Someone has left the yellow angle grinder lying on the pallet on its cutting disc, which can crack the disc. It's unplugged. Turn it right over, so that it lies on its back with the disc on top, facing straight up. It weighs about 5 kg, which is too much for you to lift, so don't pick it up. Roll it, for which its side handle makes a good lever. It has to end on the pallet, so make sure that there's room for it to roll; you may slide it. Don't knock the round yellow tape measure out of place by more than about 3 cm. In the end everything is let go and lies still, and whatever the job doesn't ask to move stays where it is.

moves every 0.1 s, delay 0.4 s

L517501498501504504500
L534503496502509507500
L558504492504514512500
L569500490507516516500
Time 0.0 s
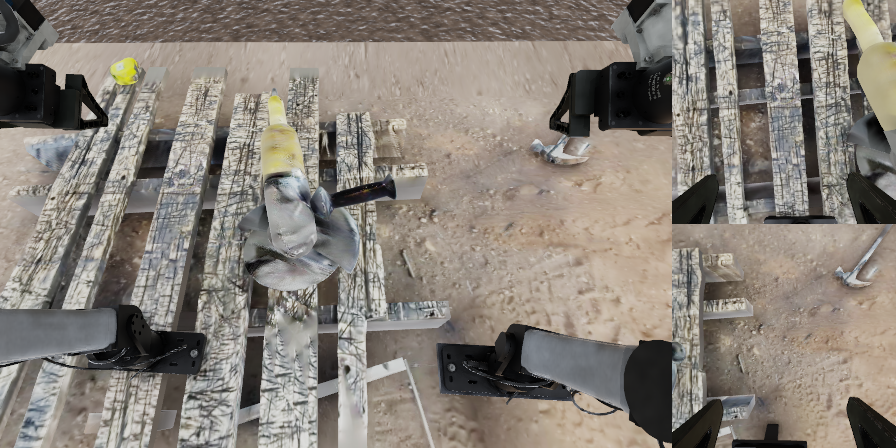C563 R579585327502588548600499497092 L404587335502589546600501495092

L576500488509516519500
L576503491511514520500
L576507495511513521495
L578510498511513521495
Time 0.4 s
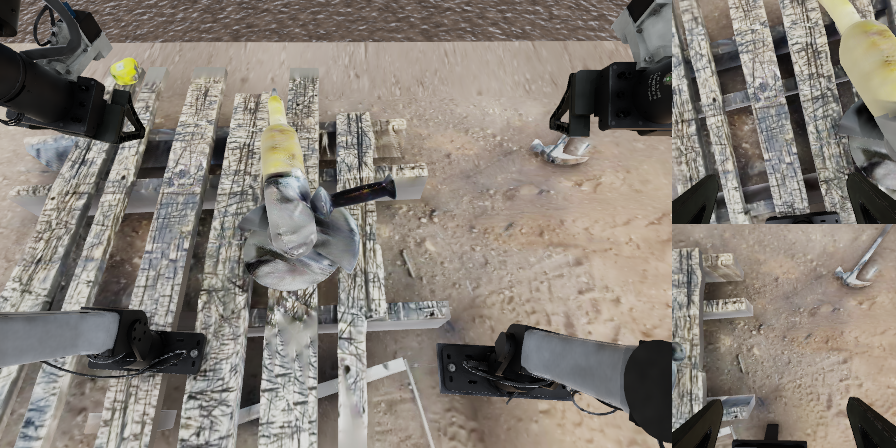C563 R579585327502588548600499497092 L424590332503590544595510472092

L580507499513514519500
L581504498514516517500
L580506498514517516500
L580511498513519517500
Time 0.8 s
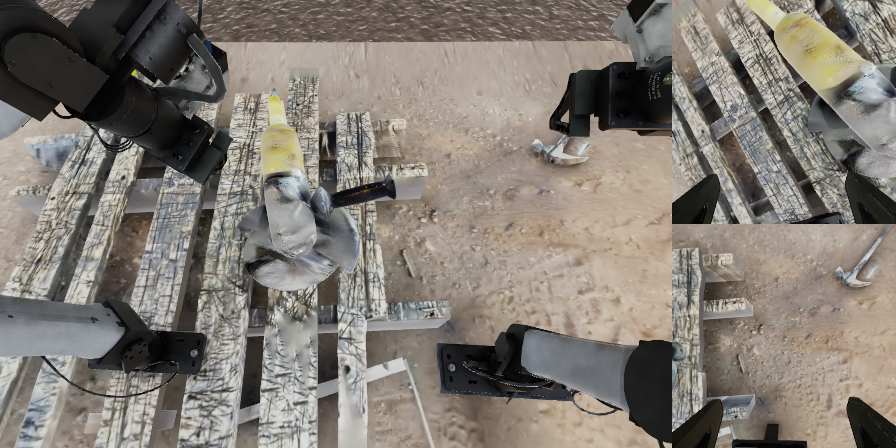C563 R579585327502588548600499497092 L453596327495588548579533448088

L576517499512519516500
L573521499511520516500
L562525501509519515495
L555527503509519514495
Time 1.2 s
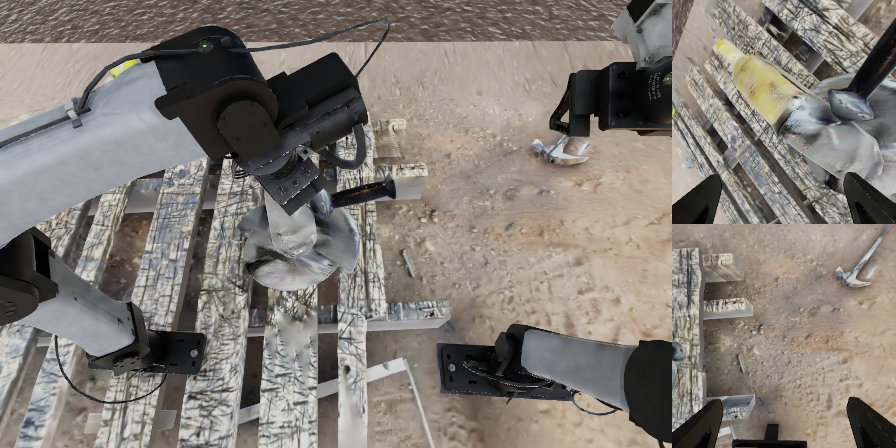C563 R579585327502588548600499497092 L482602324490582557556552435088

L541526505507515511500
L533524506506512507500
L522516506505507504500
L516511506504504501500
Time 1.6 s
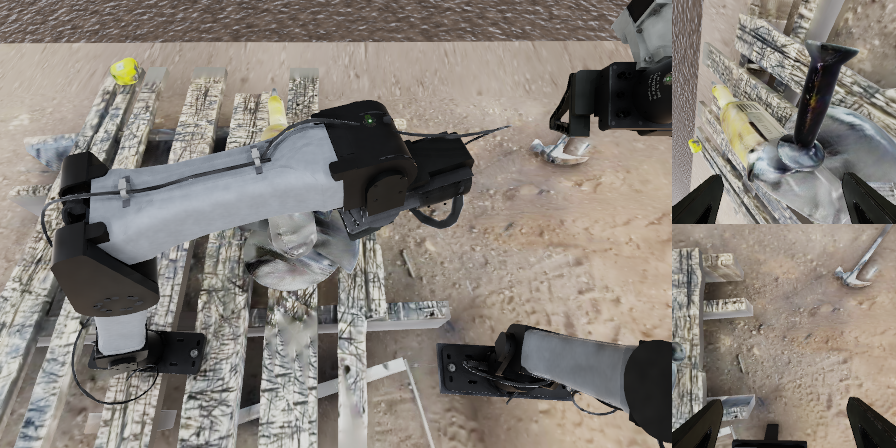C563 R579585327502588548600499497092 L503615322489576564531563429084

L511504504504502500500
L508500503503502500500
L506498502503502500500
L506498502503501500500
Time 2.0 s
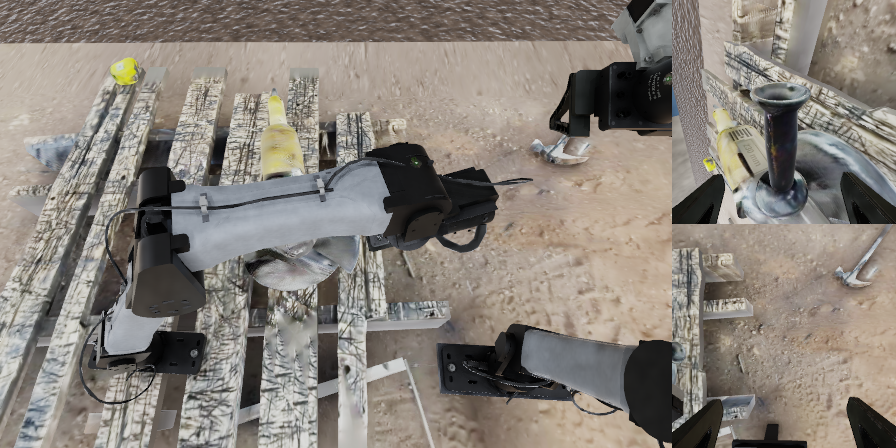C563 R579585327502588548600499497092 L511624324489574566520567428084

L506498502503501499500
L506498502503501499500
L505498502503501500500
L505498502
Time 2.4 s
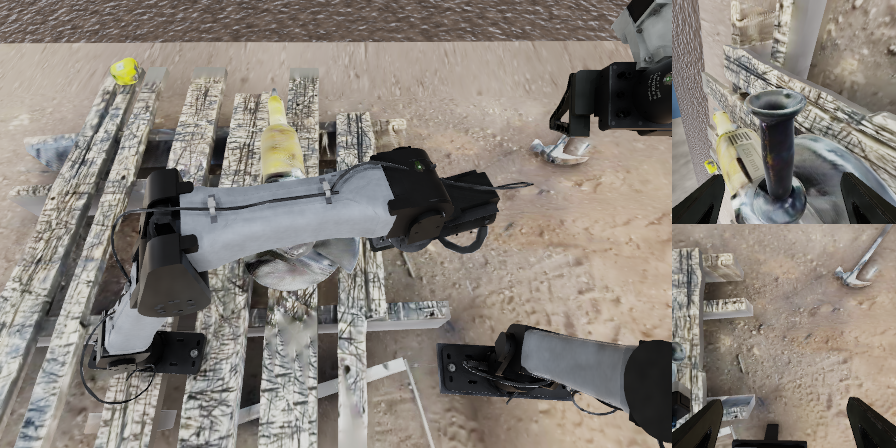C563 R579585327502588548600499497092 L511624324490574567520567429084

L505498502
L505498501
L505498501
L505498501
L505498502
L505498502
L505498502
L505497501
L505496501
L505496501
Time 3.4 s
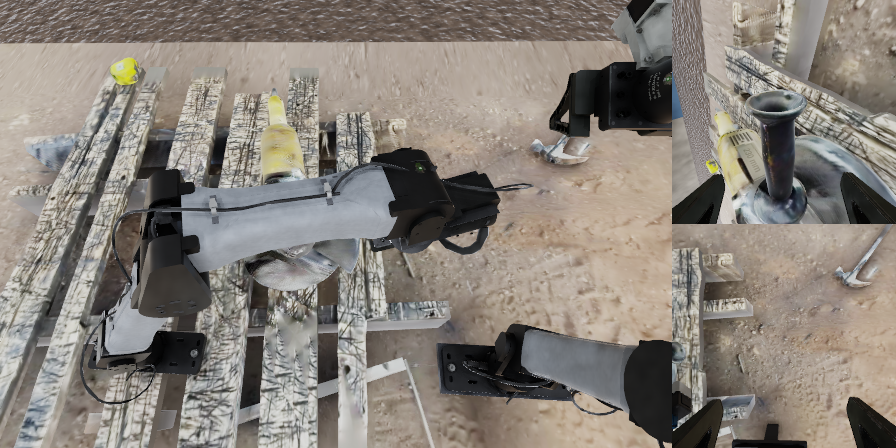C563 R579585327502588548600499497092 L511625324489573567519568429084

L505497502
L505496502
L504497502
L505496502
L505496502
L505496502
L504496502
L503505513502500496500
L501515525502500495500
L495516522
L486515527499499501490
L490515529500500499490
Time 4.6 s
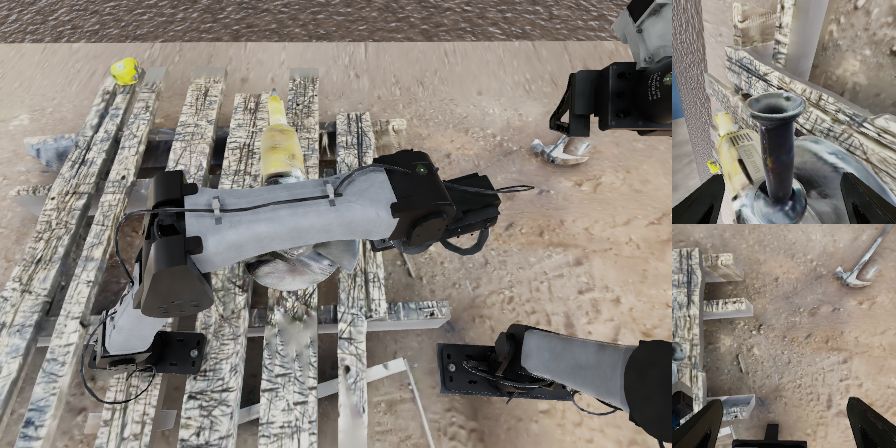C563 R579585327502588548600499497092 L514625325492573568521568430084

L491510521499500500495
L490506515499501502481
L494504512499501500481
L495504509499501500460
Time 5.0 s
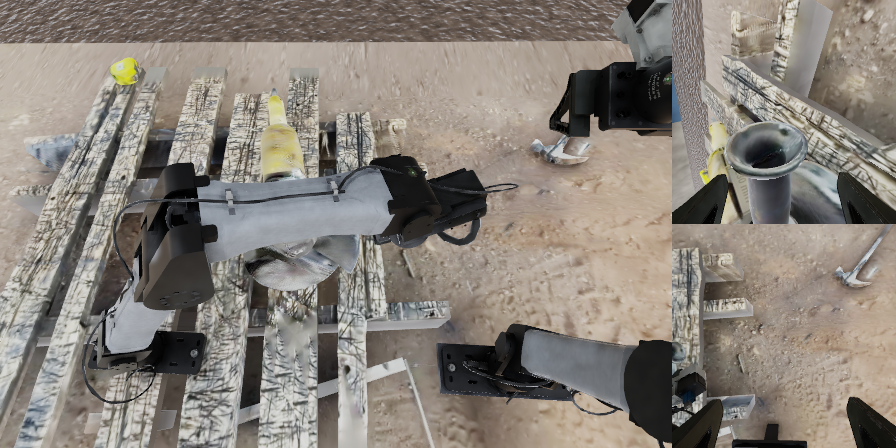C563 R579585327502588548600499497092 L514634332494572569523569431074

L494501507499500500460
L495499504498499499460
L495501500497499498470
L496502500497499498470
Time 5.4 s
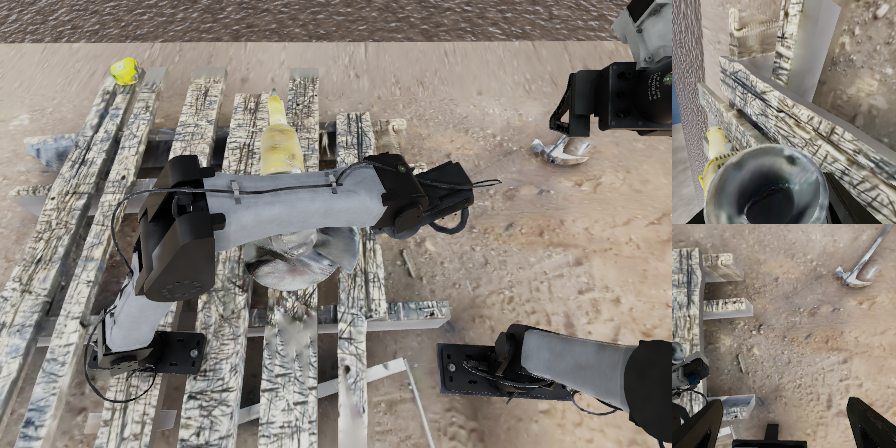C563 R579585327502588548600499497092 L512637336493571570521570431040

L495502500497499498470
L490491500500497493490
L484480501503496488490
L476465502505494483490
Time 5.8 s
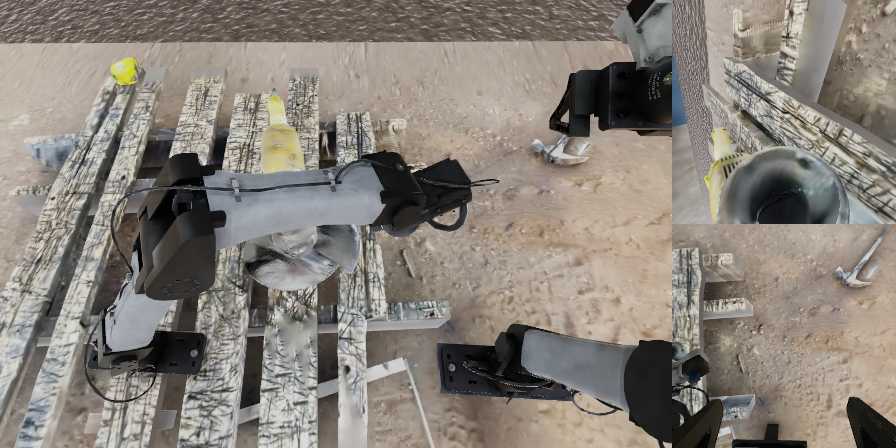C563 R579585327502588548600499497092 L512636337493570571520571432031

L469454502507492479490
L460443504507489476490
L451434505508487473490
L442430507509484472490
L449441506508484477490
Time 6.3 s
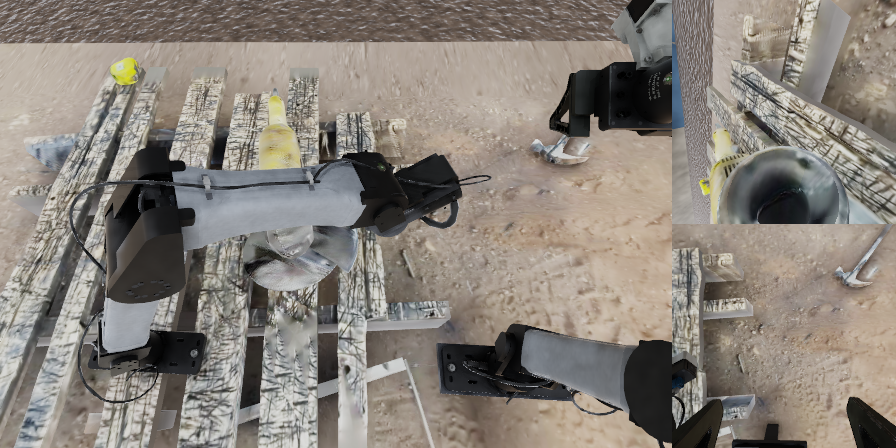C563 R579585327502588548600499497092 L510631337502568573527570434031

L443440506509481477490
L434440507510477475490
L440447506509478478490
L431444507508475475490
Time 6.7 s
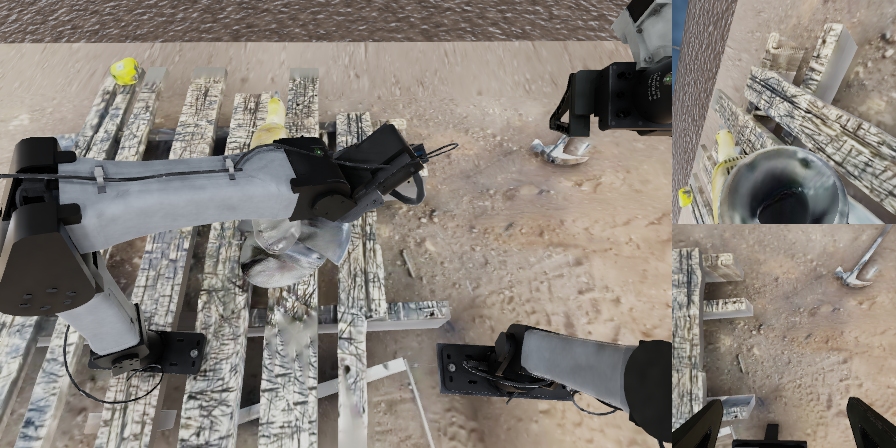C563 R579585327502588548600499497092 L502619338517566573542562434031

L500500500500500500490
L500500500500500500490
L503501502
L498497503
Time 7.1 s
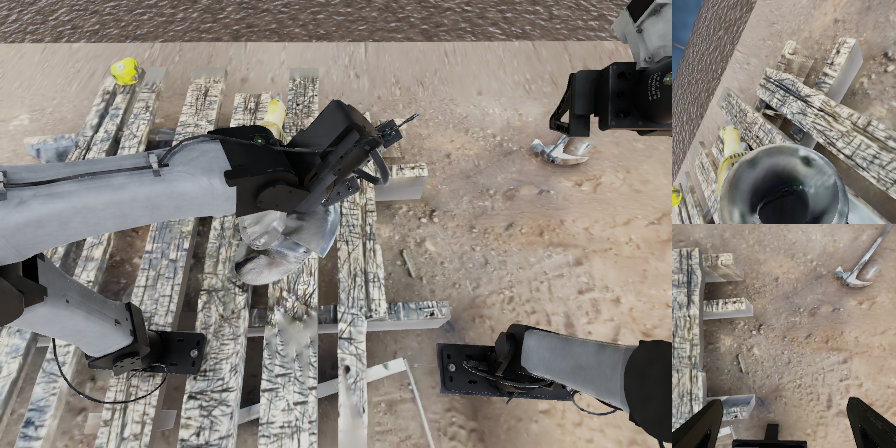C563 R579585327502588548600499497092 L497614338522563575548560436031

L497494503500498498490
L496494503500498498490
L496494503500498498490
L496494503500498497490
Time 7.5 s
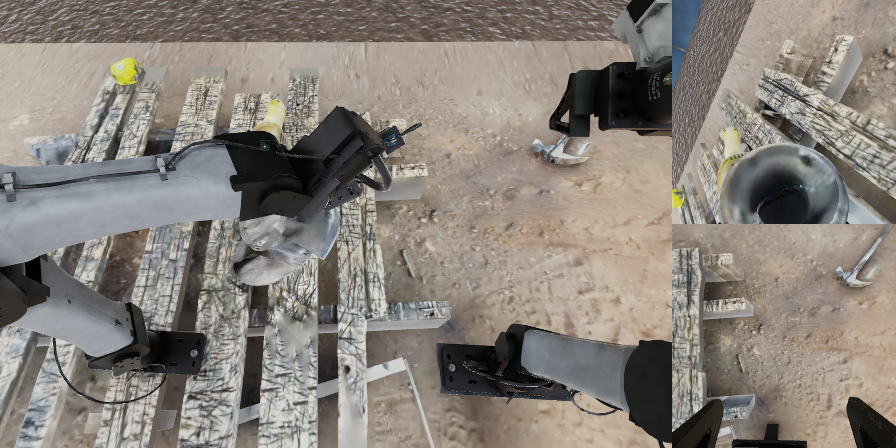C563 R579585327502588548600499497092 L497615337522563574546561435031

L496493503500498497490
L490489501501496495490
L484484499502494493490
L478478498503492491490
L472473497504491489490
L466467498504489486490
L460461499504488484490
L455456500504486481490
L451454501504484480490
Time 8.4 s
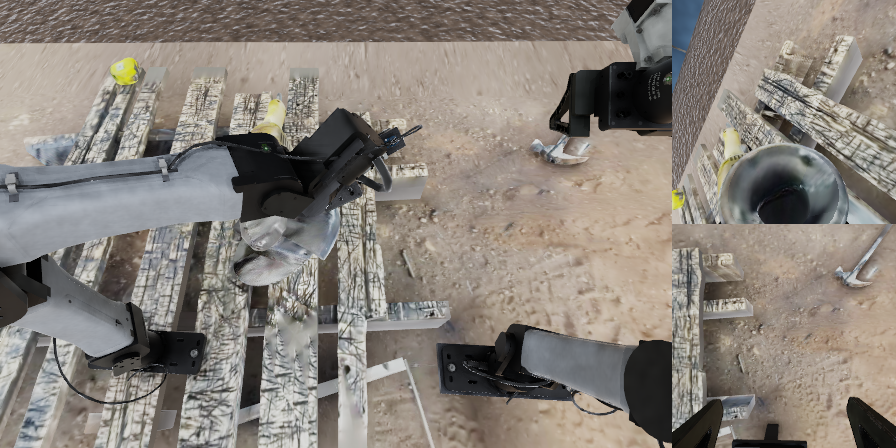C563 R579585327502588548600499497092 L497615338523562575546561436031

L446453501504482479490
L442452502505480477490
L500500500500500500490
L500500500500500500490
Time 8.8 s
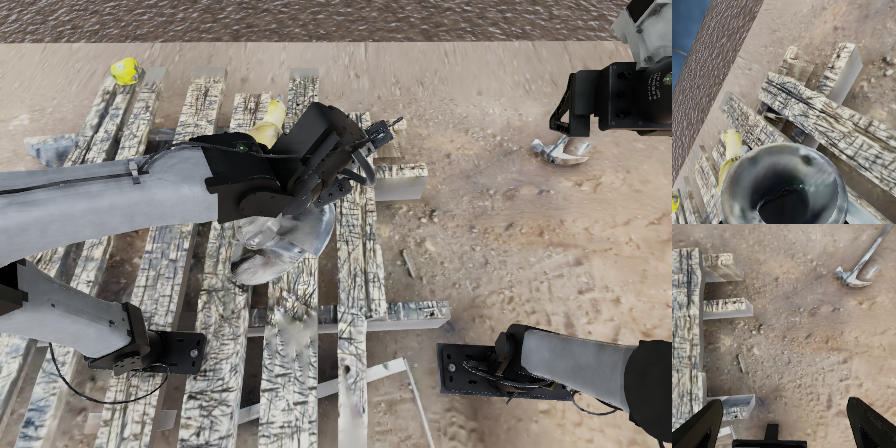C563 R579585327502588548600499497092 L493611338528560575550558435031

L502501502
L496495502
L494492502500497498490
L495492503500497498490
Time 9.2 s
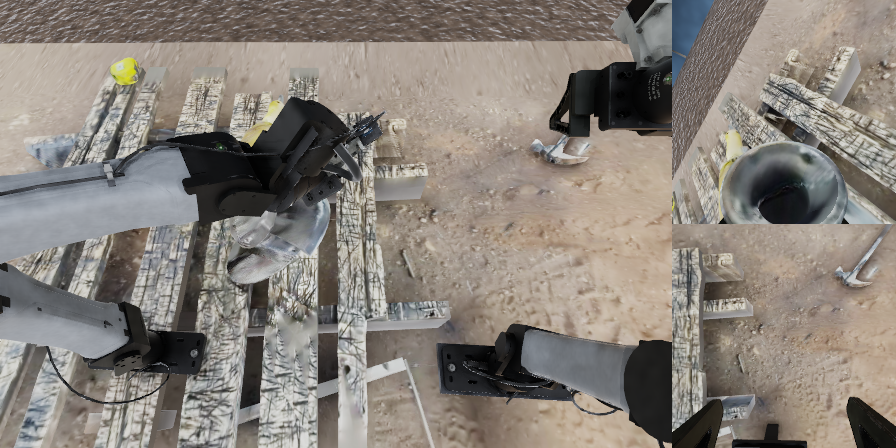C563 R579585327502588548600499497092 L494612337528561574548558434031

L496492503500497498490
L496492503500497497490
L496492503500497497490
L495492503500497497490
L503500503499497502490
L511508503498496508490
L519519503498496513490
L526528505498497517490
L518516506498496510490
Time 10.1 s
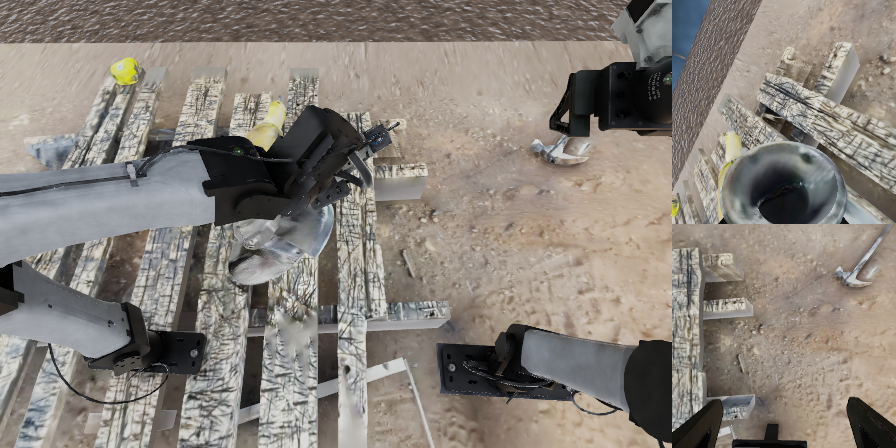C563 R579585327502588548600499497092 L495613337527561574547559434031

L517514508499495509490
L517512510500494508490
L512503513501494504490
L510500515502494502490
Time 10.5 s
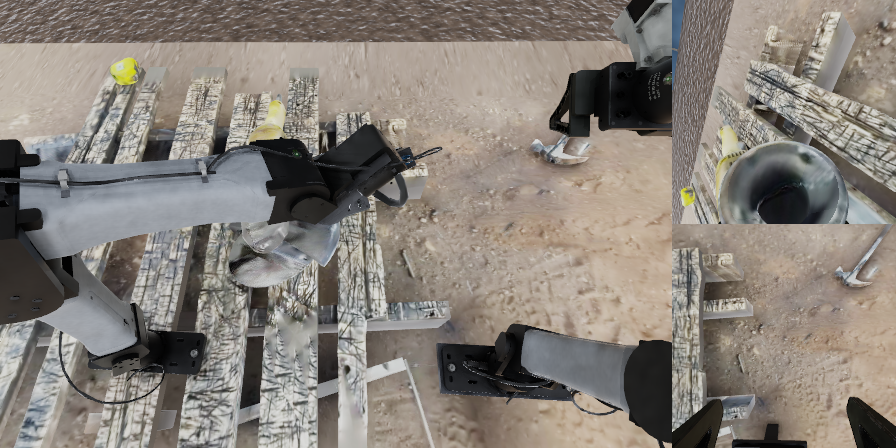C563 R579585327502588548600499497092 L501625335512569571531565431031

L508499516502493502490
L508499516503494502490
L506497515503494500490
L503492515503494496514
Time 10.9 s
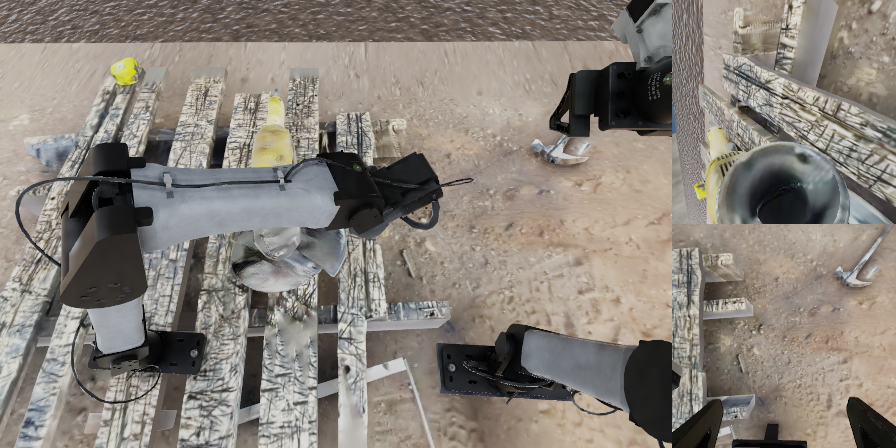C563 R579585327502588548600499497092 L506633334501573568521567429031

L501489515504494495500
L500488515504494494500
L500491511503495495489
L501493509502497496488
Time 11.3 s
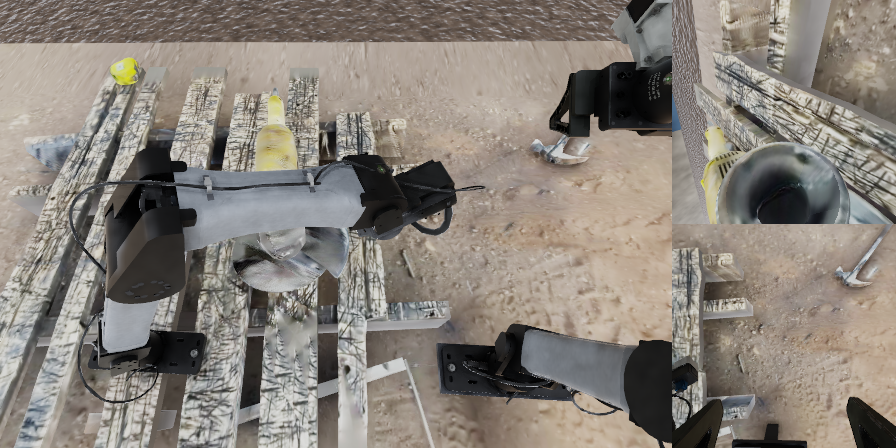C563 R579585327502588548600499497092 L508637334494574567516567428031

L500492509503497496493
L499489511504496496500
L499489511504496496500
L499489512504496496500
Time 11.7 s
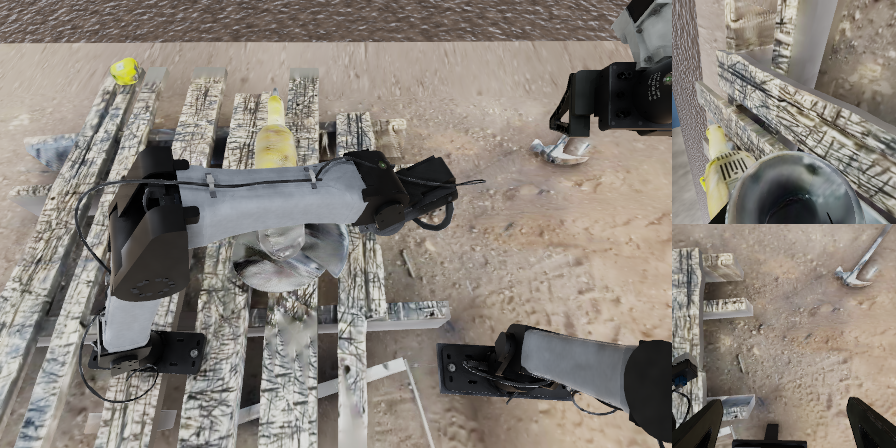C563 R579585327502588548600499497092 L508636335495574567518567428033

L499488510504496496532
L500486509504496496532
L502471492503496496526
L503457476503497496512
L501441482502493491509
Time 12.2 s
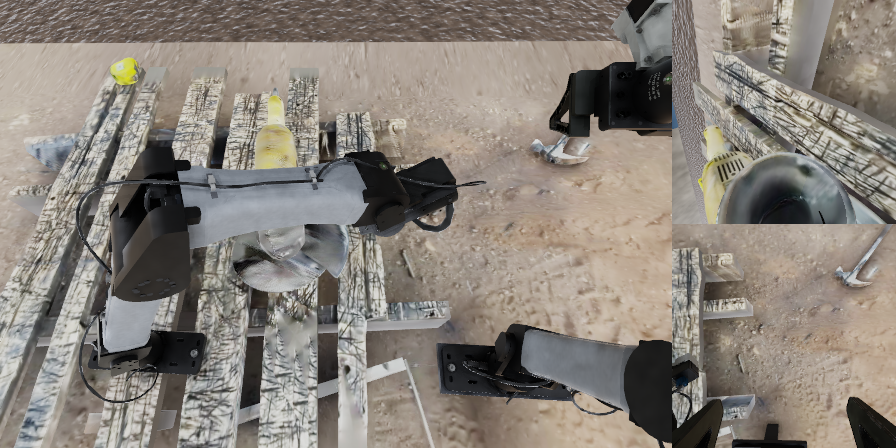C563 R579585327502588548600499497092 L508636335494573568518567428048

L501430492502489485500
L492436511501483479500
L484452522500479477500
L474474529497477478500
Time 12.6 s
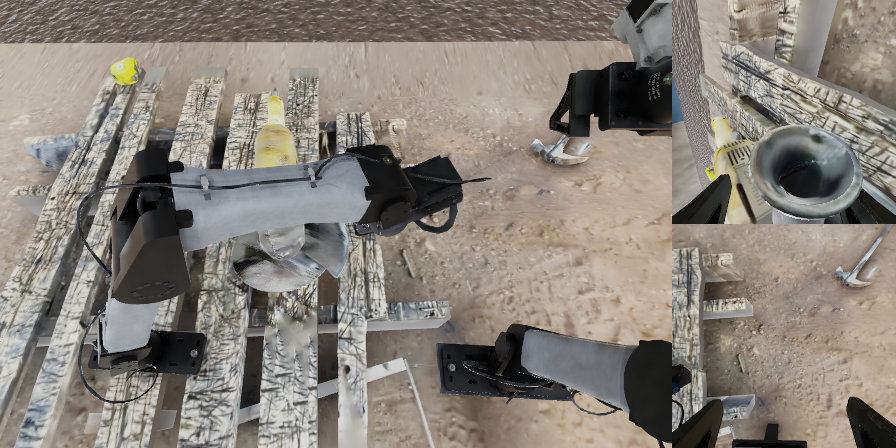C563 R579585327502588548600499497092 L506629330490573567516568429076

L472480532496477477500
L472481533497478476500
L472483533497479477500
L477487522497485483500
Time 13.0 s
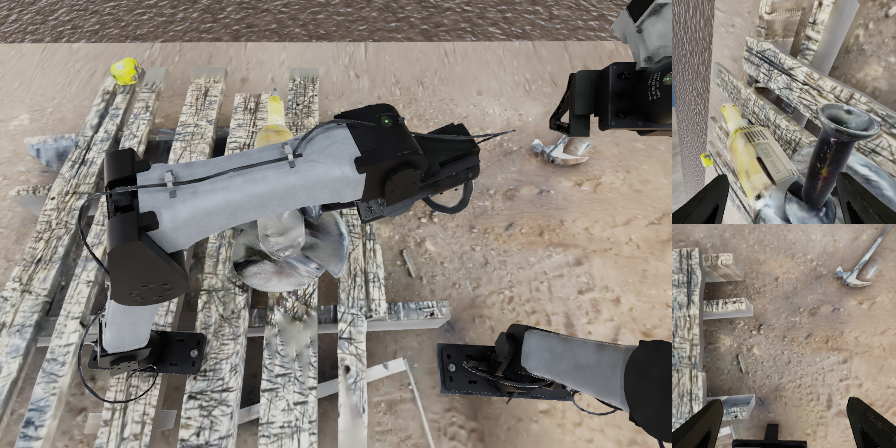C563 R579585327502588548600499497092 L504616334489574566537565433077

L478491522496486484500
L478492525496486484500
L479490523497487485500
L476489526498485484500
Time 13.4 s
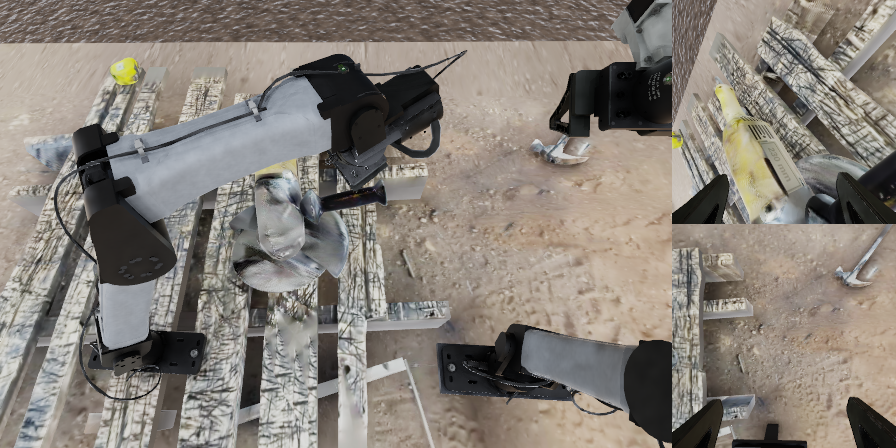C563 R579585327502588548600499497092 L496614346489578562562554443077

L477489527498484482500
L481488521498487484500
L478488524498486483500
L479488527498485482500
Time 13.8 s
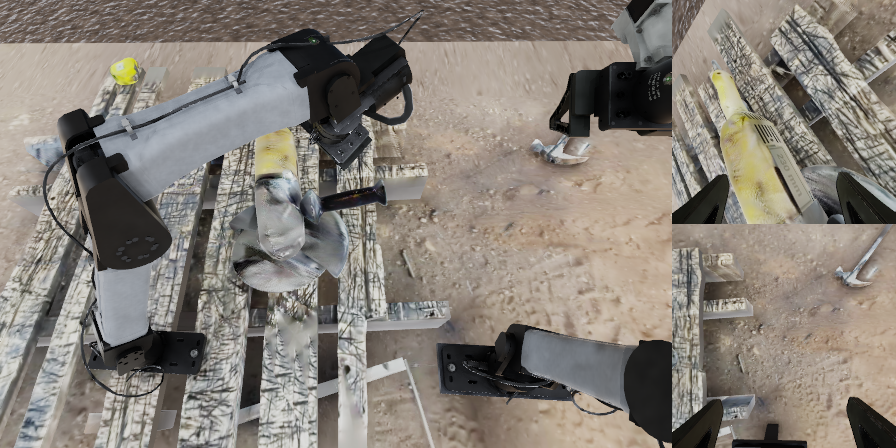C563 R579585327502588548600499497092 L490616354489581557574545450077

L483487522499487484500
L482488526499486483500
L483491529499485482500
L486493526499487484500
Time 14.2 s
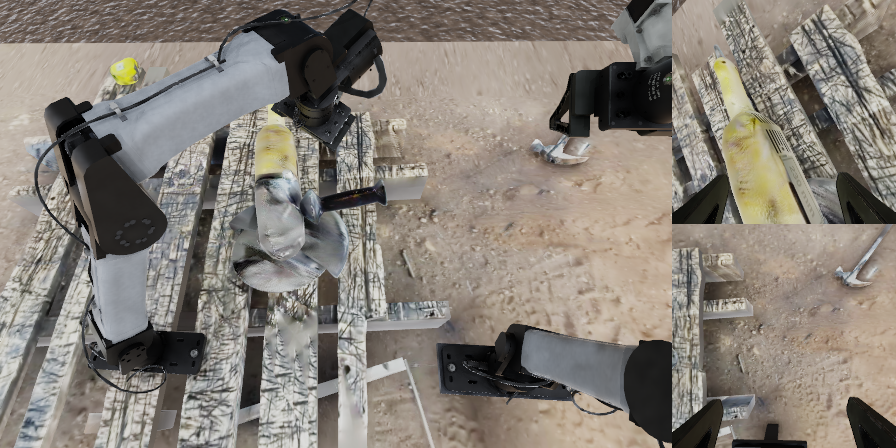C563 R579585327502588548600499497092 L483617362490584553585534461077

L483499529498486485500
L483506531497485484500
L487506527497487486500
L483507529497486485500
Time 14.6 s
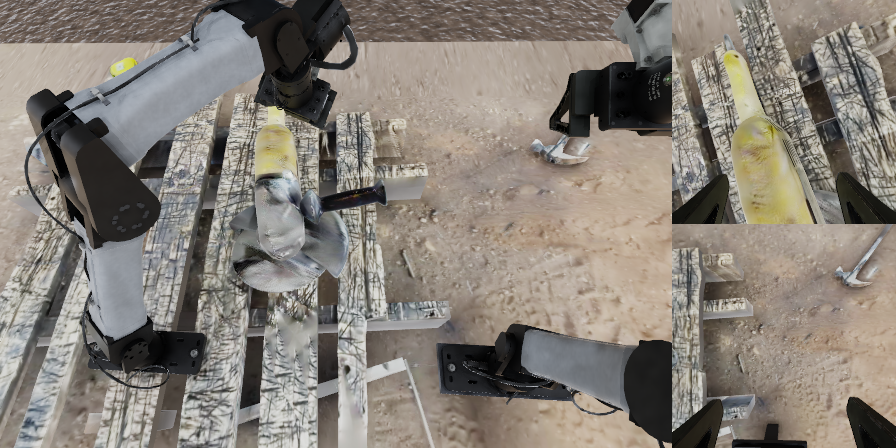C563 R579585327502588548600499497092 L476615370494586551594522474077

L483506530497485483500
L487505525498487485500
L485508528497485485500
L485510529497484483500
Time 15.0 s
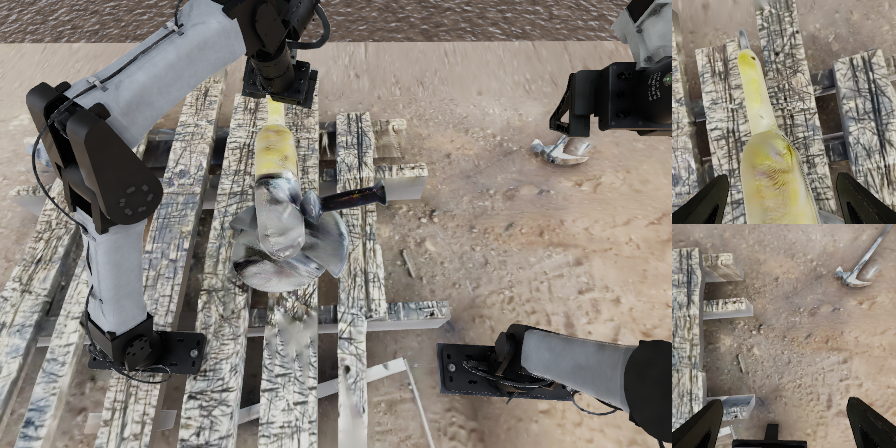C563 R579585327502588548600499497092 L470618379496588547599511487077

L482516532496482482500
L480519530496482482500
L487514523498486485500
L494513516498491488500
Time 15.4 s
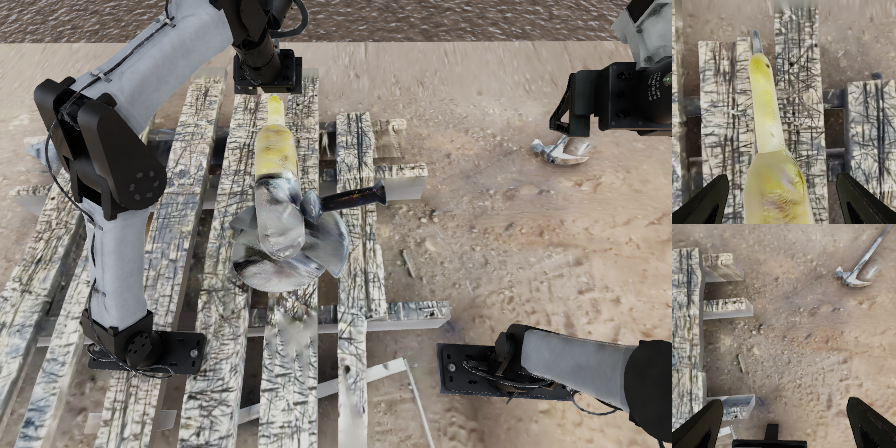C563 R579585327502588548600499497092 L465621387501589545600498502077

L498512511499494491500
L498516510499496493500
L495518508499496495500
L493520505497496496500
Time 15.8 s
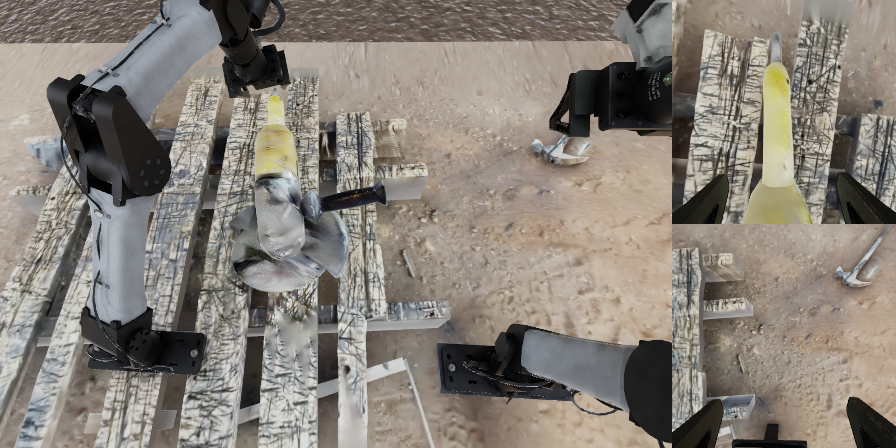C563 R579585327502588548600499497092 L458627395504591542597487519077

L493519503496497497500
L493517504497497496500
L494516504497497496500
L493517503497497497500
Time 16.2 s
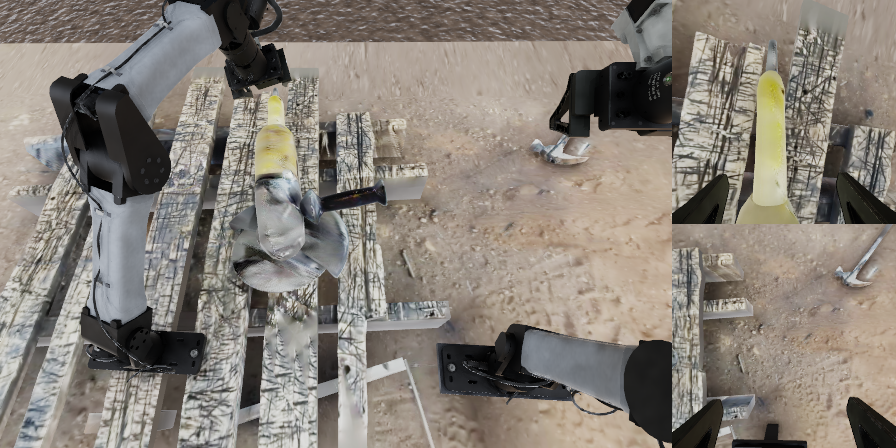C563 R579585327502588548600499497092 L459630398506590544596483521077

L494516503497497497500
L494515502497498497500
L495513501497498498500
L495510500498498498500
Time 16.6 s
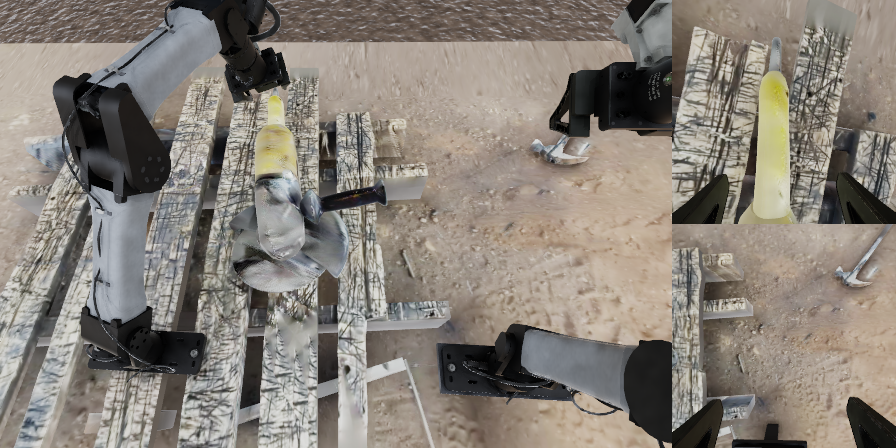C563 R579585327502588548600499497092 L458632399507590544596481523077

L496509500498498498500
L496508500498498498500
L496506500498499498500
L496506500
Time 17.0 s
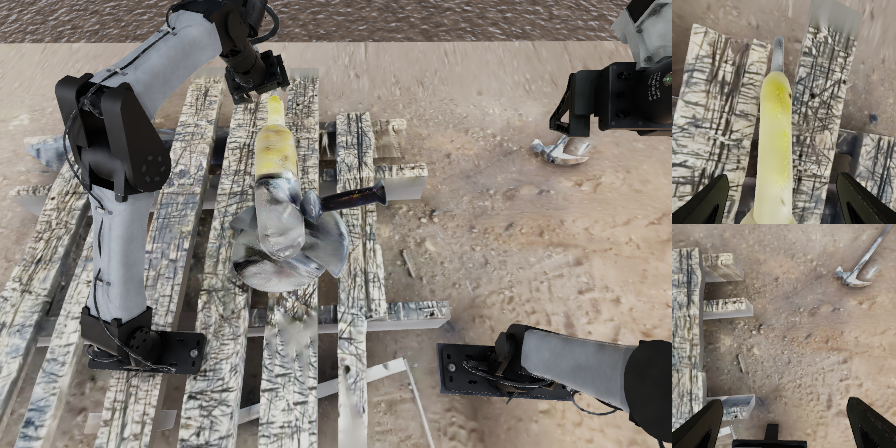C563 R579585327502588548600499497092 L457634400507590543595481523077

L496506500
L496506500498499498500
L496506500498498498500
L496506500
L497506500
L497506500
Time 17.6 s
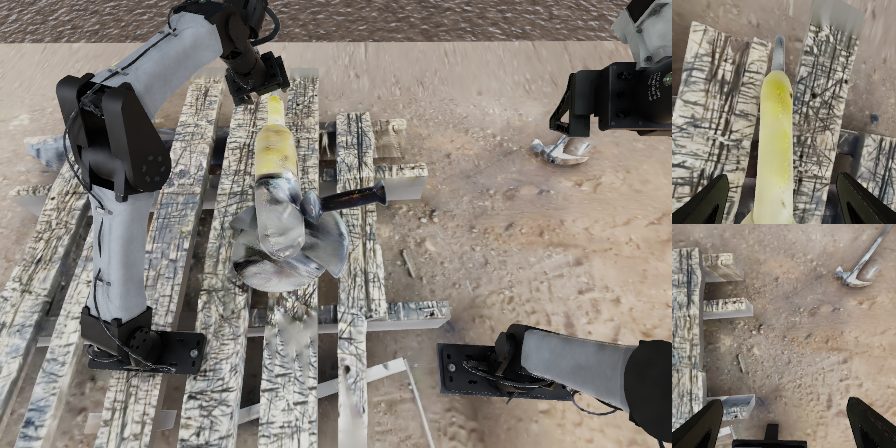C563 R579585327502588548600499497092 L457635400508590543595481524077

L497506500
L497506500
L497506500
L497505500
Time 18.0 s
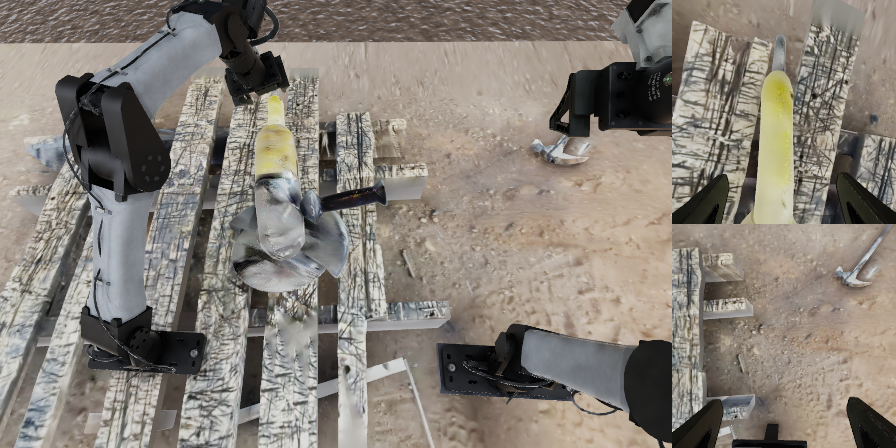C563 R579585327502588548600499497092 L457635400508590543595480524078

L498504499
L499503499
L500503499
hold
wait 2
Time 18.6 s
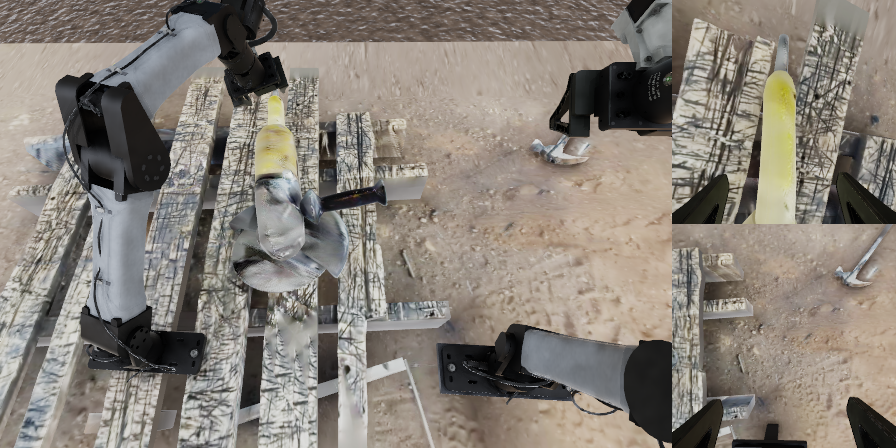C563 R579585327502588548600499497092 L456636400508590542595480525078

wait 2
L499516504
L499529510
L498534509
L498537508498501501496
L501534509
L502523509500501500483
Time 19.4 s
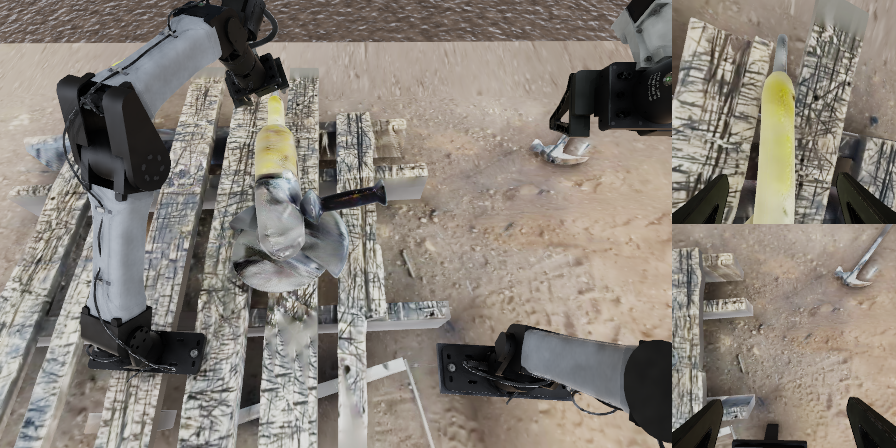C563 R579585327502588548600499497092 L457638402509590543594478525078

L502517506500501501485
L501506505501501500460
L501497505502501500460
L500494503502501501460
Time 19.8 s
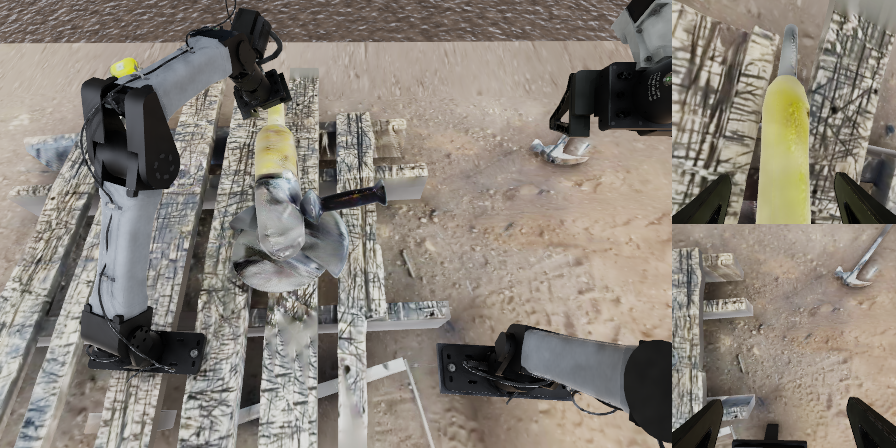C563 R579585327502588548600499497092 L457651404508591541594479526067

L499494503502501501460
L499494503502501501460
L499483503
L499472503
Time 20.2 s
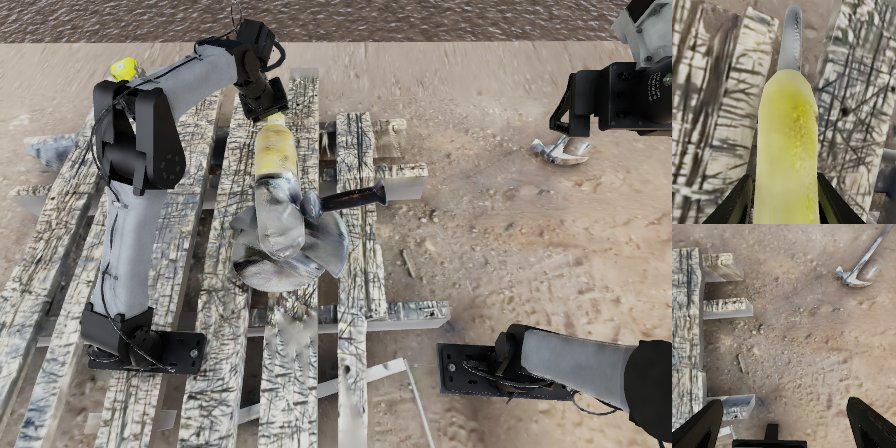C563 R579585327502588548600499497092 L457654404509591540594479526044

L497462504502500501490
L495451505503498500490
L486450504505494500490
L477449503506489499490
L467452501507484499490
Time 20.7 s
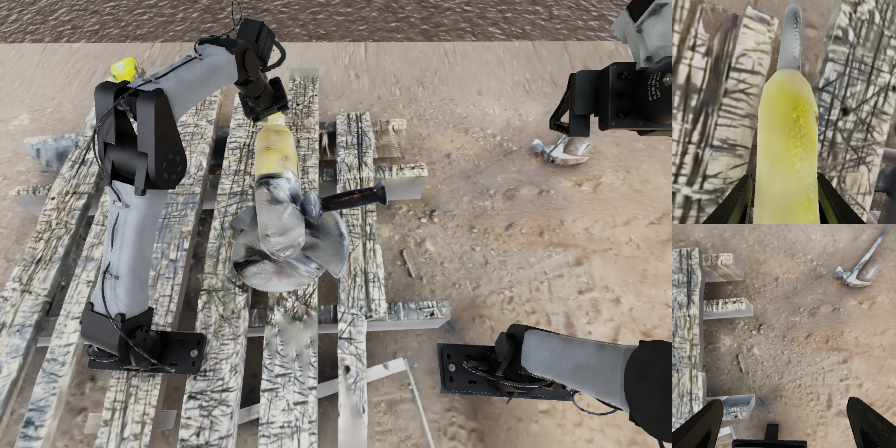C563 R579585327502588548600499497092 L457654404509592539595480525044

L460454499507481499490
L456455498506479500490
L454459497505478502490
L452463496504477503490
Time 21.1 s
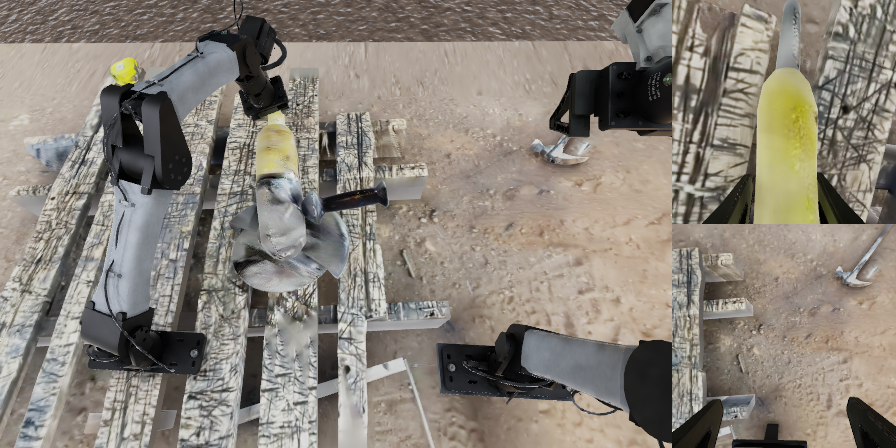C563 R579585327502588548600499497092 L457654404510592537595480525044

L449466496503476503490
L448467496502476504490
L449470495501477504490
L449473495500477504490
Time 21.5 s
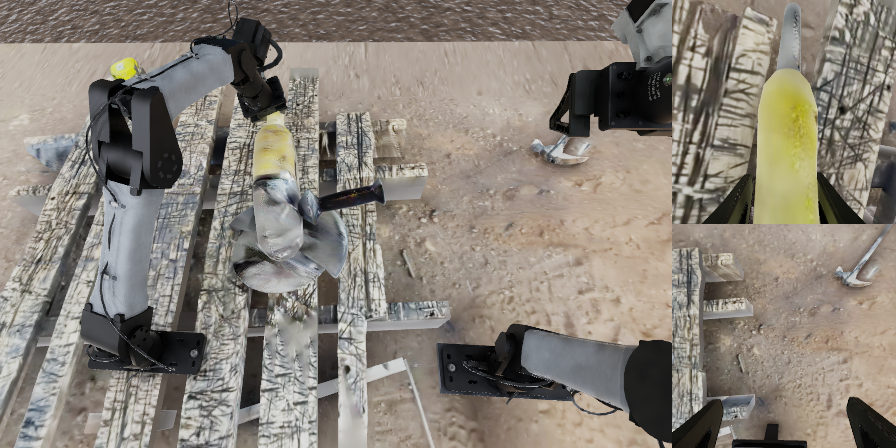C563 R579585327502588548600499497092 L457654404512590541594476525044

L449476495500477505490
L448479495500477505490
L449479495499477505490
L449479495499477505490
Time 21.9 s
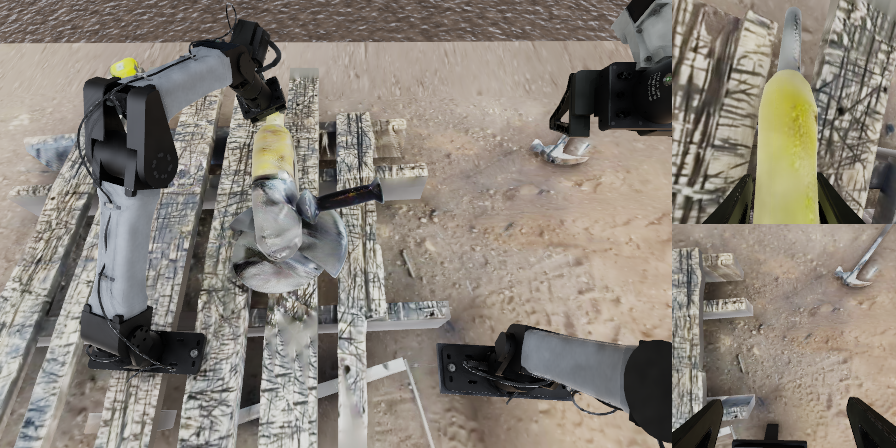C563 R579585327502588548600499497092 L457653404513590543593475525044

L449479495498477505490
L449479495498477505490
L449479495498477505490
L449479496498477505490
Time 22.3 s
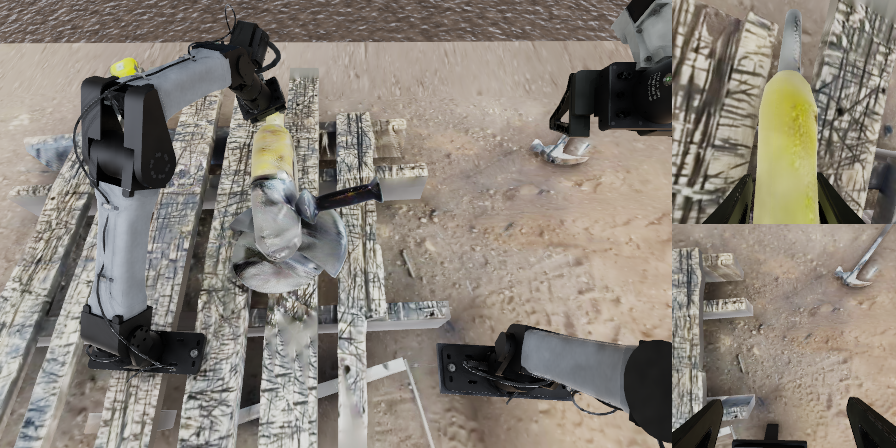C563 R579585327502588548600499497092 L457653404513589544593474525044

L449479496498477505490
L449479496498477505490
L449479496498477505490
L462466497499483505490
L476454498499488505490
L479441497499490505490
L481433497501491504490
L479442501503489500490
L488446508508492497490
L491451512511493496490
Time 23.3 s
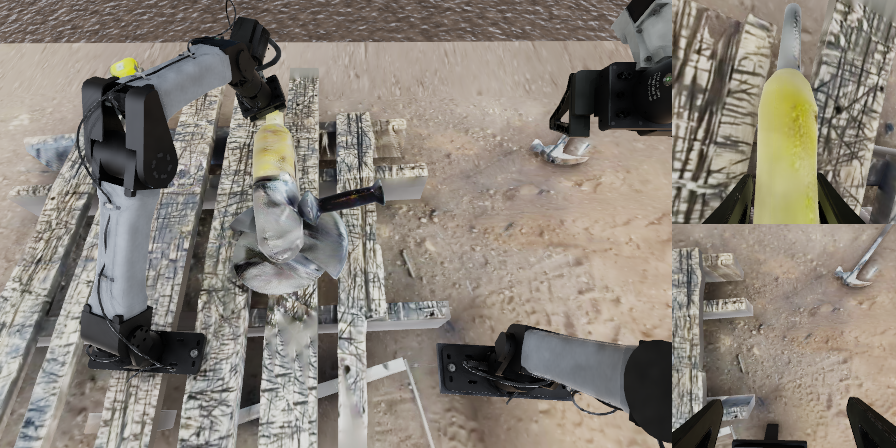C563 R579585327502588548600499497092 L455649403508591540594480526043

L490452512512492496490
L486453512512491496490
L484453512512490496490
L486450512512491497490
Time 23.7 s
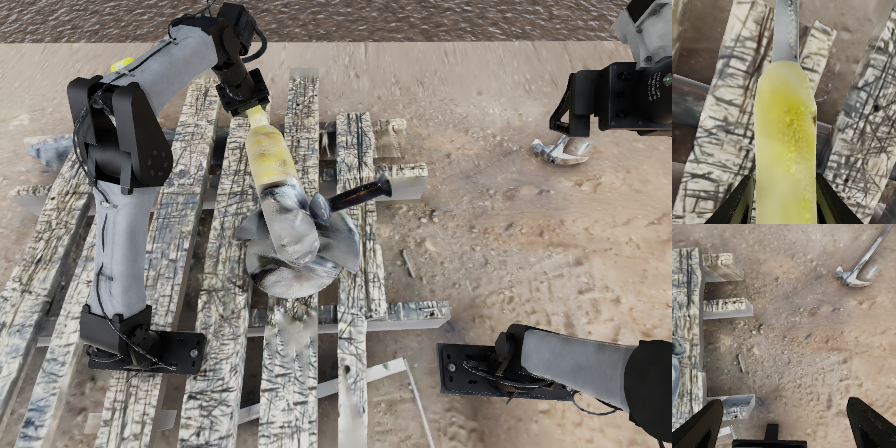C563 R579585327502588548600499497092 L447646400501595533592487536042

L489448513513493498490
L490446514515494498490
L487448514515493498490
L485448514514493499490
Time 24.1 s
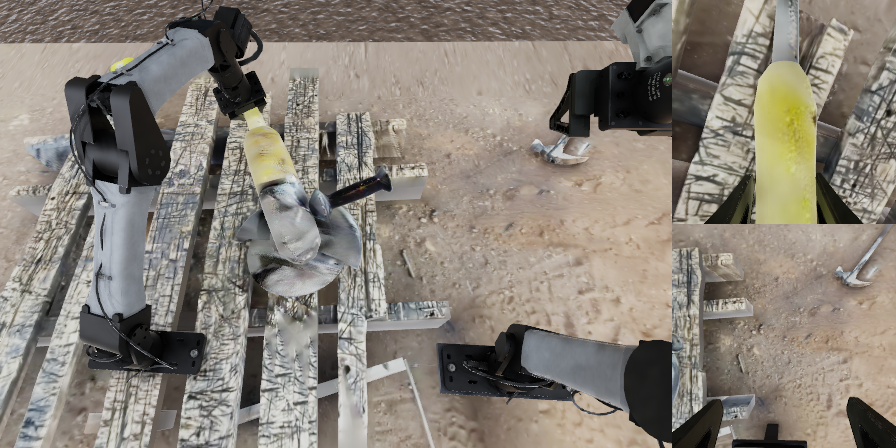C563 R579585327502588548600499497092 L444649399501595530590486541042

L483449514514493499490
L484449515514493499490
L484449514514493499490
L485449515514494500490
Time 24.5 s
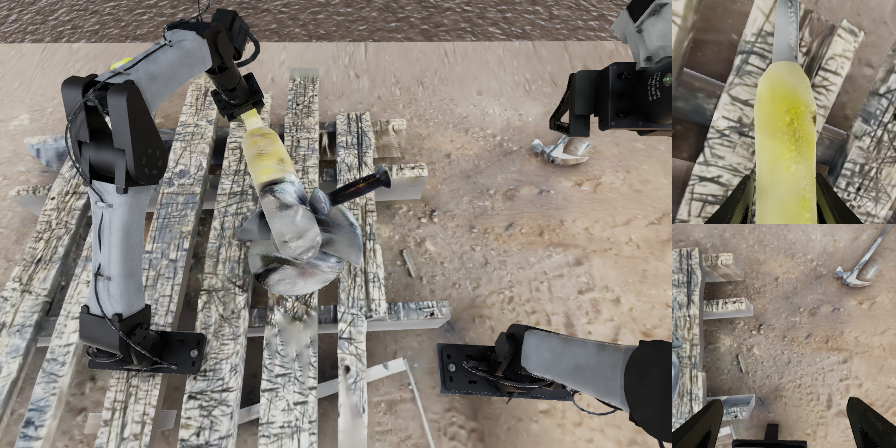C563 R579585327502588548600499497092 L443649399501595530590486542042

L485449514514494500490
L486449515514494500490
L486449515513494500490
L486449515513494500490
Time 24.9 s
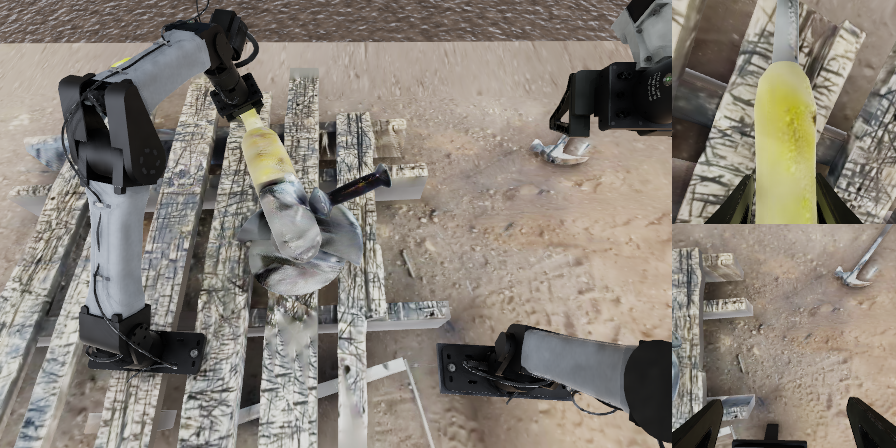C563 R579585327502588548600499497092 L443649399501595531589485542042

L486448515514494500490
L487448515514494500490
L497451515514496500490
L507453515514498500490
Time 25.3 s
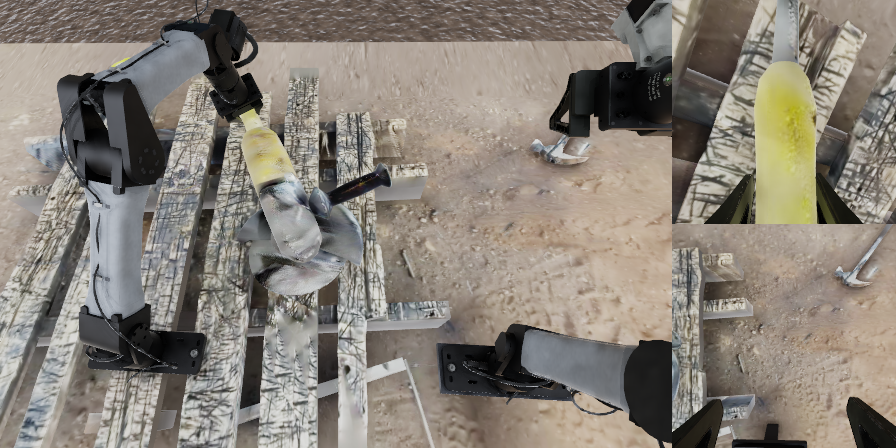C563 R579585327502588548600499497092 L443649398501595531589485542042

L512459514513499500490
L517464513514501499490
L512476512514500499490
L510488510513500499490
L507495509511500498490
L504501509508500498490
L506501508506500498532
L508501508505501498532
L507500506504501498526
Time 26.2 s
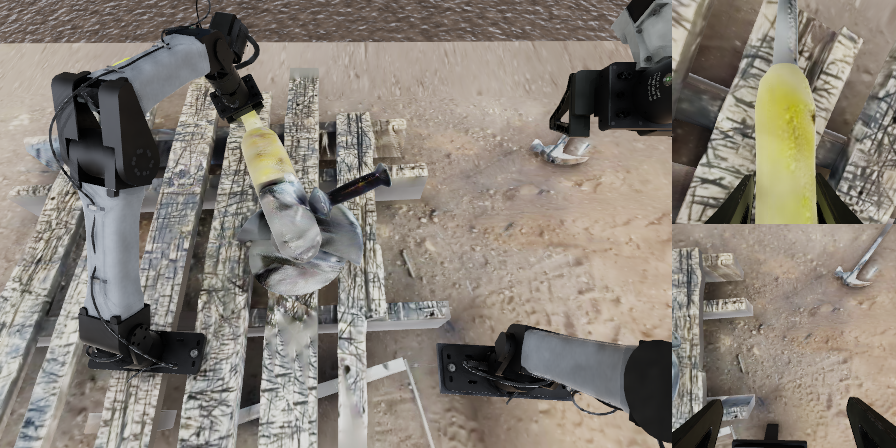C563 R579585327502588548600499497092 L443649399499593537589484542042

L504500499
L504499499
L504497500
L504497500
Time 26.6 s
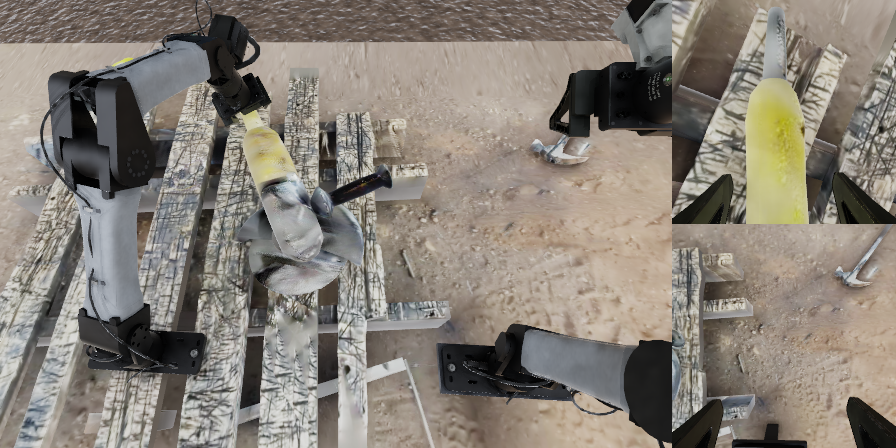C563 R579585327502588548600499497092 L444650401501591542589480541073

L503482493500501500506
L502467486500501500506
L505446477502503502507
L509423475506506503500
L521408472509511505500
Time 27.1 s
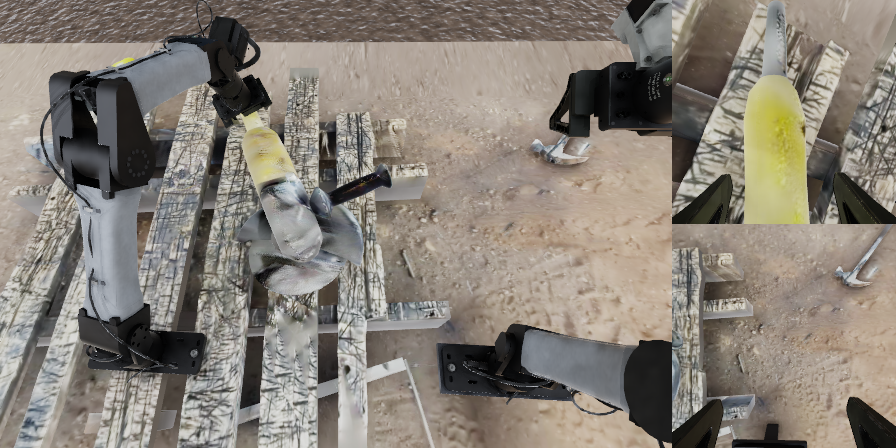C563 R579585327502588548600499497092 L444650401501591542589480541076

L534406470511515508500
L543422468511523515500
L545435468512529520500
L545445464512533523500
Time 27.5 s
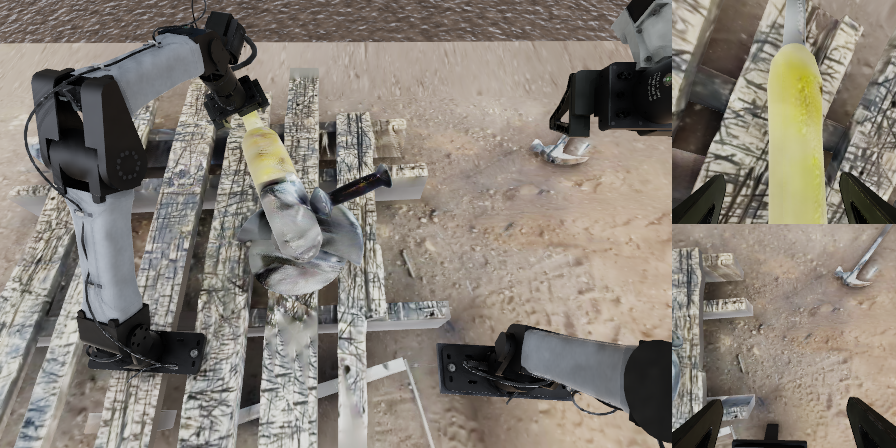C563 R579585327502588548600499497092 L443640391499594535590486540082

L545449462512534525500
L546451459512534526500
L547454458513534526500
L546456458513534525500
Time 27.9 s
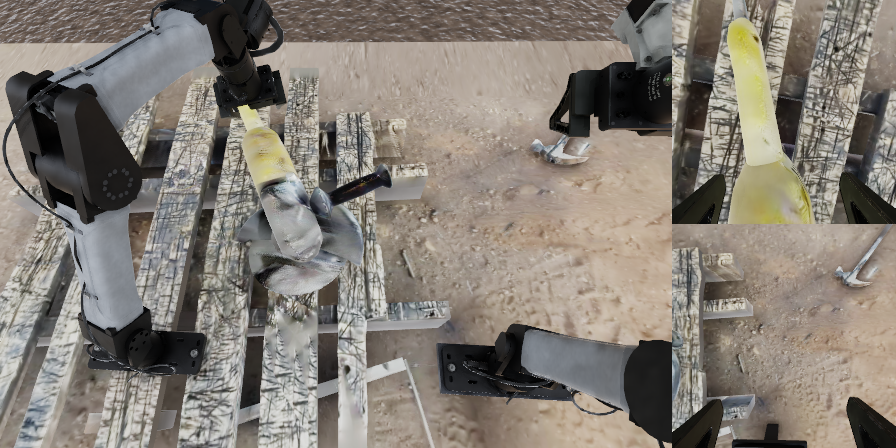C563 R579585327502588548600499497092 L459627379494592539599500514082

L544456457513534524500
L542458454513533522500
L542461451513532521500
L541464449512531521500
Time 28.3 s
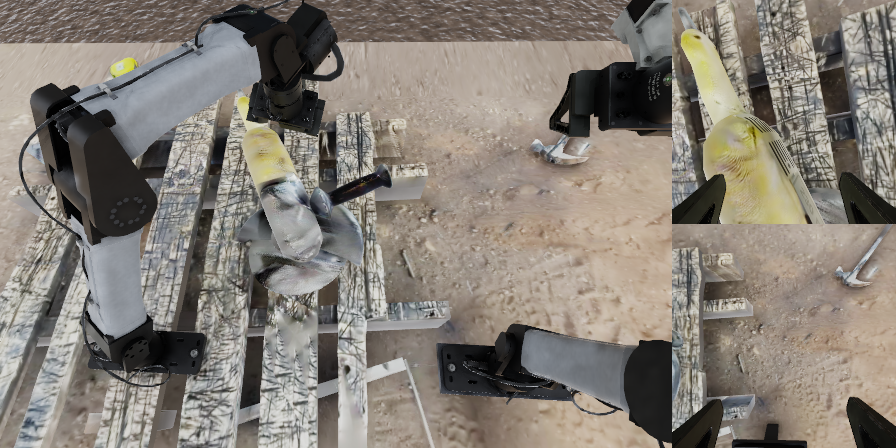C563 R579585327502588548600499497092 L476623363486588544593527476082

L541466450511530521500
L539473460510527518500
L537485469509523517500
L530498479507517513500
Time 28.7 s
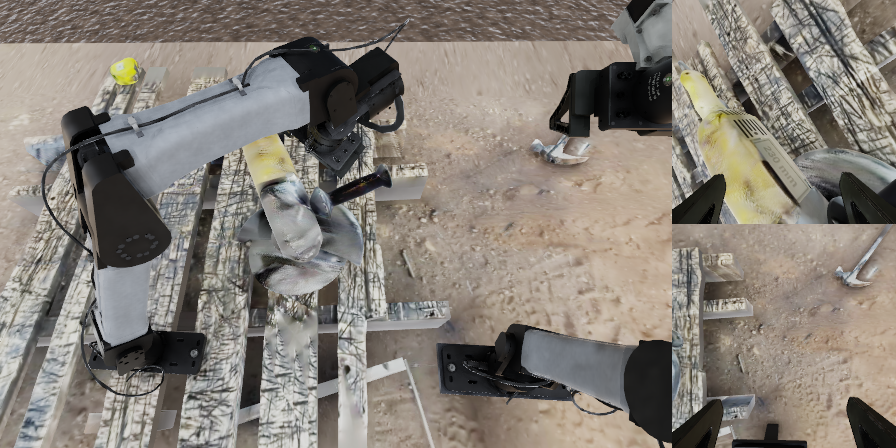C563 R579585327502588548600499497092 L491619344484582554570549447082

L526505486507512509500
L520507491506508506500
L519506493506507503500
L515499496505505500500
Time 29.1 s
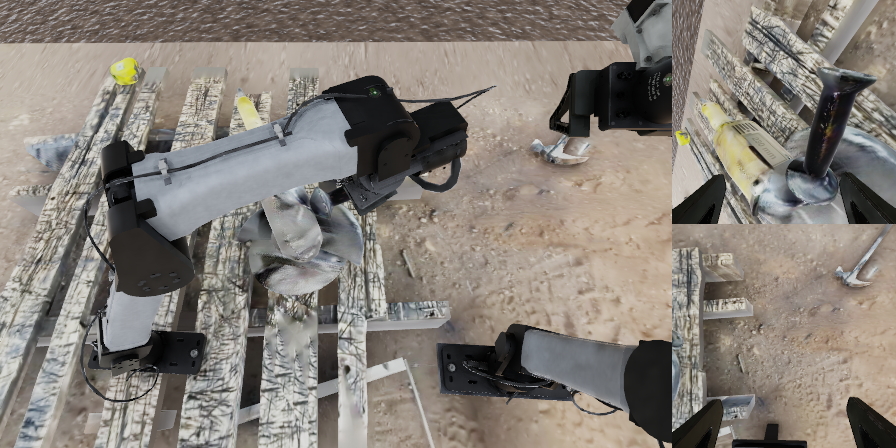C563 R579585327502588548600499497092 L503616332485577562544561434082

L509492498505504500500
L505490499504503501500
L504491499504503501500
L505491499504503500500
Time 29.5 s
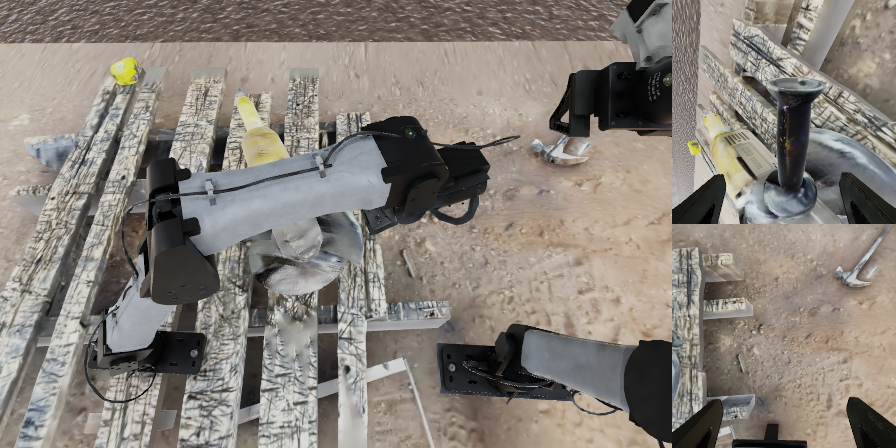C563 R579585327502588548600499497092 L508622329485575564537564433082

L505489499504503500500
L504489499504502500500
L504489498504502500500
L504489498504502500500
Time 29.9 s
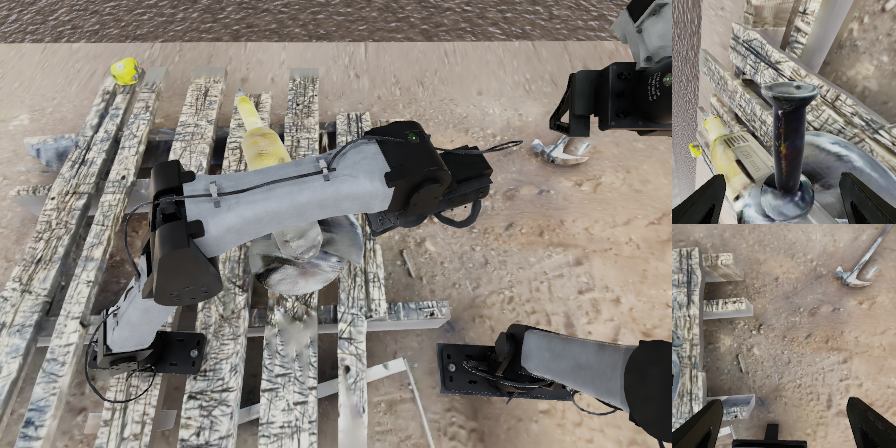C563 R579585327502588548600499497092 L508622329484575564536565433082

L504489498504503500500
L504489498504503500500
L504489498503503500500
L504489498503502499500
L504489498503502499500
L504489498504502499500
L504489498503503500500
L504489498503503500500
L504489498503502500500
L504489498503502499500
L505489498504502499500
L504489498504503499500
L504489498503502499500
L503489498503502500500
L503489498503502500500
L503489498503502500500
L503489498503503500500
L503489498503502500500
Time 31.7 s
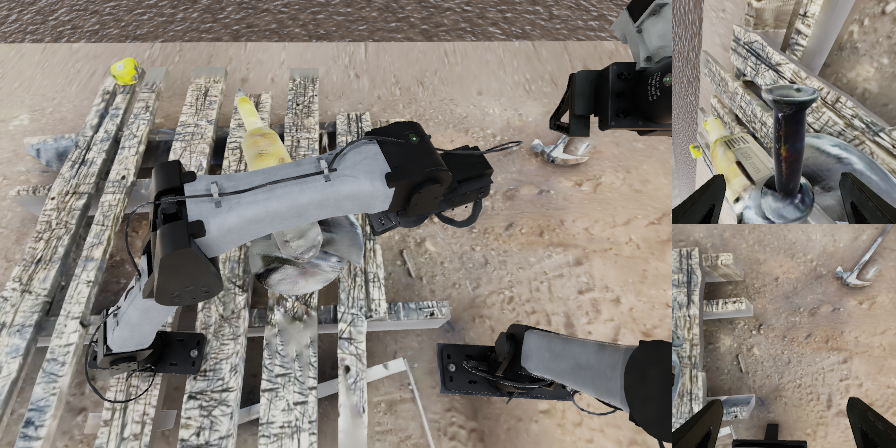C563 R579585327502588548600499497092 L508623329485575565536565433082

L504495505503501500500
L505502513503499500500
L506508519503498500500
L506510524504497499500
L501512529504498499491
L498514532504499499491
L494512525503501501477
L491511518502502504481
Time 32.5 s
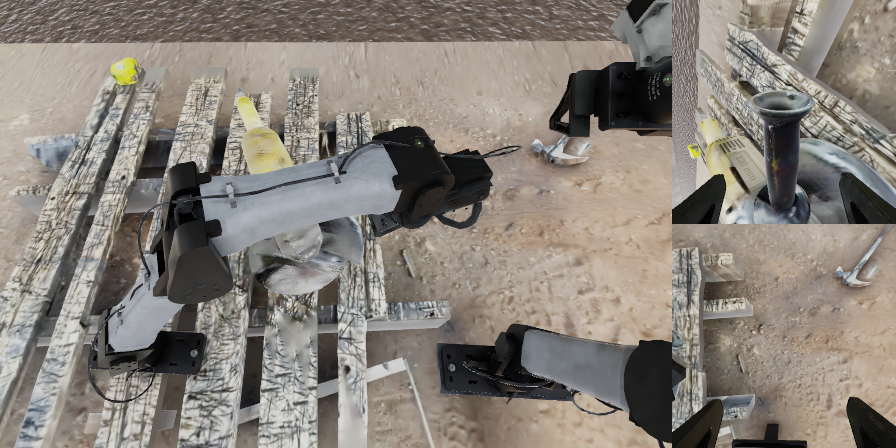C563 R579585327502588548600499497092 L509628332482575564537565434082

L494501509502502503460
L498493504502502502460
L500490503502502501460
L499489504504499499469
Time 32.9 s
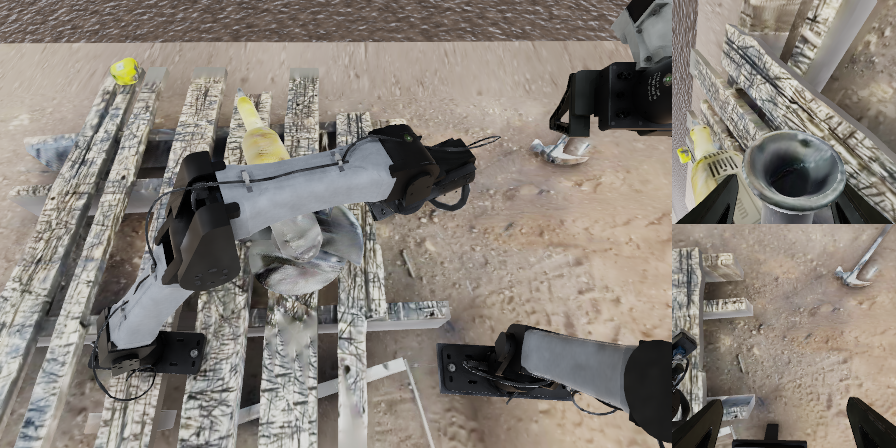C563 R579585327502588548600499497092 L509636341482574564540565436056

L499489504504498498470
L499489504504498498470
L494478502505497493490
L488468501507496488490
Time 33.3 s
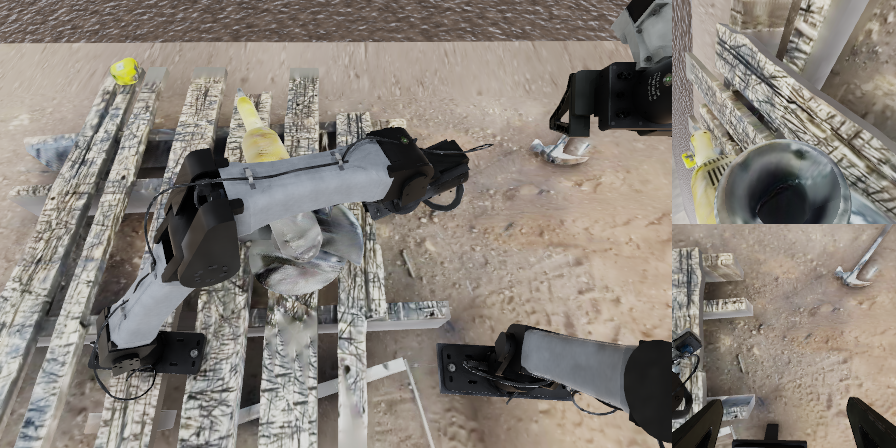C563 R579585327502588548600499497092 L508637341482575564535565433030

L480454499509494483490
L474444498510492480490
L465435498510490477490
L458426498511488474490
L463434501510487478490
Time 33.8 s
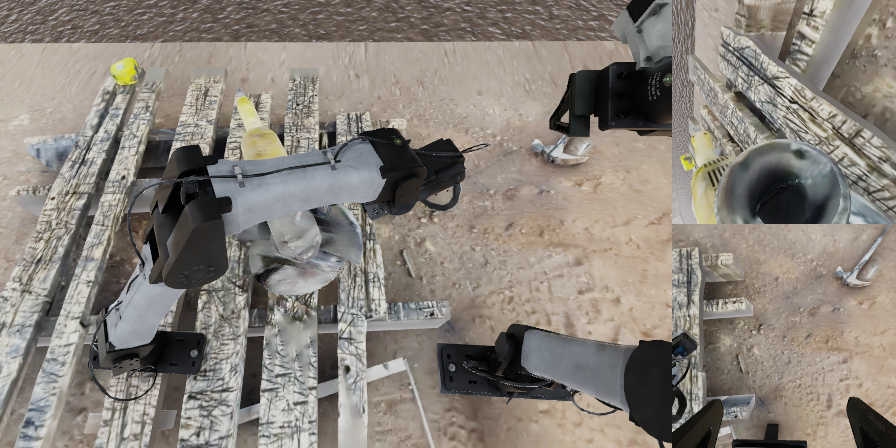C563 R579585327502588548600499497092 L507635341488574566538565434030

L455432501510485477490
L447428501511483475490
L451433501511483478490
L443433500510480477490
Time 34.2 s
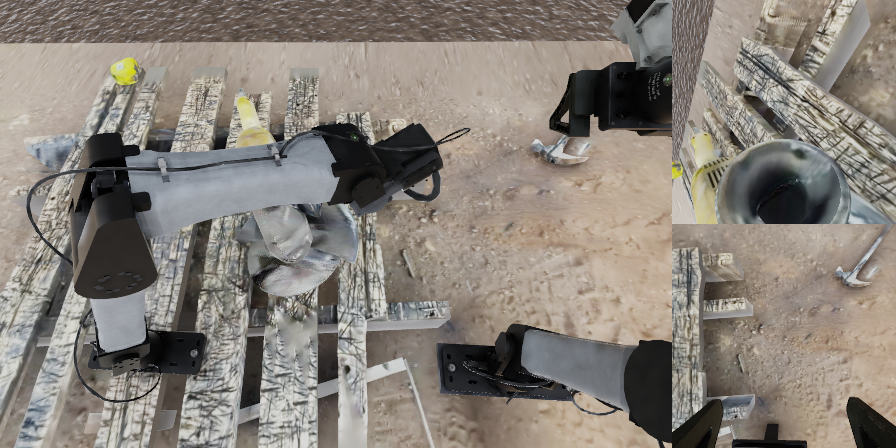C563 R579585327502588548600499497092 L503625339502573568548559435030

L452446502511480482490
L442440500512478479490
L448448501511478483490
L441446501511477481490
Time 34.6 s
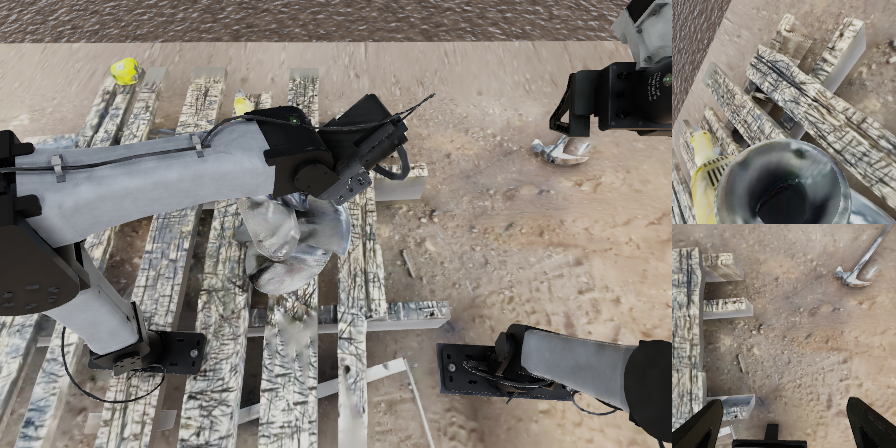C563 R579585327502588548600499497092 L496616339512572569557552436030

L436447500510476479490
L442452501510477482490
L442455500509476482490
L440459500509476481490
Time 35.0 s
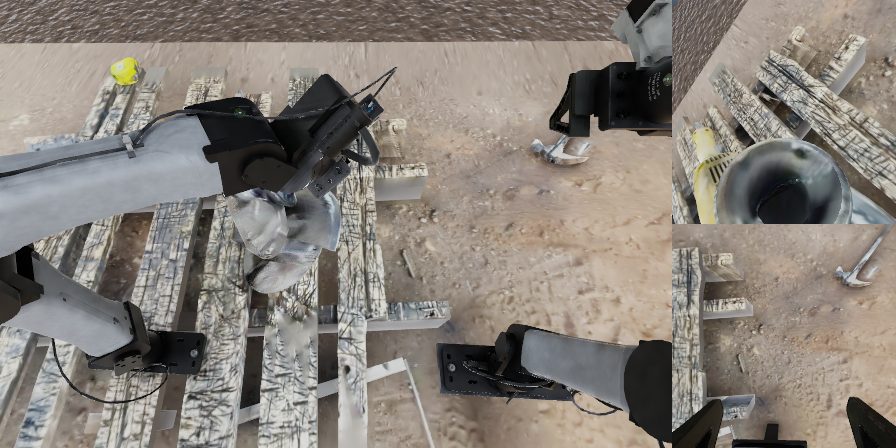C563 R579585327502588548600499497092 L490609338519569570564546438030

L432458498510474478490
L439463499508475482490
L445468499507476483490
L445472499507475483490
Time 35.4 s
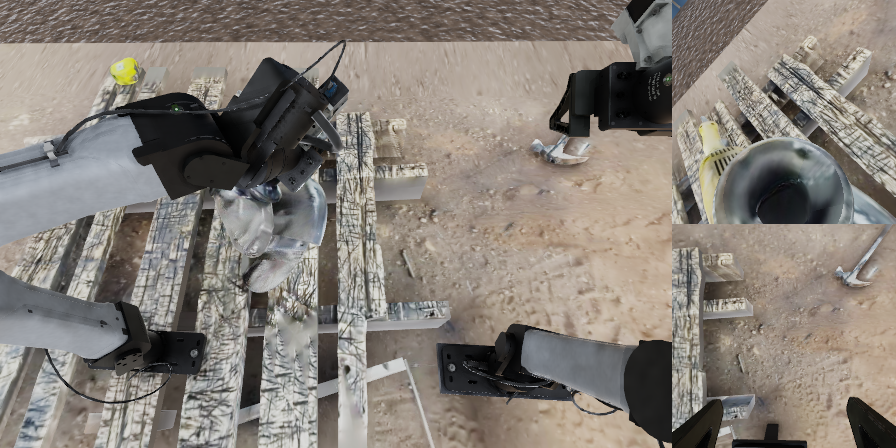C563 R579585327502588548600499497092 L482602337524565572571539442030

L436472498508473481490
L437473498508473481490
L436478496507472480490
L436483495506472480490
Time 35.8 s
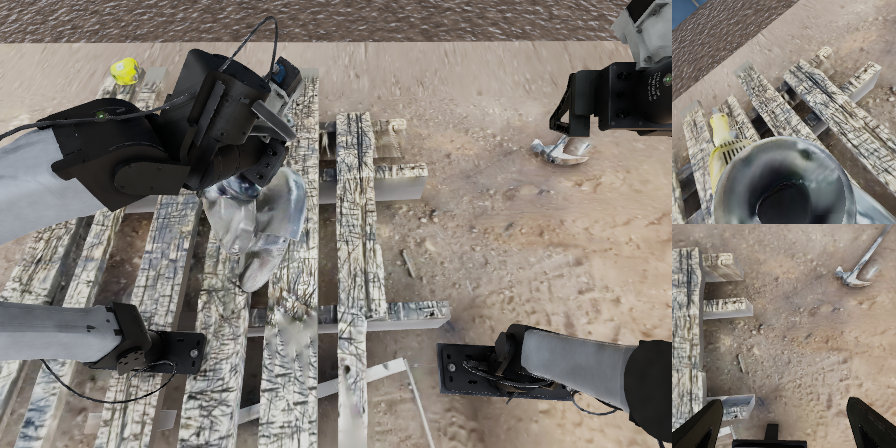C563 R579585327502588548600499497092 L471597336524559577580533449031

L442485495506475481490
L444489494505476481490
L445492494504478481490
L453494494504481482490
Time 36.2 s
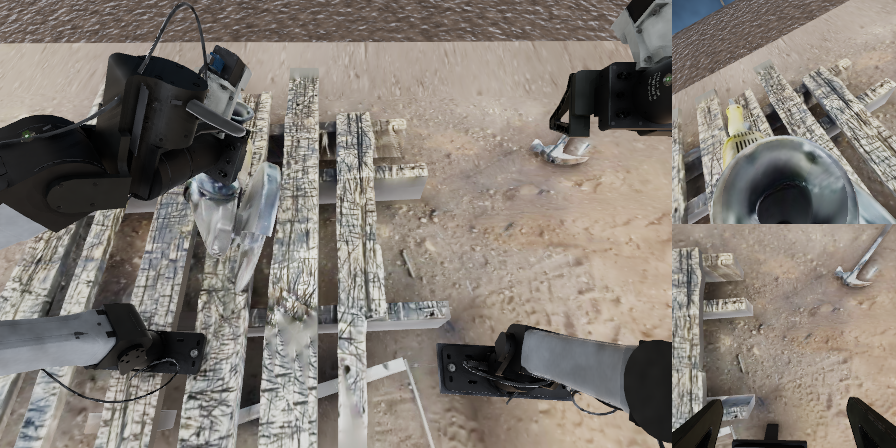C563 R579585327502588548600499497092 L457592335520553583590524463031

L452496494503481481490
L453498493503481481490
L457499494502482483490
L456502494502481482490
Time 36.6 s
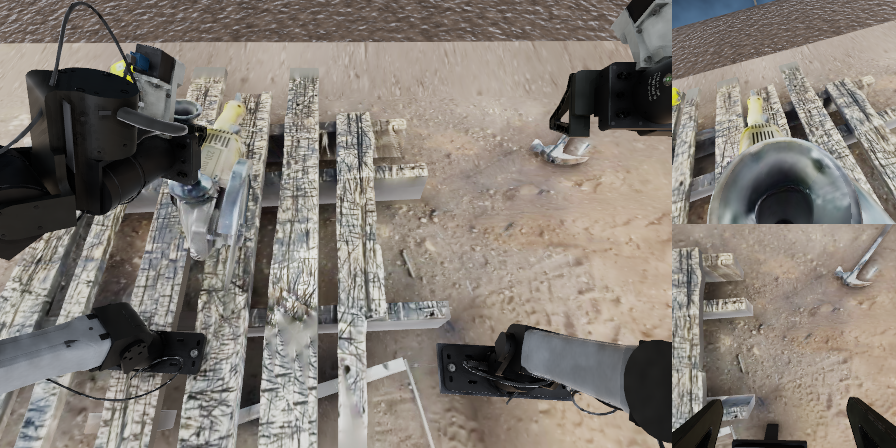C563 R579585327502588548600499497092 L442591334513547587597512480030

L456504493501482481490
L463503493501484483490
L466503493502485483490
L467504492502487482490
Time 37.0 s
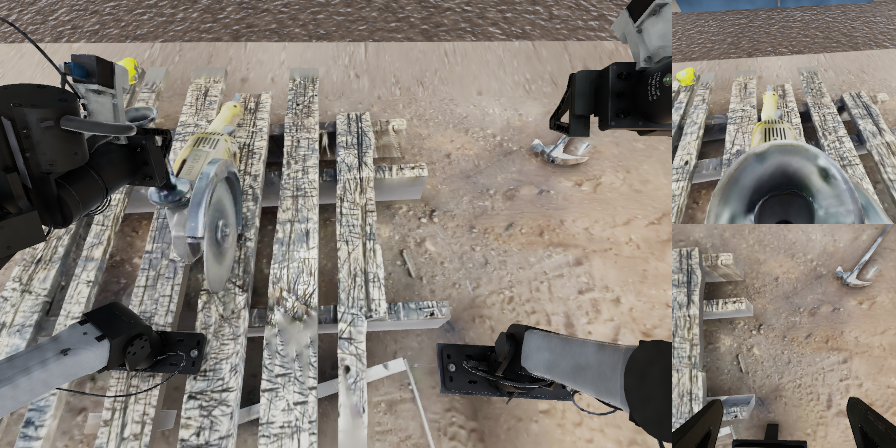C563 R579585327502588548600499497092 L430592333508545589600499492031

L473502493502490484490
L476504493502491483490
L476505492502492483490
L484502493503495485490
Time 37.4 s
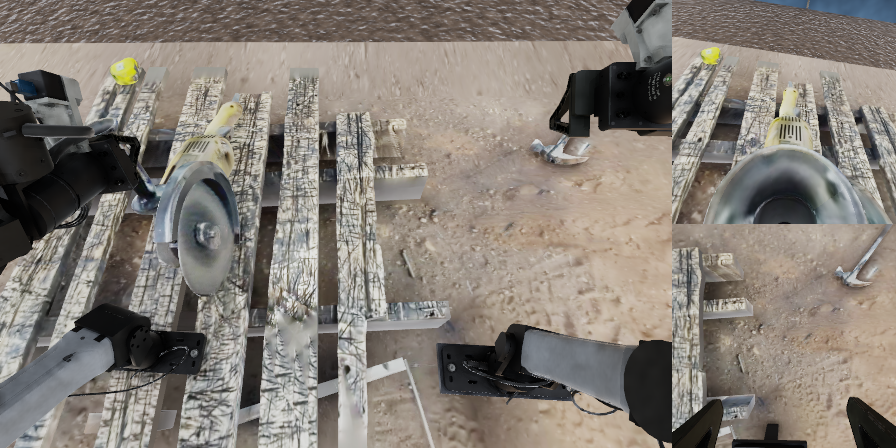C563 R579585327502588548600499497092 L416596331497546589598485511030

L485504492503496484490
L483507492504495483490
L488506492504496484490
L488509493503496483490
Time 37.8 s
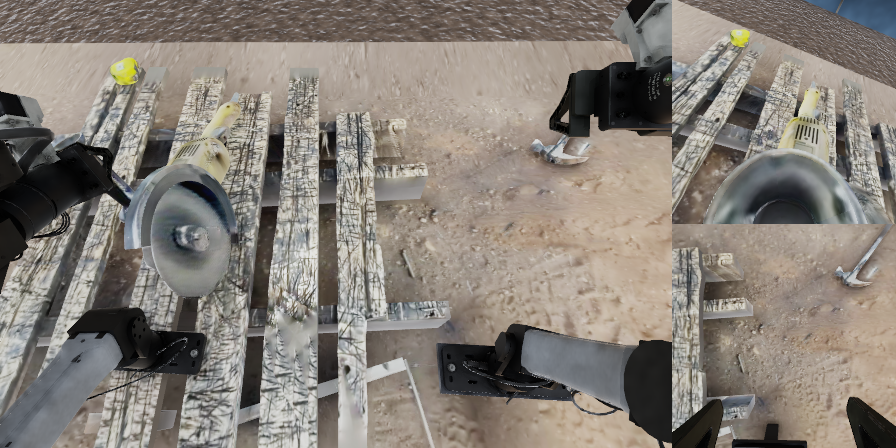C563 R579585327502588548600499497092 L403602330488550586592473528030

L488509494503497483490
L494506496503499485490
L490510494505498483490
L484517493506496480490
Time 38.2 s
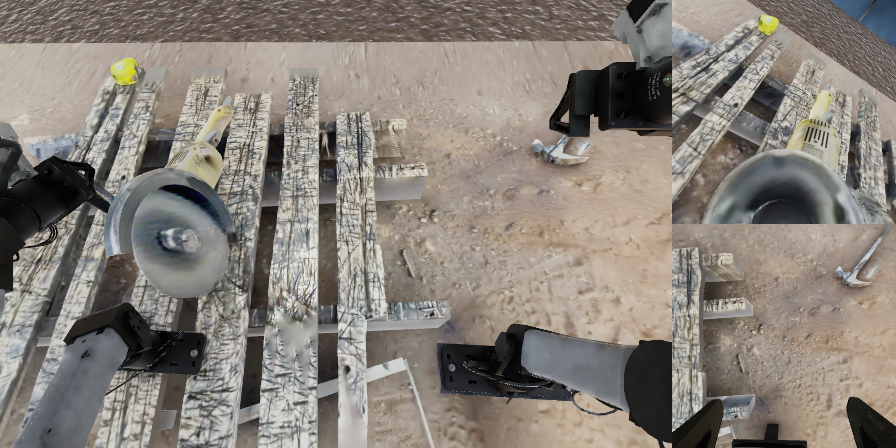C563 R579585327502588548600499497092 L394608328485553584584462539030

L485517494506496481490
L483519498504495479490
L481521501503495477490
L480522504500495474490
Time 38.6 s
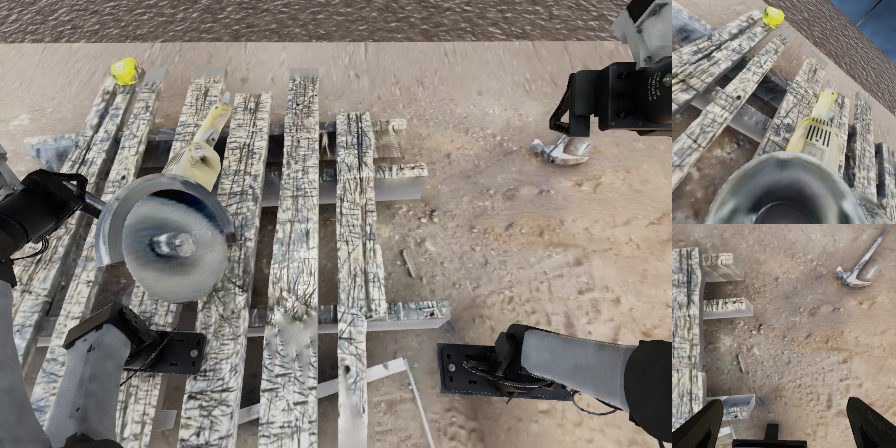C563 R579585327502588548600499497092 L389612324491551585578451538030

L484519506499495471490
L488515508498496471490
L488518508496494470490
L490519507494494470490
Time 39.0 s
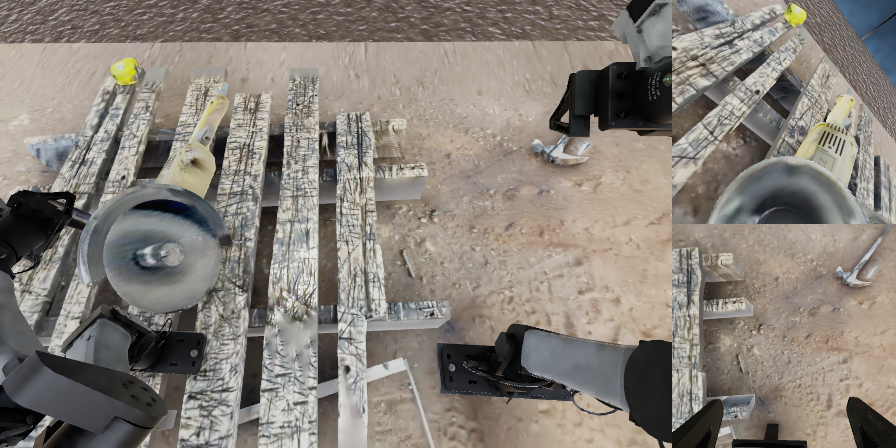C563 R579585327502588548600499497092 L378622322490554584566441546030

L491519507493493470490
L493520507492494471490
L494521506491494472490
L496522506491494473490
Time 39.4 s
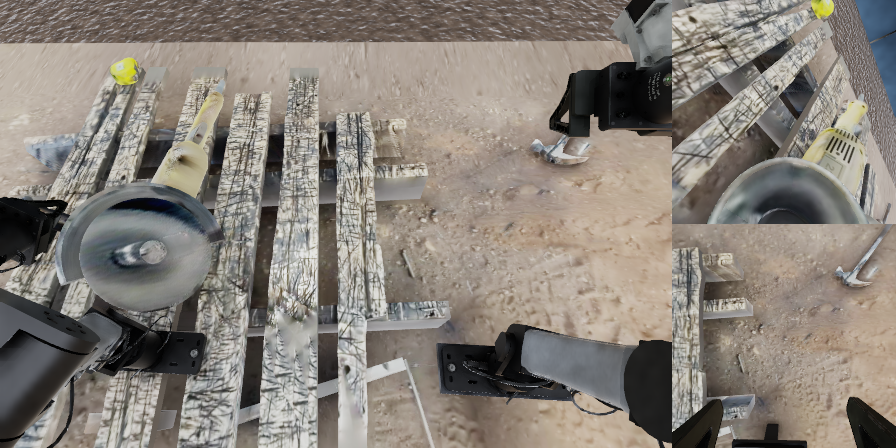C563 R579585327502588548600499497092 L370629324499561579549431553030

L498520506491495475490
L503509506494496481490
L505505507495497483490
L506504507495497483490
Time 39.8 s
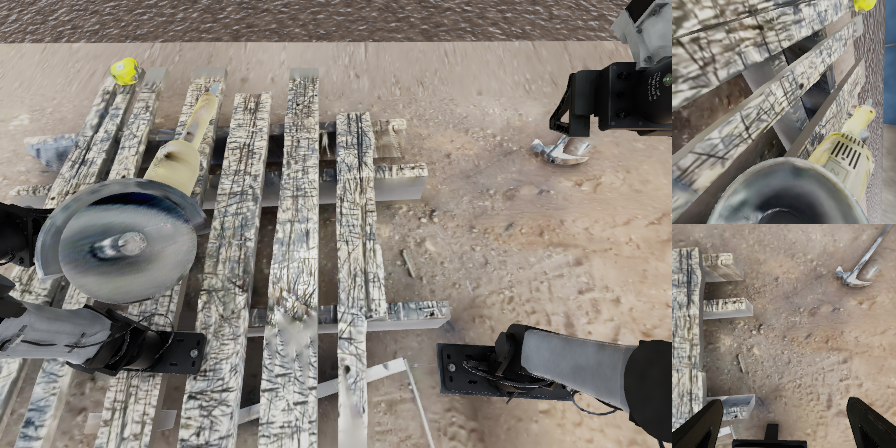C563 R579585327502588548600499497092 L364639324510568572529428563030

L505505507495497482490
L507501507497497485490
L507498507497497487490
L508496507497497488490
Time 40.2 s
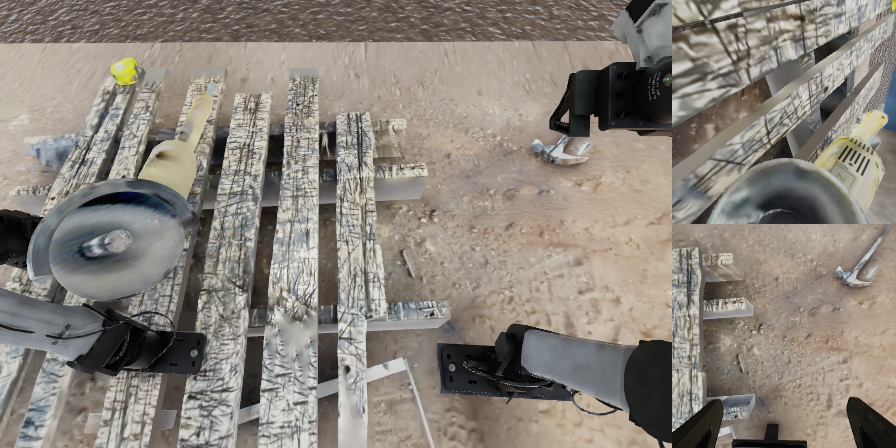C563 R579585327502588548600499497092 L362645324518572567518431570029

L508497508497497487490
L507497508497497487490
L507496508497497487490
L508494508498497488490
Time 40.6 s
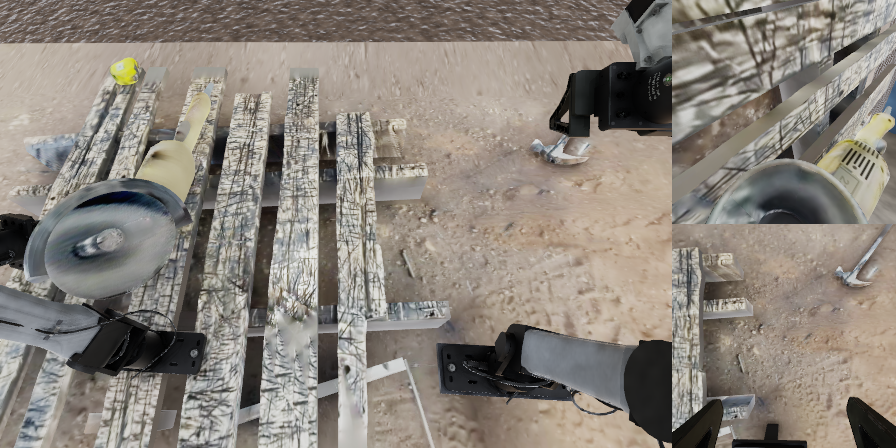C563 R579585327502588548600499497092 L361649324523573564512433573029

L508491509499497490490
L508488509500498492490
L509487509501497492490
L508487509501497492490
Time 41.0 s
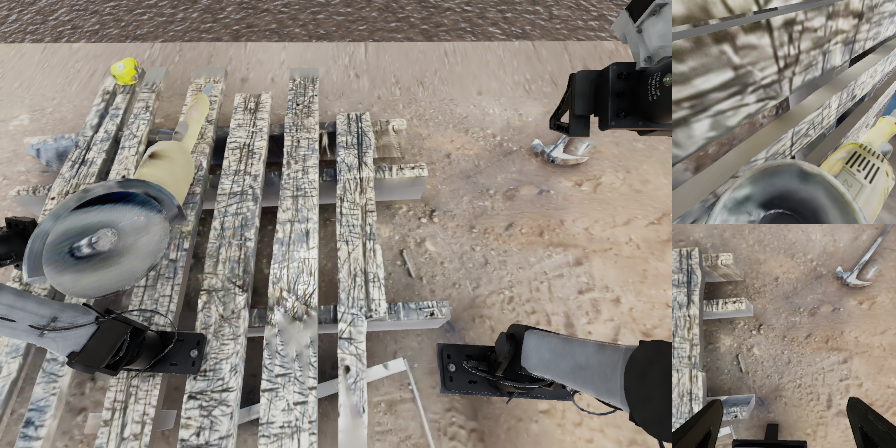C563 R579585327502588548600499497092 L360652324527574561508435576029

L509487509501497492490
L509487509501497492490
L509487509501497492490
L509487509501497492490
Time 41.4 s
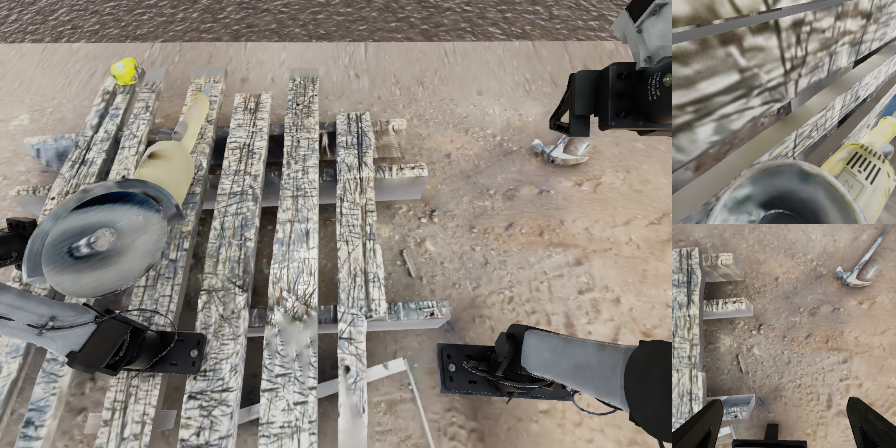C563 R579585327502588548600499497092 L360653324528575560507436576029

L503488506501498492514
L497490504501497493500
L496490504502497494522
L489491504504499502511
L484484501506500504512
L480481496505501506507
L472469486506502508508
L464460477506503510505
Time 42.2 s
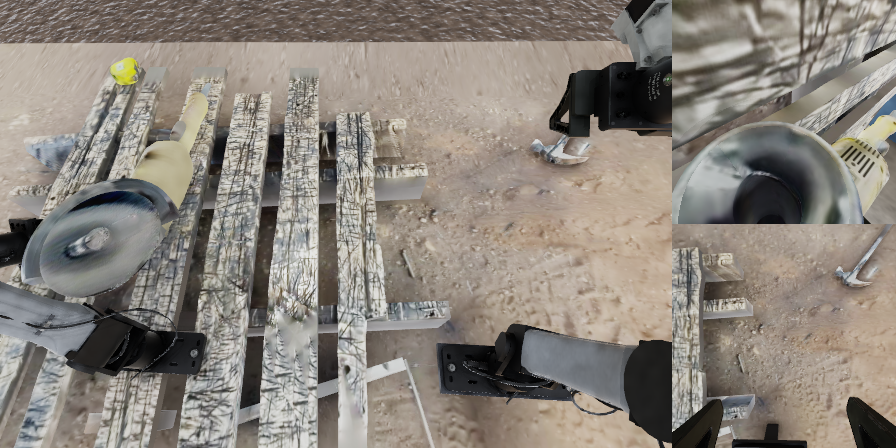C563 R579585327502588548600499497092 L363651323535573558496439579052

L456450476507504513526
L454448477507505515524
L458453481506506515516
L462459484504506514505
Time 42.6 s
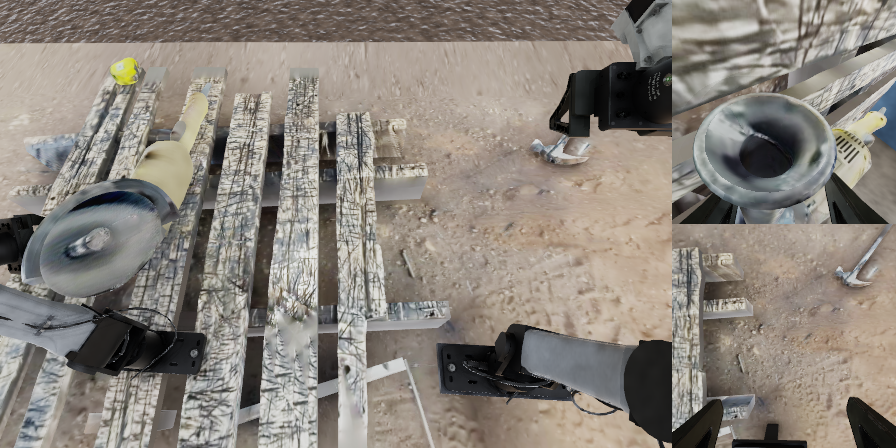C563 R579585327502588548600499497092 L361643319539571559489440579063

L473478489503506512500
L481493492502506512500
L488503493501506509500
L490504493500505508500
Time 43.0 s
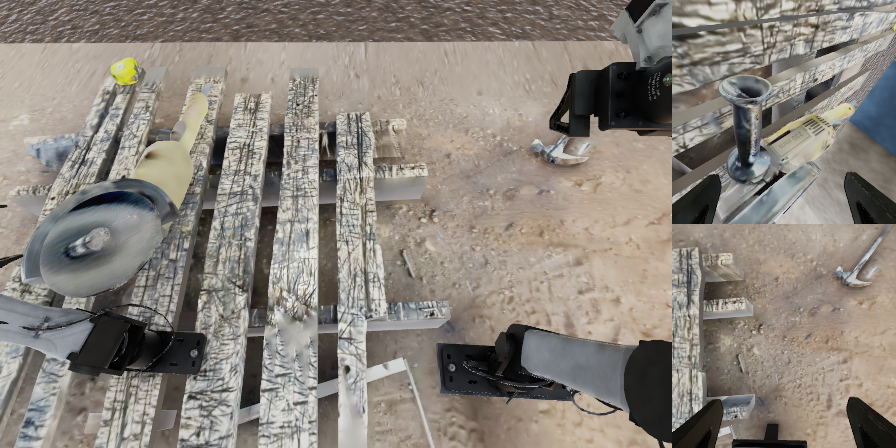C563 R579585327502588548600499497092 L350624313536570562490437577091

L489503493500504509500
L489502493500504509500
L489502493500504509500
L489502493500504509500
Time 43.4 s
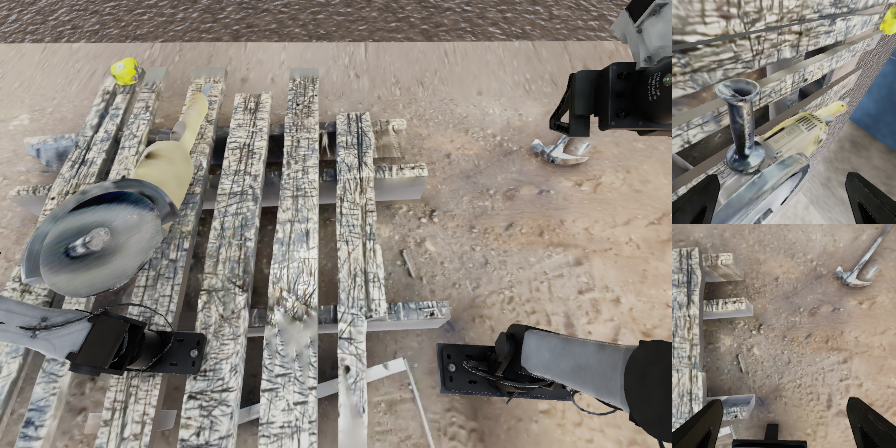C563 R579585327502588548600499497092 L348622313536569563493435576091

L490503493500504509500
L490503493500504509500
L491503494500503507500
L492502495500503507500
L492502495501503507500
L492502495501503507500
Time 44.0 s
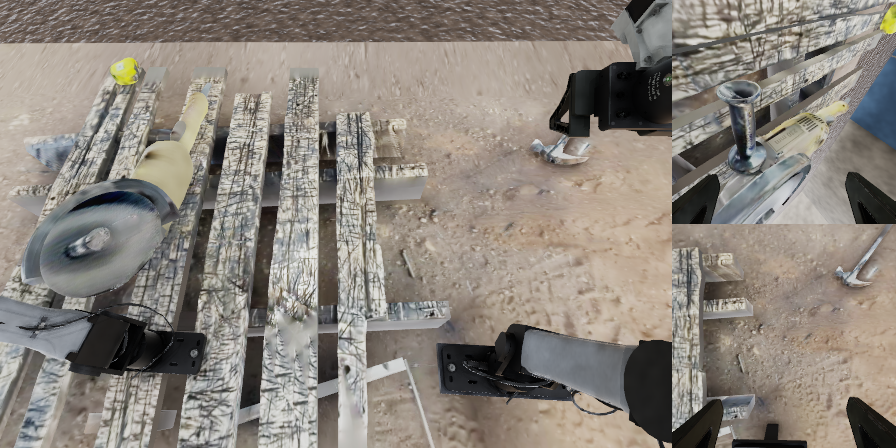C563 R579585327502588548600499497092 L347622313535570562495435576091

L492502495501503506500
L492502495500502506500
L492502496500502506500
L492502496500502506500
L492502496500502506500
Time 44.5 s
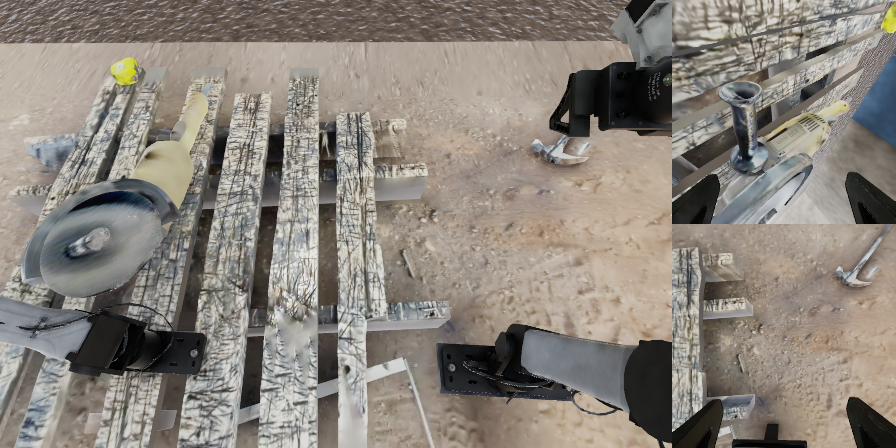C563 R579585327502588548600499497092 L347622313535570562496435576091

L493502496500502506500
L493502496500502506500
L494501496500502505500
L494501496500502505500
L494501496501502505500
L494501497501502505500
L495501497500502504500
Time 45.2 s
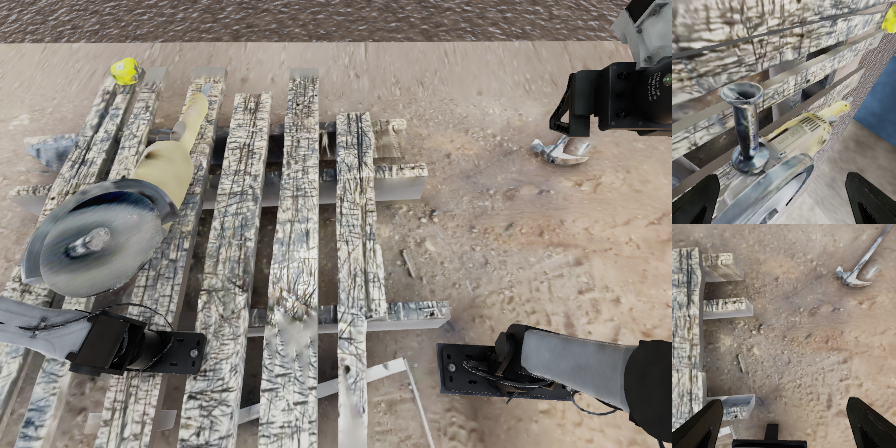C563 R579585327502588548600499497092 L347622312535571562496435576091

L495501497500502504500
L495501497500502504500
L495502497500502504500
L495502498501502504500
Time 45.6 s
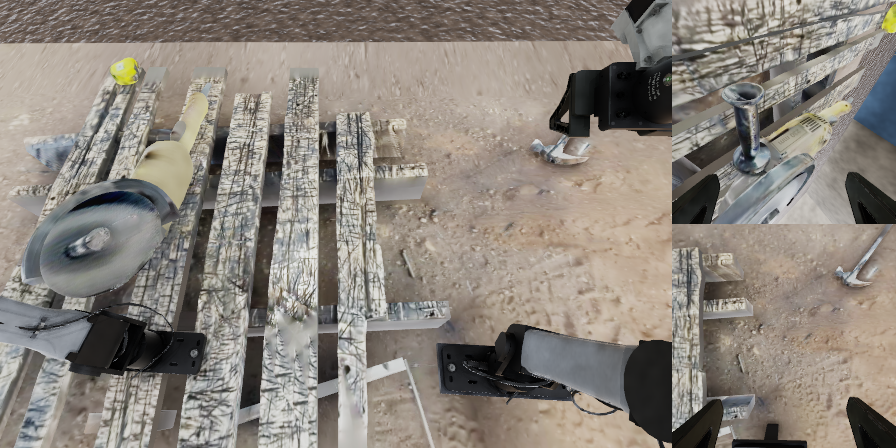C563 R579585327502588548600499497092 L347622312534571562497435576091

L495502498501502504500
L495502498500502504500
L495502497500501504500
L495502497500501504500
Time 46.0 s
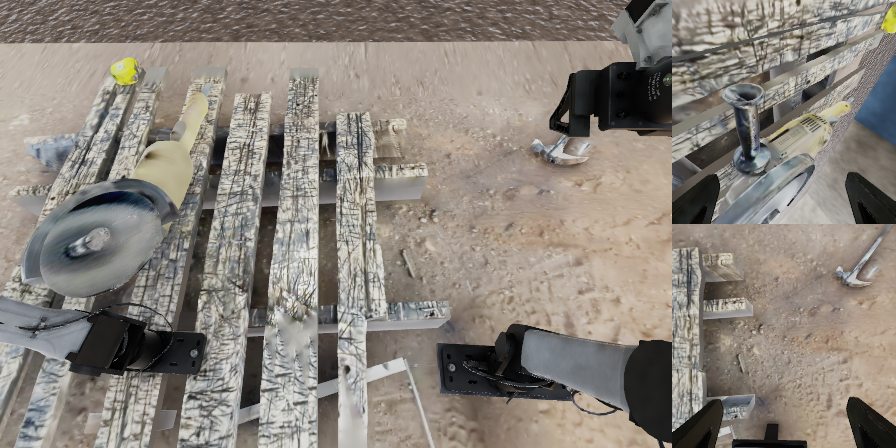C563 R579585327502588548600499497092 L347622312534571562497435576091

L496502497500501503500
L496502497500502503500
L496502497500501503500
L495502498500501504500
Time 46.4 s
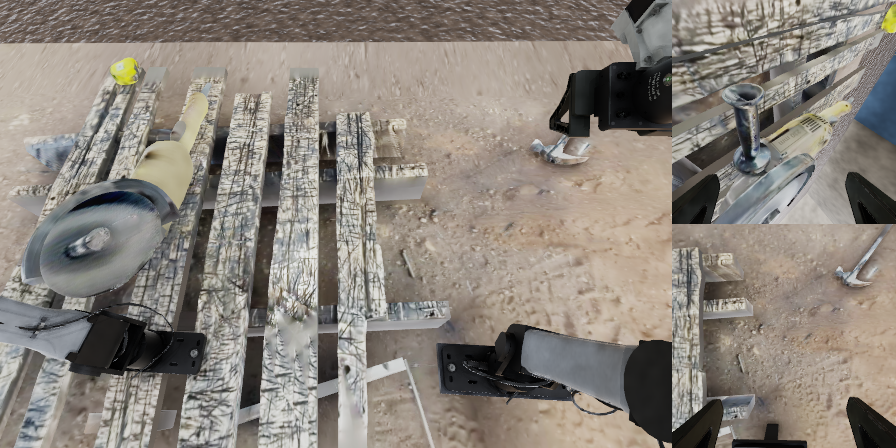C563 R579585327502588548600499497092 L347622312534571562497435576091

L495502498500501504500
L496502497500501503500
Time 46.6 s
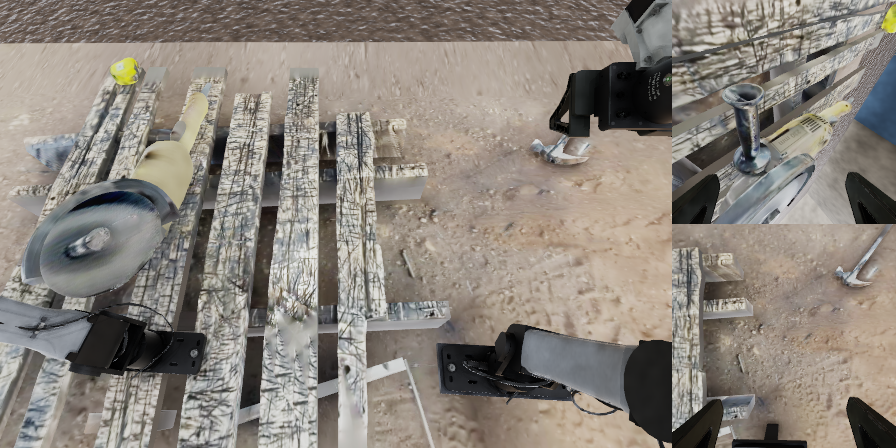C563 R579585327502588548600499497092 L346622312534571562497435576091

done
